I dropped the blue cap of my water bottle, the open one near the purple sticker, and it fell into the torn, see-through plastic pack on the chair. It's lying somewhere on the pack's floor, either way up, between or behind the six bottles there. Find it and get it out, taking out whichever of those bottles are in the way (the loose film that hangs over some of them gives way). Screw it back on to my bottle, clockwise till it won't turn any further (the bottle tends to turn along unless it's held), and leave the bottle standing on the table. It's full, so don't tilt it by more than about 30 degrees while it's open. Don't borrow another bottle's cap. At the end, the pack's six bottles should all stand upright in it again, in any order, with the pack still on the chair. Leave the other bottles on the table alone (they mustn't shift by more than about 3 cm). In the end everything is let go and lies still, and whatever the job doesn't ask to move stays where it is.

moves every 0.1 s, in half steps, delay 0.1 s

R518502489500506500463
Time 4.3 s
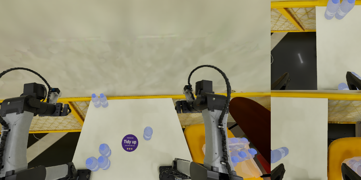C546 R569635338498588548600500504093 L393635335497590544600502503093

R536506480500512500463
R559508465498520501481
R567506456500520500500
R560504456502518501500
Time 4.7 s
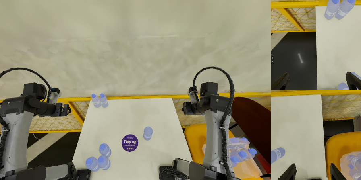C546 R578636334504588546600499491057 L393635335497590544600502503093

R555506453501514502500
R556506455501514502500
R560508454501516504500
R560510454499516504500
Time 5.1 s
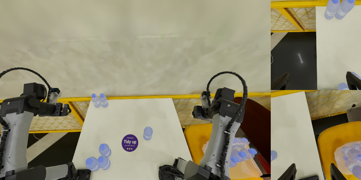C546 R591638327511588545597499477057 L393635335497590544600502503093

R558510455501514504500
R557510457501514504500
R558512457499514504500
R561514460499514504500
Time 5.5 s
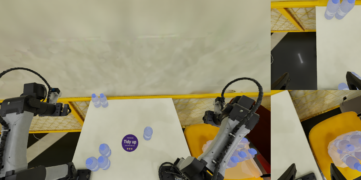C546 R602639319517589543593499464057 L393635335497590544600502503093

R565514463499514504500
R565512465501516504500
R568508467502516501500
R570504468504516499500
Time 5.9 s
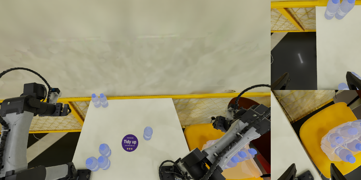C546 R613642311520590538587501452057 L393635335497590544600502503093

R574502469504516499500
R579498470505518496500
R581496469505518496500
R581496469505518496500
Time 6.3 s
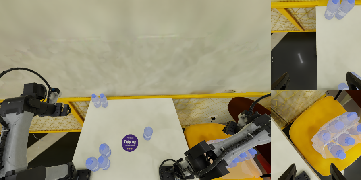C546 R626645303524591533579501439057 L393635335497590544600502503093

R583496469505518495500
R577498470505518495500
R555496481505512495500
R548494485503510497500
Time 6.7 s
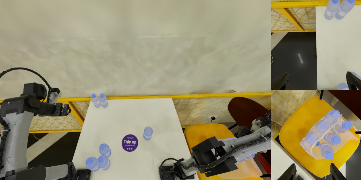C546 R638646297528591530572501430057 L393635335497590544600502503093

R544492486503510497500
R546492485503512497500
R539496485503512497500
R532496487501510498500
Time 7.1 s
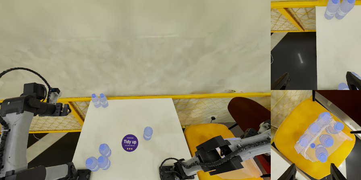C546 R643646295530591529569501427057 L393635335497590544600502503093

R528494490501508498500
R526494491501508498500
R526494489501508498500
R526496489501508498500
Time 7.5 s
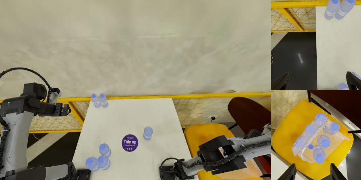C546 R646647293531591529566501425057 L393635335497590544600502503093

R526494489501508498500
R521496492501506498500
R517494495
R512494497
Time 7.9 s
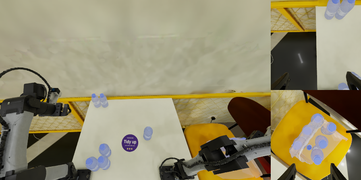C546 R648647292532591528564501423057 L393635335497590544600502503093

R512494497
R510494497
R510494499
R508494500
R506496500
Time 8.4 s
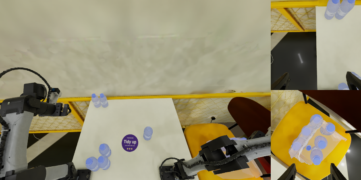C546 R649646292533590528564501423057 L393635335497590544600502503093

hold
hold
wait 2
R493520491
R485540483500496500500
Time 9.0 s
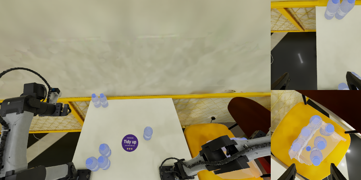C546 R650646291533590528563501422057 L393635335497590544600502503093

R475566476501494502500
R466568474501490498500
R472552481502486491500
R478542488503484489500
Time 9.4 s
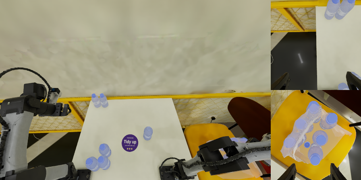C546 R646659286528592526562503421057 L393635335497590544600502503093

R483534492505484488500
R484532494504486491500
R483526499504486491500
R485518500504488491500
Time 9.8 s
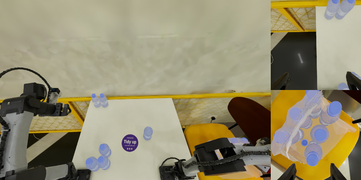C546 R644667282529592527565502424057 L393635335497590544600502503093

R487508504504488493500
R487504504505490495500
R485506506505490495500
R481512505503490497500
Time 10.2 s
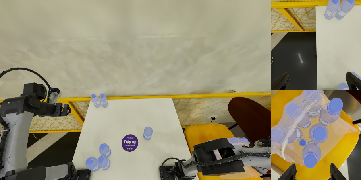C546 R644669281530591528566501425057 L393635335497590544600502503093

R478512504503492497500
R480510503503492497500
R483508505505492496500
R485502506505492496500
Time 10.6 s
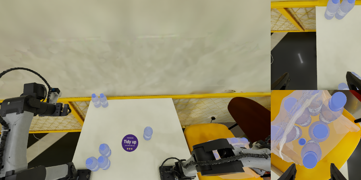C546 R642672280530591528567501425057 L393635335497590544600502503093

R486498508505492496500
R484496511503492497500
R484496511504492499500
R482498511504494499500
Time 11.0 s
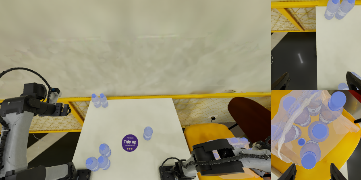C546 R642672280531591529567500426057 L393635335497590544600502503093

R486498508504494499500
R488500508
R495500504
hold
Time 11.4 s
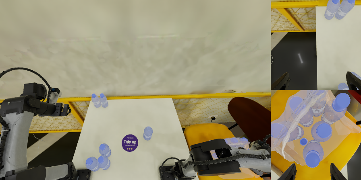C546 R641672281531590531569501428057 L393635335497590544600502503093

hold
hold
hold
R498518499
R498532499
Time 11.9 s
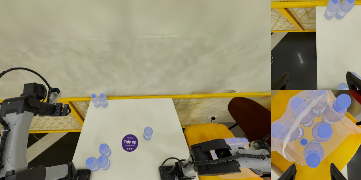C546 R641672281531590531569501428057 L393635335497590544600502503093

R500536500
R506524500
R514516498
R514514498498502494500
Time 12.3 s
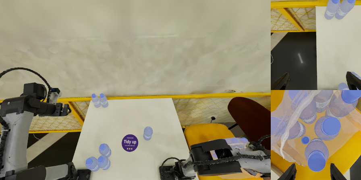C546 R639678282528591531569503428057 L393635335497590544600502503093

R512514499
R512516499
R512516499
R512516499
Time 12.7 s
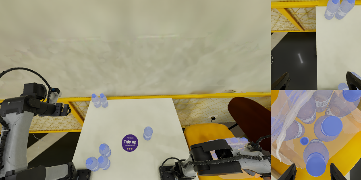C546 R639680282529591531569503428057 L393635335497590544600502503093

R510512499
R510508499
R510504497
R510502497
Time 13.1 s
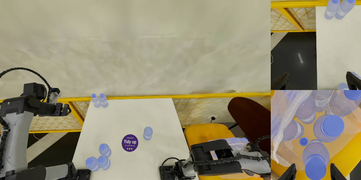C546 R639682282530590531569502428057 L393635335497590544600502503093

R508504498
R508504498
R505504496
R503504497
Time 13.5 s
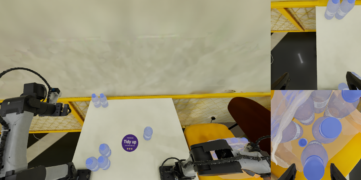C546 R640681281531590531569501428057 L393635335497590544600502503093

R501504498
R501504498
hold
hold
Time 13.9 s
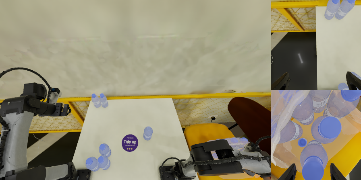C546 R640682281530590531569501427057 L393635335497590544600502503093

hold
hold
R500498500500500500460
R500498500500500500460
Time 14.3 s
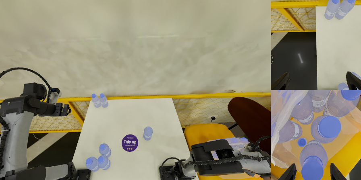C546 R640682281530590530569501427038 L393635335497590544600502503093

R500498500500500500462
R500498500500500500471
R500498500500500500471
R500498500500500500471
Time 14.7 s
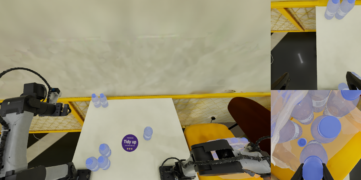C546 R640682281530590530569501427030 L393635335497590544600502503093

R502472491
R502446485
R501402475501496498490
R505364465502494493490
R498342463502492493490
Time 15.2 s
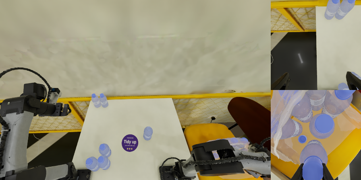C546 R640675278528591529567502426030 L393635335497590544600502503093

R483344469503490497490
R444390485505486503490
R410432498508482506490
R390458506508480508490
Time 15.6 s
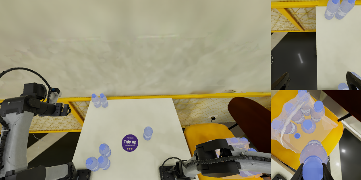C546 R640653269531591526568498427030 L393635335497590544600502503093

R412462512509482502490
R417470529509482495490
R416484542510482493490
R406494549510482493490
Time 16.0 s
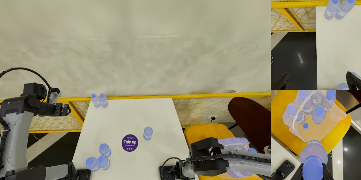C546 R627651270526592528571501430030 L393635335497590544600502503093

R424488542509486493490
R433490552508486492490
R439496563508488492490
R431508571509490493490
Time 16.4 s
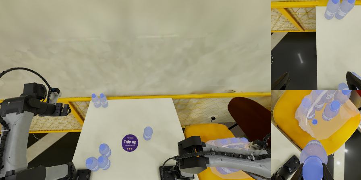C546 R616651274525592530575501433030 L393635335497590544600502503093

R445500555509496493490
R452500553508500492490
R455504554507502494490
R447512563505500495490
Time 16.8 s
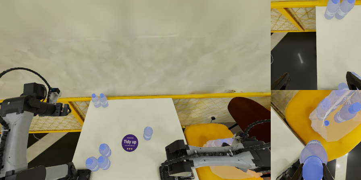C546 R606653284524592532578502438030 L393635335497590544600502503093

R460506549505504495490
R465504545506508492490
R466506549506510492490
R458510559506506490490
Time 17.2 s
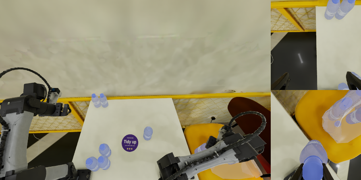C546 R596657293521592533581502442030 L393635335497590544600502503093

R470504548508510492490
R476504546508516492490
R477504552507518490490
R468508565509512489490
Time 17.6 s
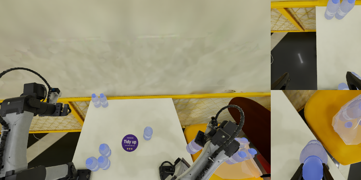C546 R586660301519593531584501446030 L393635335497590544600502503093

R479502552512516490490
R488510547514522490490
R492516546514522490490
R487522549514516490490
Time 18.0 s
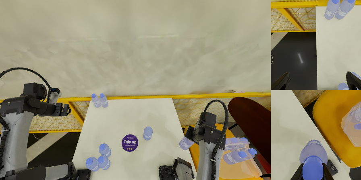C546 R579663307519593531584500446030 L393635335497590544600502503093

R497508540514514492490
R512508530516514489490
R519512524516512489490
R518518520514510490490
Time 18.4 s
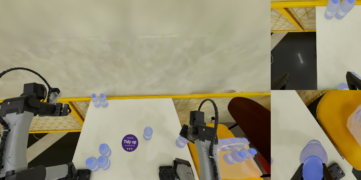C546 R576669311521593529582500443030 L393635335497590544600502503093

R516512518514506492490
R514504521516504491490
R514494521518502491490
R514494519516502491490
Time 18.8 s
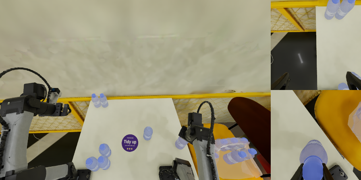C546 R577674311521594528581500441030 L393635335497590544600502503093

R513496517516502491490
R511502518514502490490
R511504516514502490490
R513504517512502492490
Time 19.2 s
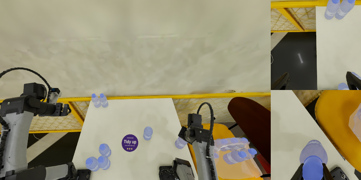C546 R577674311522592531581500441030 L393635335497590544600502503093

R513502517510502493490
R513500517509502493490
R511500518509500493490
R511500516509500493490
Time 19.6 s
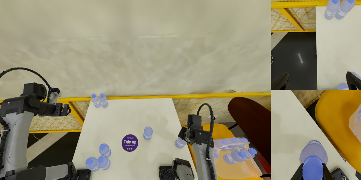C546 R577674311523592532581501441030 L393635335497590544600502503093

R511500516509500493490
R508500514507500494490
R507500509505500495490
R505500505
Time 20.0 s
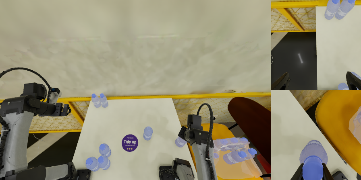C546 R578674313524591535581501441030 L393635335497590544600502503093

R505498503
hold
hold
hold
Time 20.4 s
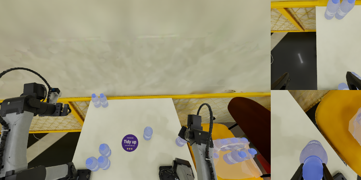C546 R578674313525590535581501441030 L393635335497590544600502503093

R502498499500500500527
R502498499500500500527
R499498498500500500523
R495502495
R494504493
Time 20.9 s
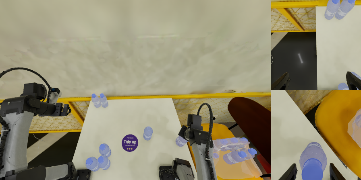C546 R579674314527589537580501440055 L393635335497590544600502503093

R496504493
R497476490
R497448490
R518436476504494501486
R539440462510490497486
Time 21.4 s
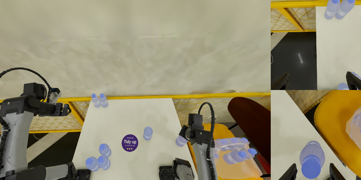C546 R580668314527589537580501440049 L393635335497590544600502503093

R546462450510486497492
R538476450512474497500
R539486460515466496500
R540496466519460493500
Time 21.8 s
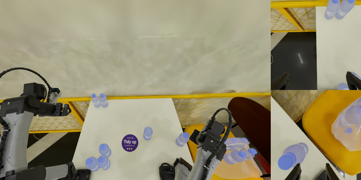C546 R593664302533586539576501434042 L393635335497590544600502503093

R519500486517458493500
R517504493519454493500
R527504492521452494500
R545508475526462495500
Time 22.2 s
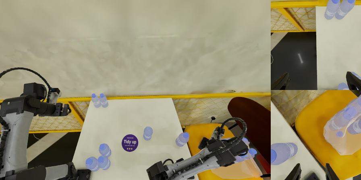C546 R600665294533582546581500441042 L393635335497590544600502503093

R529504492524462495500
R530496496526462489500
R537490492527464484500
R552486477531470483500
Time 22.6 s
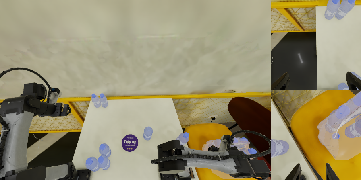C546 R607669288528580553586504449042 L393635335497590544600502503093

R542482488527474486500
R545486491529474484500
R551486490530474481500
R565490480534476480500
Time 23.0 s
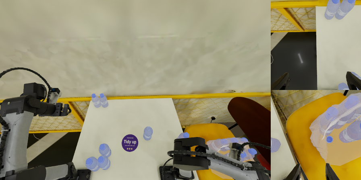C546 R616671282525574562591505458042 L393635335497590544600502503093

R549490488529482486500
R546500502531480483500
R551508511534480482500
R567522508539480483500
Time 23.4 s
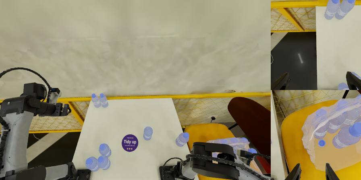C546 R624674278522567571595504468042 L393635335497590544600502503093

R559542511535482484500
R550548515531484483500
R534532518525488485500
R524540520520490488500
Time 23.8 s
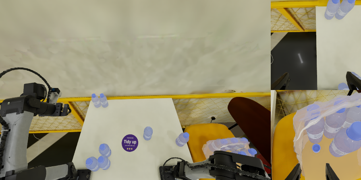C546 R632685278516557581597504478042 L393635335497590544600502503093

R519548522516490491500
R512540522515492496500
R504544522515494500500
R498540521513496503500
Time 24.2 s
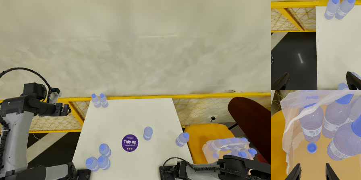C546 R636695279514555582599499484042 L393635335497590544600502503093

R496538524514496504500
R494534522514496506500
R493522521514498506500
R493516519514500506500
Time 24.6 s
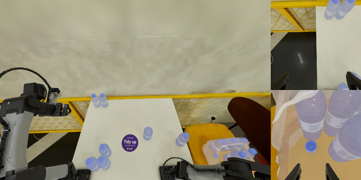C546 R636701280512555583599498487042 L393635335497590544600502503093

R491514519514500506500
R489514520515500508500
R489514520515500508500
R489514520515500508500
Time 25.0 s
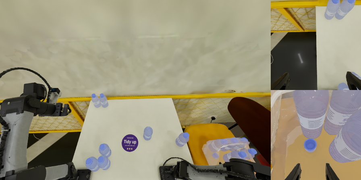C546 R637704280512555583599497488042 L393635335497590544600502503093

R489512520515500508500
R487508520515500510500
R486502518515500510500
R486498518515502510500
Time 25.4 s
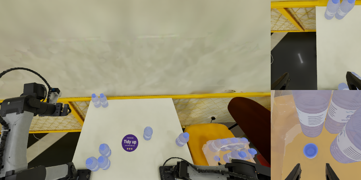C546 R637707280511555583599496489042 L393635335497590544600502503093

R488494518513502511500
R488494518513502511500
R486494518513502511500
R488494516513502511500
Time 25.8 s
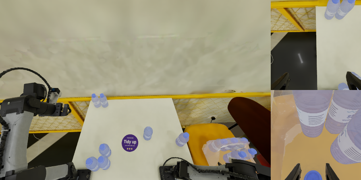C546 R637707281511553584599496490042 L393635335497590544600502503093

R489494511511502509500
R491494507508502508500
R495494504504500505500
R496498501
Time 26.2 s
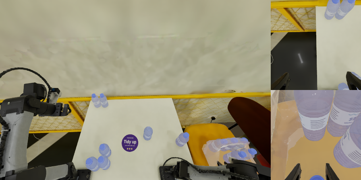C546 R635706283509550586599501489042 L393635335497590544600502503093

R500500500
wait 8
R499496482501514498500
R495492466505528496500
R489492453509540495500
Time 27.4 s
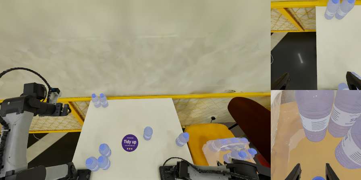C546 R634706283510549587599503487042 L393635335497590544600502503093

R494484441508548492500
R507480457505534488500
R510482462504530486500
R509488466505526488500
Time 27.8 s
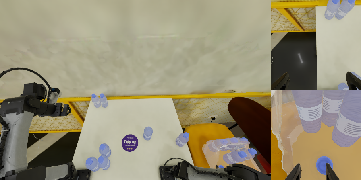C546 R631707275527546585595504468042 L393635335497590544600502503093

R502492468504526491500
R504490470502522491500
R508488475501518489500
R508488477501516489500
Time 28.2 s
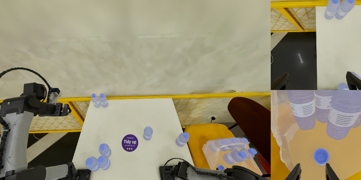C546 R631707271536544582591504458042 L393635335497590544600502503093

R504490478502516491500
R502492477502516491500
R502492477502516491500
R503492481502514491500
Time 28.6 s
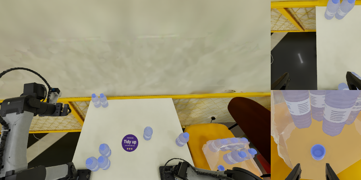C546 R630708269541542581588503453042 L393635335497590544600502503093

R504490486500510494500
R506490492500508494500
R505488495500506494500
R505488495500506494500
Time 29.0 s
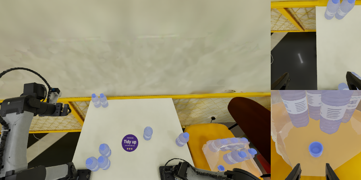C546 R630708267544542579587503450042 L393635335497590544600502503093

R503488495501506496500
R503488495499504496500
R503492495
R503496497
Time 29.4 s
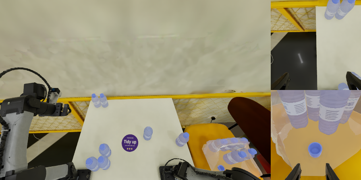C546 R631707267546541579586501449042 L393635335497590544600502503093

hold
hold
hold
R505512511
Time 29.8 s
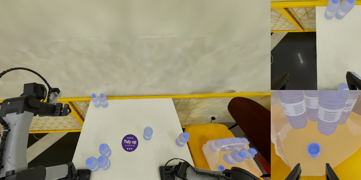C546 R631707267547541578586501448042 L393635335497590544600502503093

R512526520
R518532528
R523532529
R520526519
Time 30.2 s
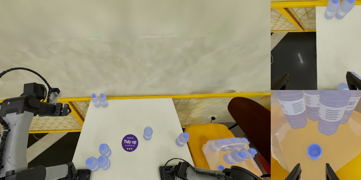C546 R632709269547541578586500448042 L393635335497590544600502503093

R519524515
R515522517
R511520516
R508518514
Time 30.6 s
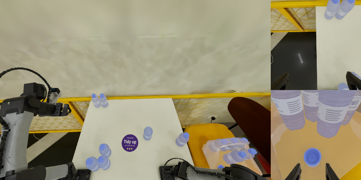C546 R635711272548541578585499448042 L393635335497590544600502503093

R510518514
R507518517
R507518519
R509518518
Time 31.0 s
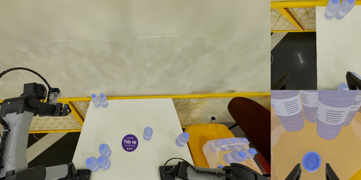C546 R636712273548541577585499447042 L393635335497590544600502503093

R509516516
R506516513
R502516508
R500516506
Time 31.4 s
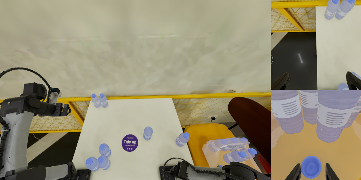C546 R637712275549541577585499447042 L393635335497590544600502503093

R498516507
R498514507
R498512507
R499506502
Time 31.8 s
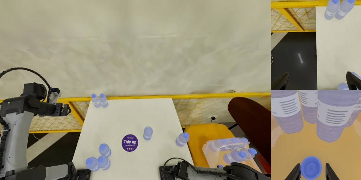C546 R637714276548541578585501448042 L393635335497590544600502503093

hold
hold
hold
R500502500500500500492
R500502500500500500492
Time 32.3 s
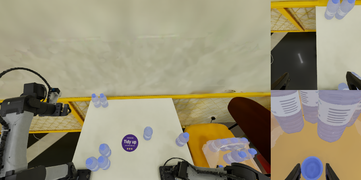C546 R637714276548541578585501448040 L393635335497590544600502503093

R500502500500500500484
R500500500499500498484
R500500500499500498484
R500500500500500500492
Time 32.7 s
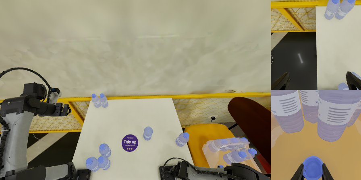C546 R637714276548541578585501448030 L393635335497590544600502503093

R500500500500500500492
R500500500500500500492
hold
R488486480
R477472463
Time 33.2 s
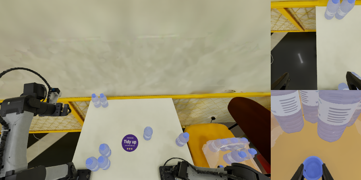C546 R637714276547541578585501448030 L393635335497590544600502503093

R470448450
R469428448
R473432470
R473422485500494500490
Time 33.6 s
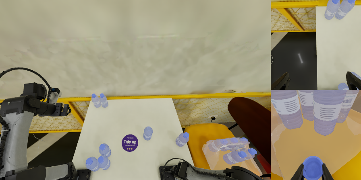C546 R634709268549541577584500446030 L393635335497590544600502503093

R471416492502494501490
R475400486
R482420488
R477418498500496508490
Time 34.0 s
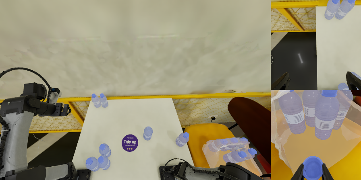C546 R632698265549540578585499447030 L393635335497590544600502503093

R471416506502496516490
R469402502499496519490
R475418501498496515490
R464424512500496523490 L513498503501502498492
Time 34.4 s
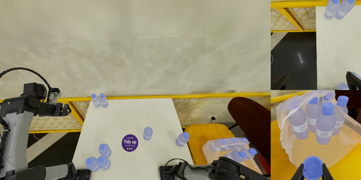C546 R631684264546542578586501449029 L393635335497590544600502503093

R453426526501494533490 L528498503505504495492
R448414531500494537490 L538498504507506494484
R459428524498494530490 L532498503507504494484
R448442537499494534490 L549492505511504489484
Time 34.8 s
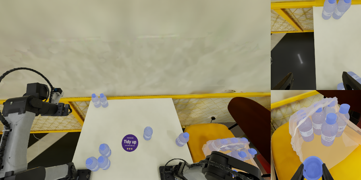C546 R627674266540547579586509450029 L397636335500589545600500499073

R435456551501494541490 L569488508517506485484
R431456557499494542490 L584488510518510483484
R424458563497494542490 L589486513519510480487
R418466564497496542490 L586484518521508480493
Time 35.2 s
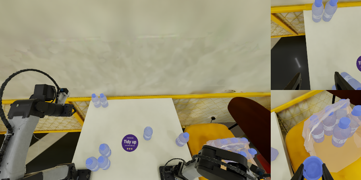C546 R621669273531552580586519453029 L406635336506587549600496494053

R415472567498496546490 L590484518521508478500
R429482551500498537490 L564484515517504481500
R431482550500500537490 L564482515517504481500
R428484553498500538490 L571482517519506480500
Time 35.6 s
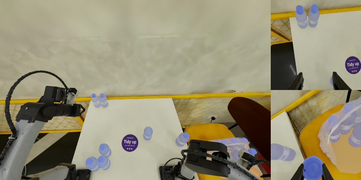C546 R611665283520556580584533456029 L419635338517582555598488487049

R418480564497498540490 L588484517519510480500
R432482548497500534490 L566482515518506483500
R432484546498502536490 L563480518518504483500
R431486550498500538490 L567478519520504482500
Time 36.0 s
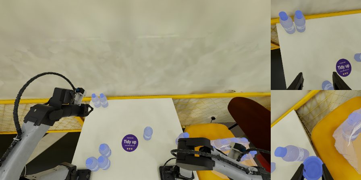C546 R603663291511559580581541458029 L431635339526578557596482480049

R420484562497498540490 L582478519521506480500
R436484545497502532490 L563478518520504484500
R439486542495504533490 L562476520520502482500
R438486546496504537490 L566474521522504481500
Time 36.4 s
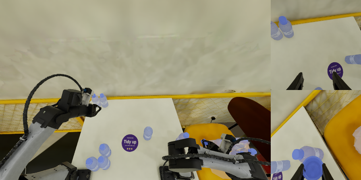C546 R593660300499560580575553461029 L444634340536571560593476472049

R429484557496502537490 L581474521523506479500
R449486541497506528490 L564478520520504484500
R456484541497510526490 L565476523520504482500
R457482547498510530490 L570478526520504482500
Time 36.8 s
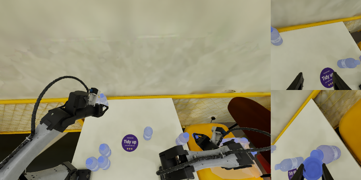C546 R583659308487562578568563462029 L455632341545563563589472465049

R446478561498506532490 L586482526521506480500
R465478545500510523490 L567486523516504483500
R472478547500512523490 L567480525518504483500
R473476553499512525490 L572476526521504480500
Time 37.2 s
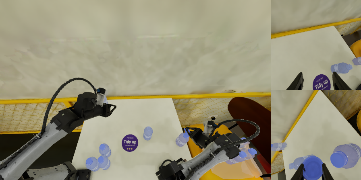C546 R574656316476561576561570463029 L465633342552557564586469459049

R460474563499508527490 L588476525523508479500
R479480545499512517490 L567482519518506483500
R491480542499514517490 L567478523517506481500
R492478544499514519490 L572472521521506480500
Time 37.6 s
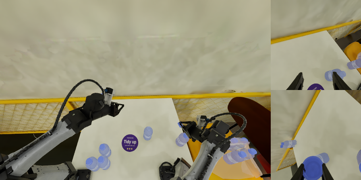C546 R566654323465558573551578463029 L477632344559549564581466452049

R481474551500506523490 L589472521523510477500
R490478540502506516490 L569480516518506483500
R493474543502508516490 L567478519517506481500
R485468550505504519490 L571474517519506478500
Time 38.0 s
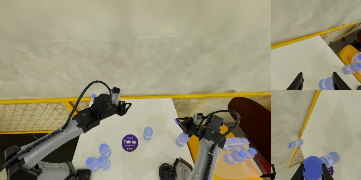C546 R562653329458556571538583458029 L489632346566540564575464445049

R472462556508500523490 L590472518522510475500
R484462546511502516490 L568474514517508481500
R484458546511504518490 L569470516519508478500
R479456552510502520490 L573460517522508475500
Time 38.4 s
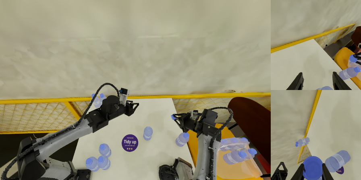C546 R557651335450551570528586457029 L500634348571533563571463440049

R469454559509498526490 L592458518525512472500
R480458547511500518490 L572460513523510477500
R478450554513500523490 L568460514526512474500
R470444562514500527490 L569456516529516469500
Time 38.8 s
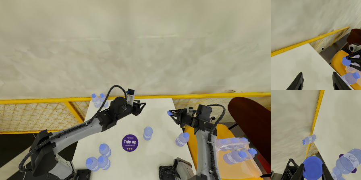C546 R552649342442546568516588455029 L511636351575524561565462435049

R471448558513498525490 L566458513529516471500
R472448558513500525490 L565470509529518471500
R477448552513500525490 L557466503529518471500
R475450551513500523490 L551460502529518471500
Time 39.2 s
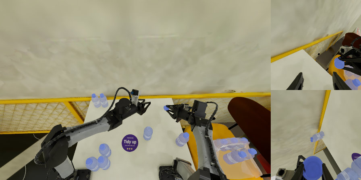C546 R547646349435538566505589454029 L519638353580513558558461429049

R479456543512500520490 L546464500527516476500
R486458533514502513490 L535460499523514479500
R491460527515502510490 L529458498521512480500
R492464525515502508490 L526460497522512481500
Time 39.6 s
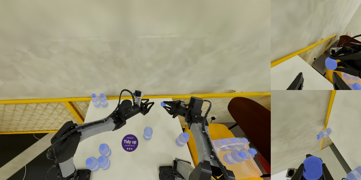C546 R543644354431531565495588453029 L524639355584503554551462423049

R492468523514500506490 L525468499520510484500
R491468521514500506490 L525476501518510484500
R493468521514500506490 L523480502517508487500
R493468521514500506490 L521478500517508487500
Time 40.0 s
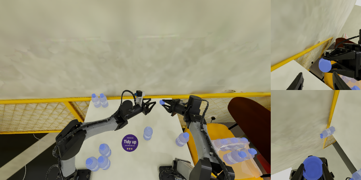C546 R541642357429527565491588453029 L527639355586496551546463419049

R497470518513500503490 L516476500515508487500
R499472513515502500490 L512472499514506490500
R500472508514502498490 L508472498512504490500
R502472506516502498490 L507474496510504493500
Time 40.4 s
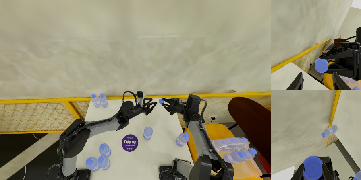C546 R541642358428525565488587453029 L529639355587493549543464417049

R502474506515502496490 L506476498510504493500
R502476506515502496490 L506480498509502495500
R501478504513502496490 L506484498507502496500
R501482502510502497490 L504492499
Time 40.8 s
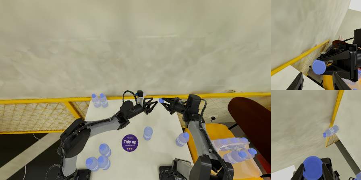C546 R541640359428523565488589456029 L530636355587489547541466416049

R502486499506502498490
R502492499
R502496499
hold
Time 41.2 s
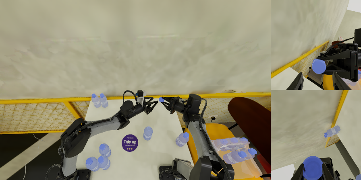C546 R540638359428521566489590459029 L530636355587488547541467415049

hold
hold
L516502504
L529502506
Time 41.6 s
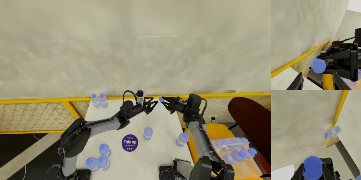C546 R541638359428521567488590459029 L530636355587487547541467415049

L531504508
L530514504
L526518503
L522518506497498503500
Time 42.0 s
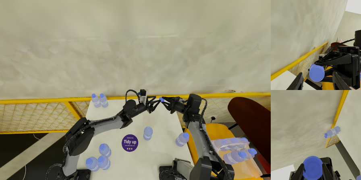C546 R541638359429521567488590459029 L535635356588485545539467414049

L514516506497496503500
L513514509497496503500
L515512508497496503500
L517512508
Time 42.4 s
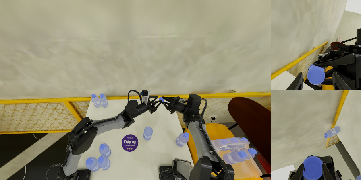C546 R541638359429521567488590459029 L537636357588485545539467414049

L517516508495496505500
L512518505495496505500
L507516504495496505500
L503514503497496503500
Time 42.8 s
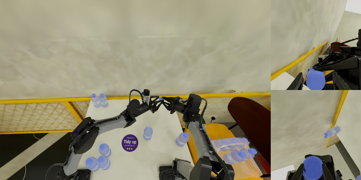C546 R541639359428521567488590458029 L540636357588486545539467414049

L501512504
L501512504
L501510504
L501508504
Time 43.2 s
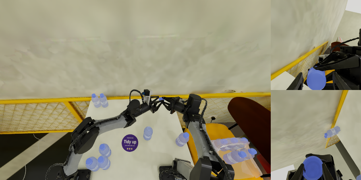C546 R541639359428522567488590458029 L540637358588486546539467414049

L502508501
L501506502
hold
hold
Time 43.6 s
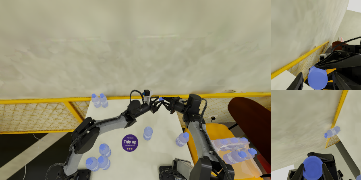C546 R541639359428522567488590458029 L540638358587487547541467415049

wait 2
L500498500500500500492
L500498500500500500492
L500498500500500500484
L500498500500500500484
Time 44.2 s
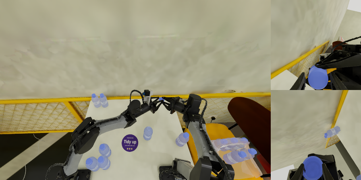C546 R541639359428522567488590458029 L540638358587488547541467415039

L500498500500500500484
L500498500500500500484
L500498500500500500484
L500498500500500500492
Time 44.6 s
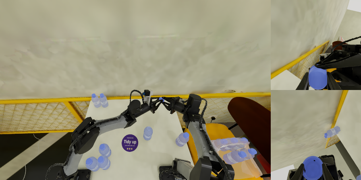C546 R541639359429522567488590458029 L540638358588488547541467415030

L500498500500500500492
L500498500500500500492
hold
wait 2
R500500500502500499519
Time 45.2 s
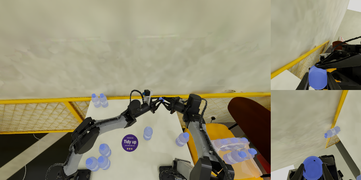C546 R541639359429522567488590458029 L540638358588488547541467415030

R500500500502500499519
R500500500502500499514
hold
hold
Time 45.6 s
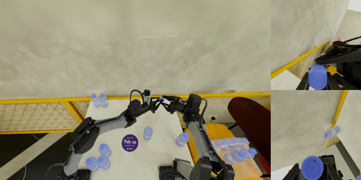C546 R541638359429521567488590458047 L540638358588488547541467415030

hold
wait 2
R523498485 L474496489
R545496469 L450492477
R552498450503496495500 L433496463497504513490
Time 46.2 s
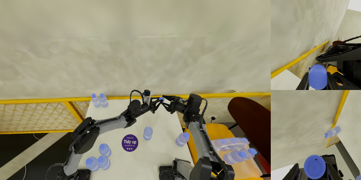C546 R543638357428521566488590458047 L539640357588489547541466415030

R548496441511492487500 L431488453496506524490
R518500437519480478500 L436484449497508534490
R498502440525474472500 L439496446495508543490
R486504444529472469500 L445522443491510550490
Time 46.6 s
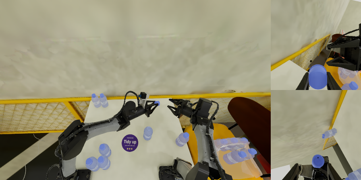C546 R550638351430522568495593464047 L531638350589500545543469415030

R482506445532472466500 L448548442487510558490
R482506443534472466500 L451566437484512561490
R480504443535472463500 L450570431484512563490
R482504443536472465500 L449562427484514561490
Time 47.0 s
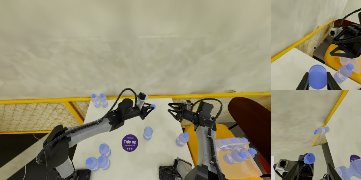C546 R548641343426526562518597482047 L523642342587527542548478415030

R479504441536472465500 L447548423485514558490
R479506441536474465500 L447532428488512555490
R479506439536474467500 L443526431490510555490
R479504441536474467500 L442530435491510557490
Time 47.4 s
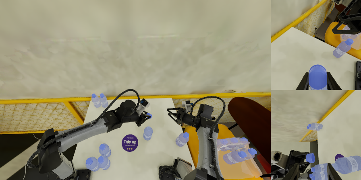C546 R546643336424529559536593500047 L518648333580550534547484413030

R482506443535474468500 L442534439489510557490
R480506443532474466500 L446540447487508558490
R481504441532474466500 L450552454488508560490
R481506441532476466500 L459574464486508562490
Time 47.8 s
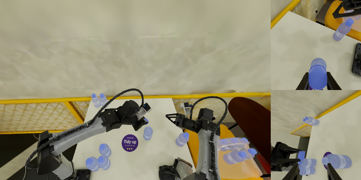C546 R544644329423532555551583522047 L514649325567569528545492411030

R484508442532476466500 L462592467483508567490
R482512443530476465500 L466590476484508563490
R482516445528476465500 L470578483486506556490
R484522449526476468500 L470552488490504540490
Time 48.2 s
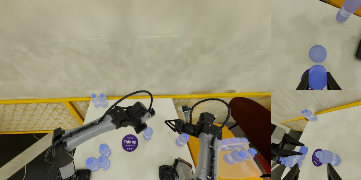C546 R542645322424536554562565544047 L513659322547586520542498409030

R484528450526478468500 L470530490495502526490
R485536452522478469500 L472516489496502516490
R485538454522478469500 L481508491496500509490
R488550458523478471500 L487504491498500507490
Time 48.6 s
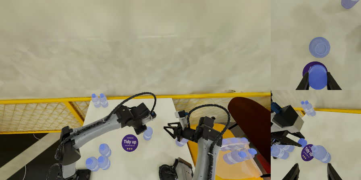C546 R541649316426541554568541561047 L511663321537591518541501409030

R489562460523478471500 L488504493497500505490
R489568468520480474500 L492502494
R492560477516482477500 L495500495
R494550487514484482500 L497500497
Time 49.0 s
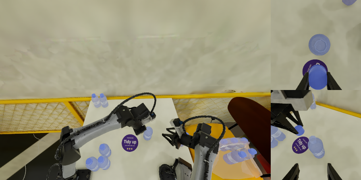C546 R540658311429546553566519572047 L510664321535592517541501409030

R498540492510488485500
R496532493506490490500
R495526491504492493500
R495524491501492496500
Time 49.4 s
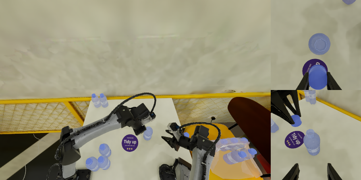C546 R541664311431548554563504577047 L509664321535592517541501409030

R493524490499494496500
R493524490499494498500
R493524490498494499500
R493520490496496501500
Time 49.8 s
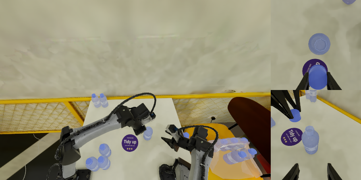C546 R541667312432549554561498579047 L509664321535592517541501409030

R493514490494496502500
R492508488493498504500
R492506488491498505500
R490506488490498507500
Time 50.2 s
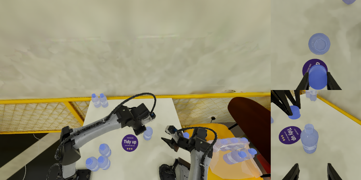C546 R541668312432549555560495580047 L509664321535592517541501409030

R490506488490500507500
R492506488490500507500
R493504490490500507500 L501496502
R496504493491500505500 L501496502
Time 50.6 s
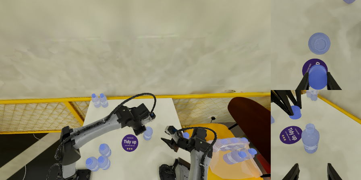C546 R540669311432550553560497580047 L509664321534592517541501409030

R497502497495500504500 L501496502
L501496502
L501496502
hold
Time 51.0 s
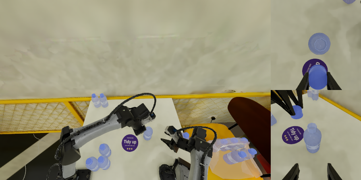C546 R540669310431550552560499580047 L509664321535592517541501409030

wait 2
L516486506
L532474510
L549476513
L553506510498500507490
L532540502492500515490
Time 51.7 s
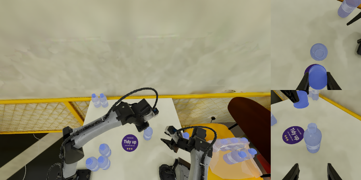C546 R540669310431550552560500580047 L515654323542589520540502409030

L521554500490498517490
L515550502492496515490
L520540505493496512490
L519538503494498510490
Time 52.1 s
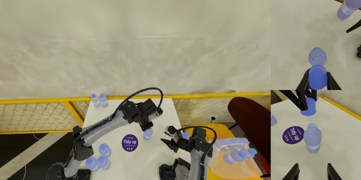C546 R540669310431550552560500580047 L520657324539590519540502408030

L513546501494498510490
L503554497493498512490
L501558498493498510490
L504558499494498510490
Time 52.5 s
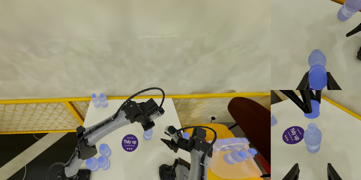C546 R540669310431550552560500580047 L522658324538591518540502408030

L504552499494498508490
L506530500
L509522502
L506522500
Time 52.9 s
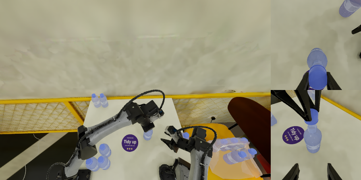C546 R540669310431550552560500580047 L521662324536592517540502408030

L504522501
L504522499
L504522499
L504522499
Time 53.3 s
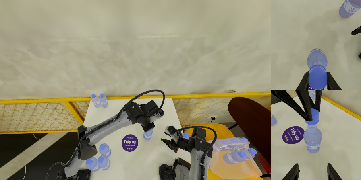C546 R540669310431550552560500580047 L522662324537591518540502409030

L502522499
L502520499
L500512500
hold
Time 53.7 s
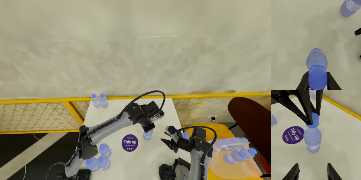C546 R540669310431550552560500580047 L522664324535592517541501409030

hold
hold
L499504498
L499510496
L499512496
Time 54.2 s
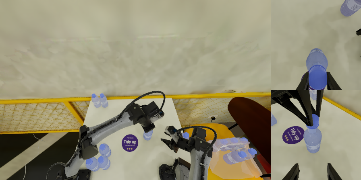C546 R540669310431550552560500580047 L522666324534593516541501409030

L499504498
L502496499
L502492499503500495490
L499488498503500495490
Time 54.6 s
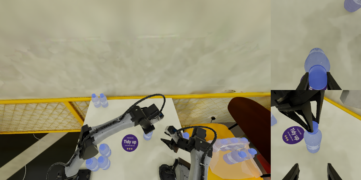C546 R540669310431550552560500580047 L522671324532593516541502409030

L497484497
L495484495
L495484495
L495484495
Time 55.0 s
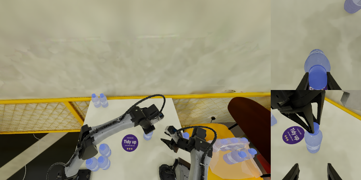C546 R540669310431550552560500580047 L523671324533593517541502409030

L495484495
L495484495
L495484497
L498484499
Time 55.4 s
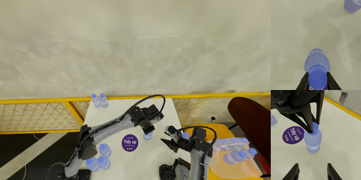C546 R540669310431550552560500580047 L522671324533593517541502409030

L498484499
L498484499
L500486500
L500492500
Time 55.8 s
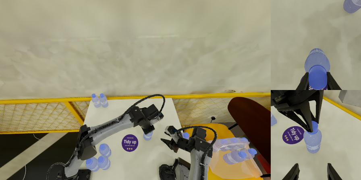C546 R540669310431550552560500580047 L522670324534592517541502409030

hold
hold
hold
L500498500500500500519
L500498500500500500519
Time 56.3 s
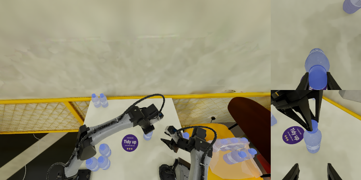C546 R540669310431550552560500580047 L522669324534592517541502409032

L502498499500500500514
L503498503
L503498503
L503502503
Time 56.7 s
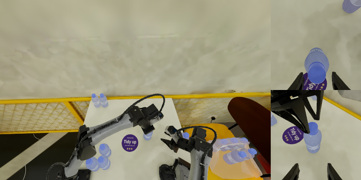C546 R540669310431550552560500580047 L522669324534593517541502409047

L502504501
L503502503
L487482499
L472462497
L465464500501508487540
L463466502501516473540
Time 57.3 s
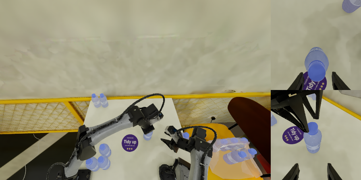C546 R540669310431550552560500580047 L521667323534593517541502409057

L465482510501524460527
L482492524503528451507
L497504528504534447500
L505506526505536445500
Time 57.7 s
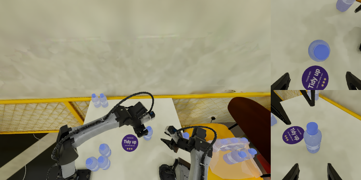C546 R540669310431550552560500580047 L511666323548587512534495406092

L506504521507538442500
L503498520509540442500
R492498502502490491500 L502492516510540439500
R487494506502480485500 L502490514510540439500
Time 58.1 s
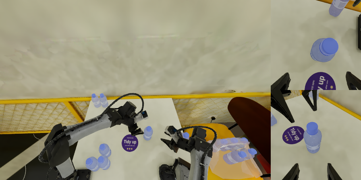C546 R540669310430550552559500580047 L508672327566575504520487403092

R483492513504472476500 L502494508510542439500
R489486522508470469500 L502494506510542439500
R491486525511470464500 L501502502510542439500
R493486527512470461500 L496518501509540442500
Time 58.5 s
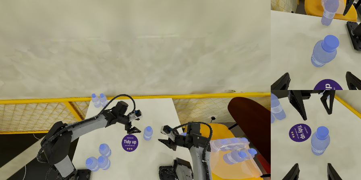C546 R535668310426555538543495590047 L506673330583555495503486401092

R493488527512470461500 L495540497507540444500
R495488526512470461500 L495552495506540446500
R502492522510480470500 L498534492507532457500
R503494520513482472500 L497524490508530460500
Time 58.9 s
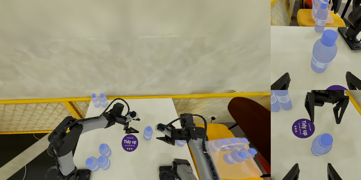C546 R531666313429567524521488597047 L505681332592533481484488402092

R502494516511484474500 L497516488508526462500
R500490515512482476500 L495524489505524465500
R502488516512484478500 L489536489501520473500
R505492511510490483500 L487528489499514482500
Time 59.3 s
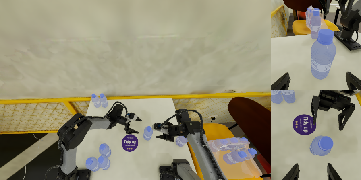C546 R530666315434572519511484598047 L506683332594519473474495404092

R507494509508492485500 L487520489500514484500
R504492507507492488500 L487520489500512485500
R503490510506490486500 L485532492496514487500
R503488510508488485500 L483538492494512487500
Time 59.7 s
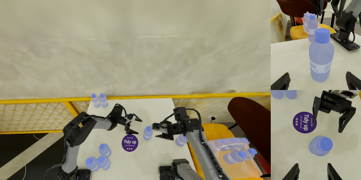C546 R530666315436575517506483598047 L507683331594513469469499405092

R502490508509490487500 L483536492495512489500
R505492505507494490500 L486524494497508490500
R507494504506498492500 L486516494498506494500
R508492506506498492500 L486514494499506496500
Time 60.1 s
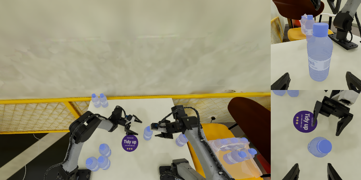C546 R529666316438577515501481598047 L506686331594507466466499406092

R508492506507498494500 L486518494
R508492506505500495500 L486522496
R505494503505500495500 L487524497
R504496501 L487522497
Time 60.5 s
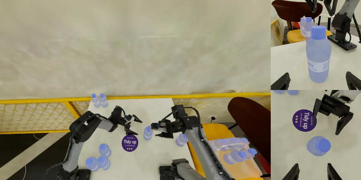C546 R530665316439578516500480598047 L506686331593506464464501407092

L491516496
L495508495
L499504496
L499504498
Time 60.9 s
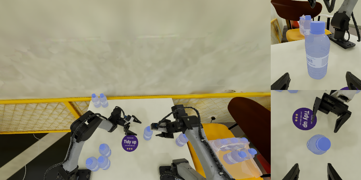C546 R530665316440579516500480598047 L505688330593506464464499407092

L499504498
hold
hold
hold
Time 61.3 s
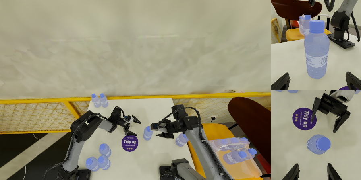C546 R530665316440579517500479598047 L505688330593506464464499407092

hold
L519514493
L536530486
R493500506500490494500 L553538481
R488500510503480487500 L569532479
R485504514502470479500 L571510486505496496500
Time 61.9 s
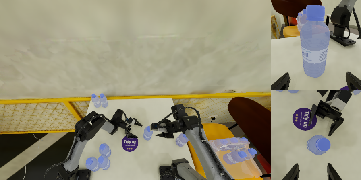C546 R529664317441579515495478597047 L509696326592507462462495408092

R485512514503468472500 L567498494507494496500
R489514513503466468500 L560492498507492496500
R491514513505464465500 L557492496505492496500
R494514514505464465500 L542492501503494497500
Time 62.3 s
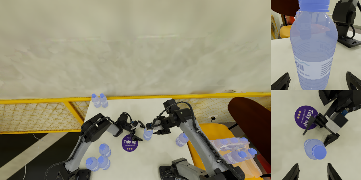C546 R525663319448585508477477594047 L516697324592507462462497407092

R494516514502464464500 L528492505503494497500
R495518512502464464500 L517490510503494497500
R497516511502464464500 L515488508503496497500
R505516505500474471500 L515488508503496497500
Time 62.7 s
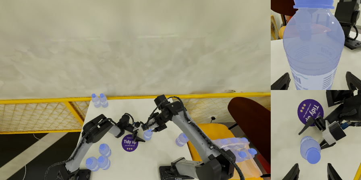C546 R521664322461592503455478587047 L519698323592507463463497407092

R507518504500474471495 L515488508503496497500
R509520504500472469495 L510490507
R507520502499476475500 L507494504
R511520501501474473500 L504498499502500499460
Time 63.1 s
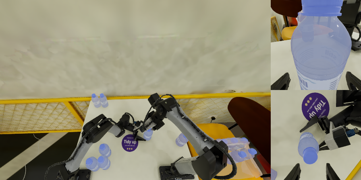C546 R520664324473596500439483577043 L520697324593507465465498406092

R514520498502470468500 L503498497502500499460
R512520499500464465500 L501500498500500500460
R515524500500462463500 L501500498500500500460
R518524499500466465500 L501500498500500500460
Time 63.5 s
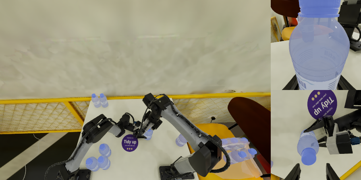C546 R519666325485599500426489566043 L521696324593506465465499407057

R520522497501468466500 L499500498500500500460
R520518497499478475500 L499500498500500500460
R518514499497488482500
R518512499496496487500
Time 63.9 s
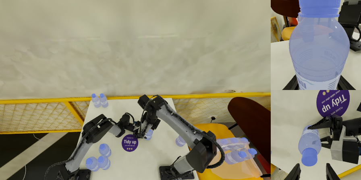C546 R520667325495600501417496556043 L521696324593506465465499406057

R514512498495498489500
R513512496495498491500
R512512497493498491500
R509510495494498493500
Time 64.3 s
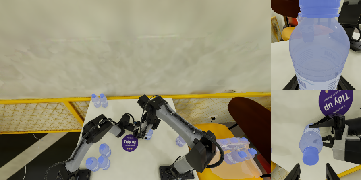C546 R521667325498600501417498555043 L521696324593506465465499406057

R507508496496500495500
R505502496
R504500499
hold
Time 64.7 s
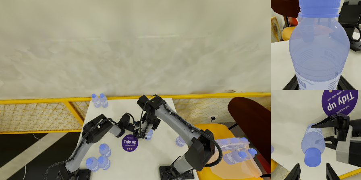C546 R522668325500600499416501555043 L521696324593506465465499406057

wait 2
R500510500
R500518500
R500524500
R499522502
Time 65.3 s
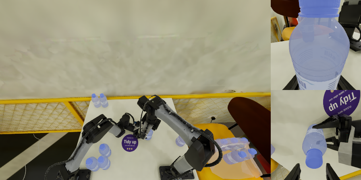C546 R522669324501600498416502555043 L521696324593506465465499406057

R496518507
R496518509
R496520509
R496520507
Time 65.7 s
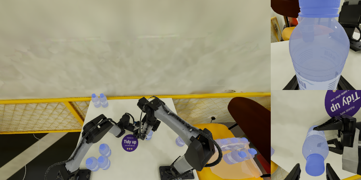C546 R522672324501600497416503555043 L521696324593506465465499406057

R496512507
R496506507
R496504507
R497504505
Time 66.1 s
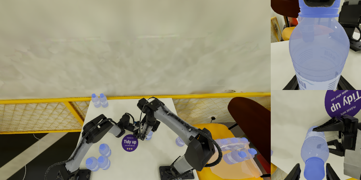C546 R522674324501600498416502555043 L521696324593506465465499406057

R497504505
R499502504
hold
hold
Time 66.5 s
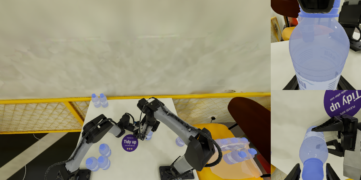C546 R522675325501600498416501554043 L521696324593506465465499406057

hold
hold
hold
hold
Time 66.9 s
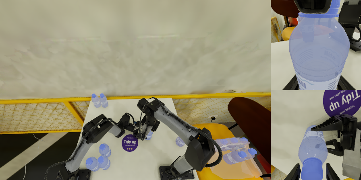C546 R522675325500600499416501555043 L521696324593506465465499406057

hold
R499500498498500501495
R499500498498500501495
R499500498498500501491
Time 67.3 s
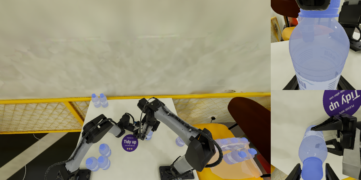C546 R522675325500600499416500555039 L521696324593506465465499406057

R499500498498500501491
R499500498498500501491
R499500498498500501491
R498500499500500500491
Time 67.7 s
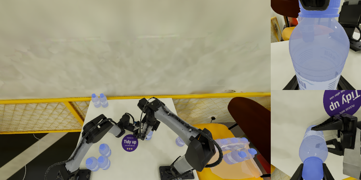C546 R522675325500600499416501555031 L521696324593506465465499406057

R498500499500500500495
R498500499500500500495
R498504499500500500495
R498508499500500500506
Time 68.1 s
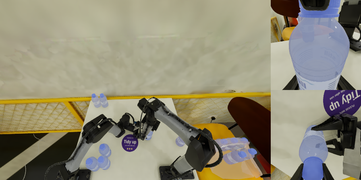C546 R522675325500600499416501555030 L521696324593506465465499406057

R498508499500540500500
R500508500500580500500
R500508500498614501500
R500508500498632501500
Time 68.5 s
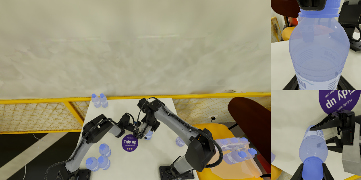C546 R522675325500600499433501574030 L521696324593506465465499406057

R498508499498640501500
R498508499498644499500
R498508501498646499500
R498508501498648499500
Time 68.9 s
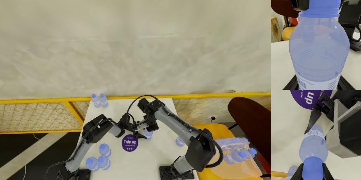C546 R522675324499600500484500599030 L521696324593506465465499406057

R498508501498650499500
R498508501498652499500
R499508502499616498500 L503500503
R500508506501582498500 L504500507
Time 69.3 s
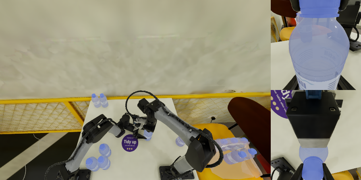C546 R521674323499600499543502590031 L520696323592506462462498407057

R500508508501554498500 L505500509
R498508509502536499500 L505500509
R499508511502526499500 L505500509
R499508511502520499500 L505500509
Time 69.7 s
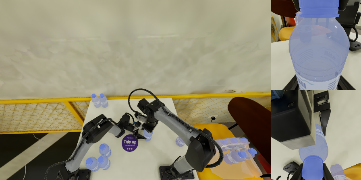C546 R521675322500600498562502578031 L520696323592506462462498408057

R498506509502514499500 L504500507
R500506508502510499500 L504500507
R500506508 L504500507
R500506508 L504500507
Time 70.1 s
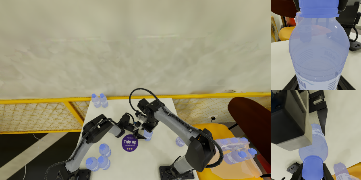C546 R521675322500600498568502574030 L520696323592506462462498407057

R500506506 L504500507
R498506507 L502500506
R497506505 L502500506
R497506505 L502500506
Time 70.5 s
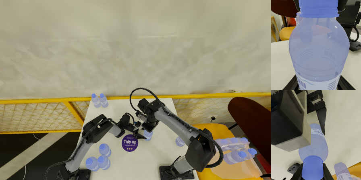C546 R522675322500600498569501572030 L521696323593506463463498407057

R497506505 L501500504
R497506505 L501500504
R497506503
R497506503
R497506503
R497506503
R497506503
R497506503500530500500
R497506503500564500500
R497506503500594500500
R497504503500614500500
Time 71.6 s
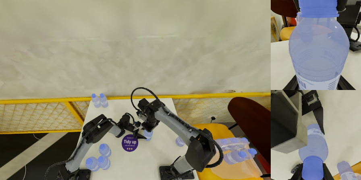C546 R522675322500600498577501563031 L521696323593506463463498407057

R497504503500590500500
R499504502499562498500
R498504501499532498500
R498502501499516498500
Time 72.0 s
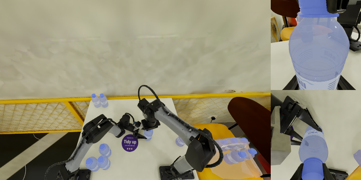C546 R521675323500600499596501529031 L521696323593506464464499407057

R498502501500508500500
hold
hold
hold
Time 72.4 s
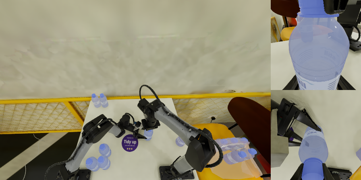C546 R521675323500600499597500524030 L521696323593506464464499407057

hold
R498502501500498500515 L502500499500502500537
R498502501500498500515 L500500500500500500537
R499498498500496500510 L499500496500502500530
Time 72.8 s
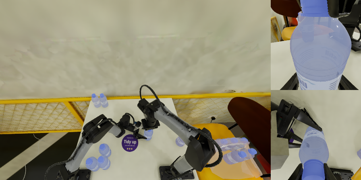C546 R520677324500600499598500521044 L522697326595508469469498405091

R504488493500494500500 L495492483501512496500
R504484491500494500500 L494490479501514496500
R504484491500494500500 L492490479501514496500
R504486493 L493492481501514496500
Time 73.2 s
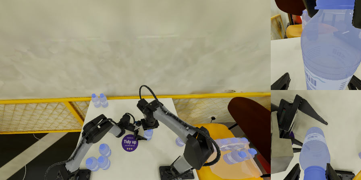C546 R520677324500600499598500520044 L522698326595508470470498405092

R509458493 L494492485501512496500
R512432497 L497494488501508496500
R530422496508508500511 L498496494
R551428490512518499511
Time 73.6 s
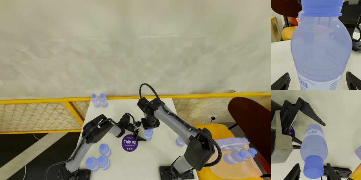C546 R521671324499600500597501522047 L521696324593506465464499407092

R580454480513530494506 L484500509
R590472479516538491500 L467498515
R572492484512534492500 L463498517
R573502486512534490500 L445488526
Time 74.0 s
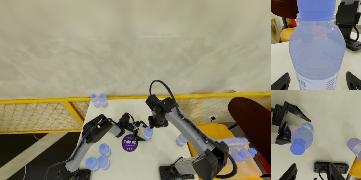C546 R531662321499600509600500510055 L519696324593506463463499407092

R574504492514536492500 L431472530
R569504495514534492500 L437462526
R572500497519536493500 L437444526
R577498499521538494500 L441436521
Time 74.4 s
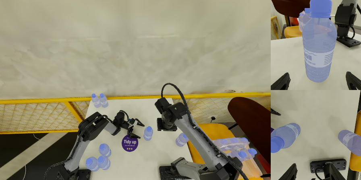C546 R542662318504599515600497493055 L510694329593506465465497406092

R567502502517534493500 L449448512
R571500501519534493500 L459456509
R575500502519536495500 L464468506
R567502502517532495500 L471480502
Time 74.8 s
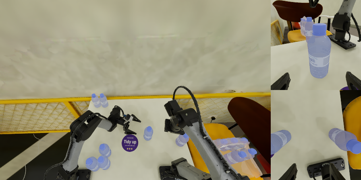C546 R555661315510597522596496473055 L503686332593505464464500407092

R571498503519532493500 L479486500
R570498505521530492500 L485490500
R566502506517526493500 L489494497
R560502508519524493500 L489494499
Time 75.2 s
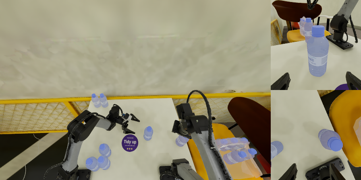C546 R565660313516595527590497456055 L502685332593505463463499407092

R551502511519522493500 L490492501
R547506512517520493500 L490490501
R539504514515518494500 L492490502
R531508516511510495500 L496494501
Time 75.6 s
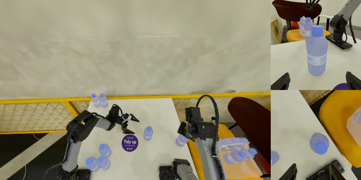C546 R573661312522592532583500444055 L501684332593506464464499407092

R524512518509506495500
R519516517507502496500
R516516518507500496500
R516514518508500498500
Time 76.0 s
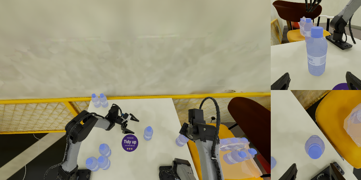C546 R576663311524592532581499441055 L500684332593506464464499407092

R516514518506500498500
R512510520506500498500
R505506519506498498500
R503504520506498500500
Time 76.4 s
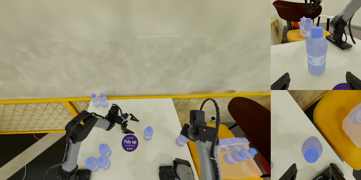C546 R578664311525591532580498441055 L500684332593506464464499407092

R503502518506500500500
R503504518
R503504518
R502502514
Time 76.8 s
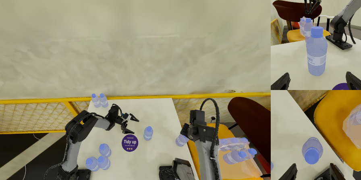C546 R578665312525591533581499441055 L500684332593506464464499407092

R501500510
R502500506
hold
hold
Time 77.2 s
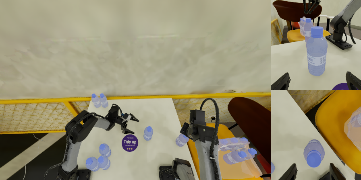C546 R578664314526590535581500441055 L500684332593506464464499407092

hold
hold
R499518498
R499530498
R499536498
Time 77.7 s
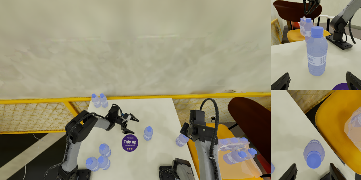C546 R578667313525591534581500441055 L500684332593506464464499407092

R501522502
R502514506
R502512506
R501514504
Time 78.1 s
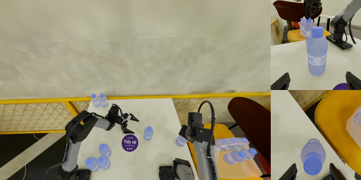C546 R578672313525591533581500441055 L500684332593506464464499407092

R501514504
R501512504
R501512504
R501506504
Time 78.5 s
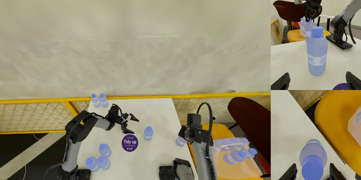C546 R578674313525591533581500441055 L500684332593506464464499407092

hold
R501496502
R501496502
hold
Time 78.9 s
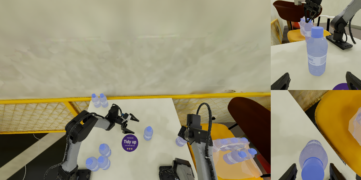C546 R578675313525591534581500441055 L500684332593506464464499407092

hold
hold
R500498500500500500460
R500498500500498500460
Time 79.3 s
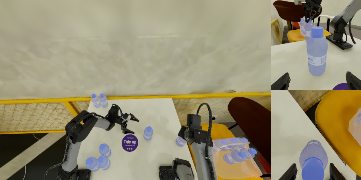C546 R578675313525590534581500441037 L500684332593506464464499407092

R500498500500500500464
R500500500500500500471
R500498500500500500471
R500498500500500500471
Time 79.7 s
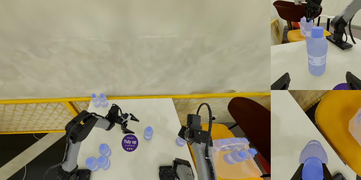C546 R578675313525590534581500441030 L500684332593506464464499407092

R501470498
R503444497
R526414474
R551392459505500496490
R562412441505500495490
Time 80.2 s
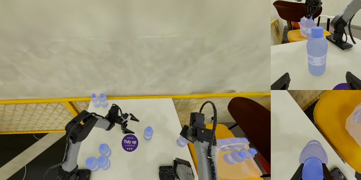C546 R581668311524591532578501438030 L500684332593506464464499407092

R553442437501490496490
R543466440499482498490
R523474464500478500490
R528466474505476496490
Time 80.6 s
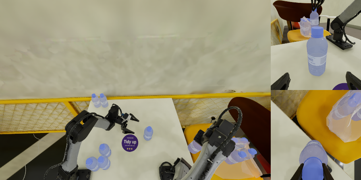C546 R592661298528592528571500430030 L500684332593506464464499407092

R537462475509474493490
R552460463509482493490
R541464476506480492490
R538464481508476492490
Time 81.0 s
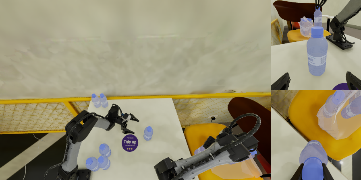C546 R600658288527592528571500429030 L500684332593506464464499407092

R541464476509478493490
R552460463509484493490
R541464476508484492490
R544466479508484492490
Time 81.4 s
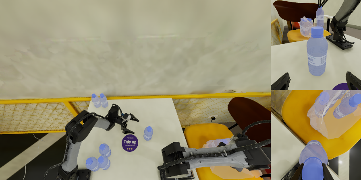C546 R608655280526592528572501431030 L500684332593506464464499407092

R545466477509486493490
R560462469510490493490
R550468478508490492490
R554472487508490492490
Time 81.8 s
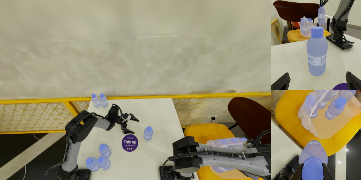C546 R616653273526592528572501431030 L500684332593506464464499407092

R560472493509494493490
R578470491510498493490
R565474494510500493490
R566486506508502492490
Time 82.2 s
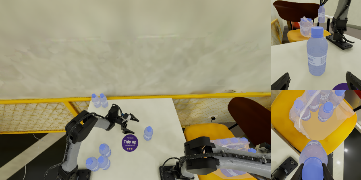C546 R626651269526592529573501431030 L500684332593506464464499407092

R572494519508504492490
R583500522508506492490
R576524527508506492490
R562542528506508492490
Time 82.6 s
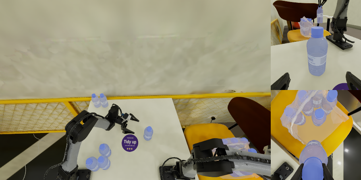C546 R636654270526592529572502430030 L500684332593506464464499407092

R540536524506506492490
R524550527505504495490
R520558528504504493490
R517548524504504493490
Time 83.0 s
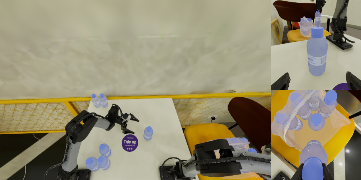C546 R639665273526592530570503429030 L500684332593506464464499407092

R515538525503504489490
R521526523502504485490
R519528524502502485490
R516514520503502487490
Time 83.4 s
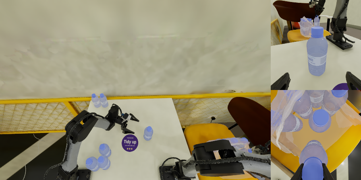C546 R638674276525592529569504428030 L500684332593506464464499407092

R517506516504502486490
R517502516504502484490
R515504517504502486490
R511502518503500489490
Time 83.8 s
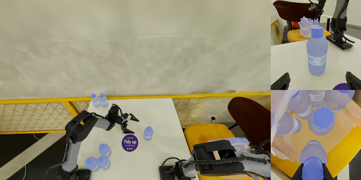C546 R639680277526592529569503428030 L500684332593506464464499407092

R513494515503500489490
R514492515503500489490
R513494515504500491490
R509498516504500491490
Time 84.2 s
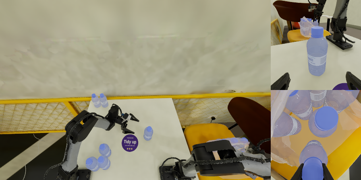C546 R639682278527592529569503427030 L500684332593506464464499407092

R509502516504500491490
R506500515504500493490
R508500512503500495490
R508498512
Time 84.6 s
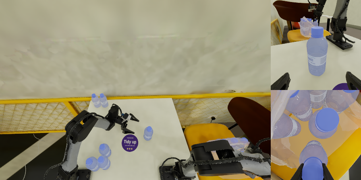C546 R639683279529591529568501427030 L500684332593506464464499407092

R508498512
R507498510
R507498510503498495490
R505500509
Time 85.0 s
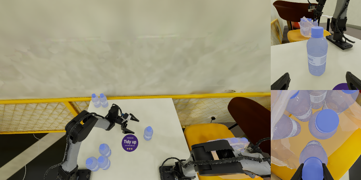C546 R640683279529591529568501427030 L500684332593506464464499407092

R504500507
R502500506
R502498506
R501498504
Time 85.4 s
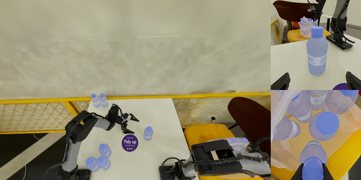C546 R640683280531591529569500427030 L500684332593506464464499407092

hold
hold
hold
hold
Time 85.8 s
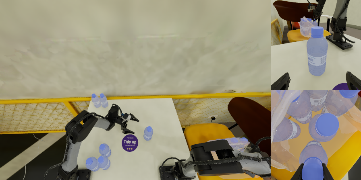C546 R640683280531590529569500427030 L500684332593506464464499407092

R499500502502500501527
R499500502502500501527
R498500501502500501523
R493502496
R492504494497502505500
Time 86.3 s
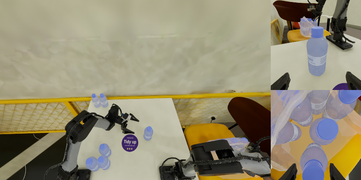C546 R641682281532589532569500428055 L500684332593506464464499407092

R492504494497502505500
R492480494497502505500
R490454494
R482414495
R473384493
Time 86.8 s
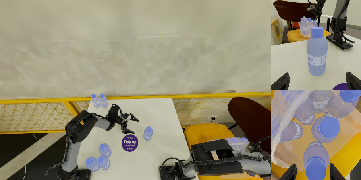C546 R640677281531590532569502428055 L500684332593506464464499407092

R446380492
R424392494
R421424493496500509500
R429448493497500511500
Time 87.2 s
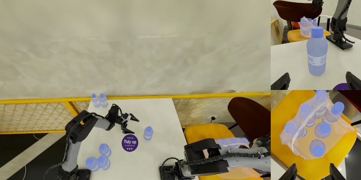C546 R635660281535588532569499428055 L500684332593506464464499407092

R454474492497500511500
R473490493496500509500
R488496493
R496494493
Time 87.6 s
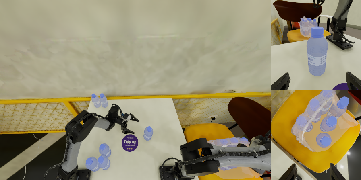C546 R628656281531590532569502428055 L500684332593506464464499407092

R500492492
R502492493
R502496493
R500500494
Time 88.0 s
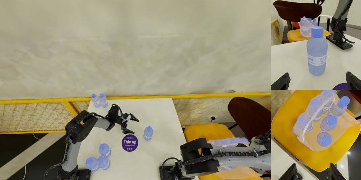C546 R628655281530590532569502428055 L500684332593506464464499407092

R501502496
R501502498
hold
hold
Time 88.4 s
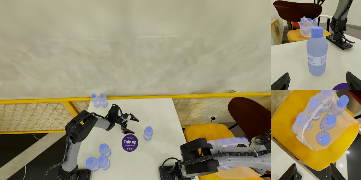C546 R628654280530590530569501428055 L500684332593506464464499407092

hold
hold
hold
hold
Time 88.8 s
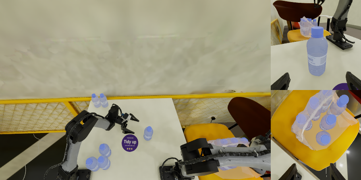C546 R628655280530590530569501428055 L500684332593506464464499407092

hold
hold
hold
hold
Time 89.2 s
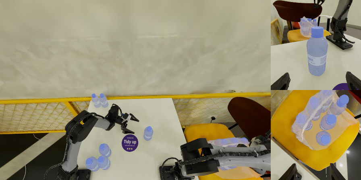C546 R628655280530590530569501428055 L500684332593506464464499407092

hold
hold
hold
hold
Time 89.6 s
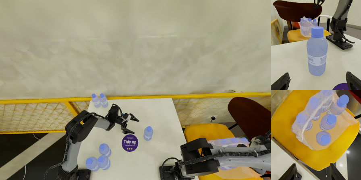C546 R628655280530590530569501428055 L500684332593506464464499407092

done
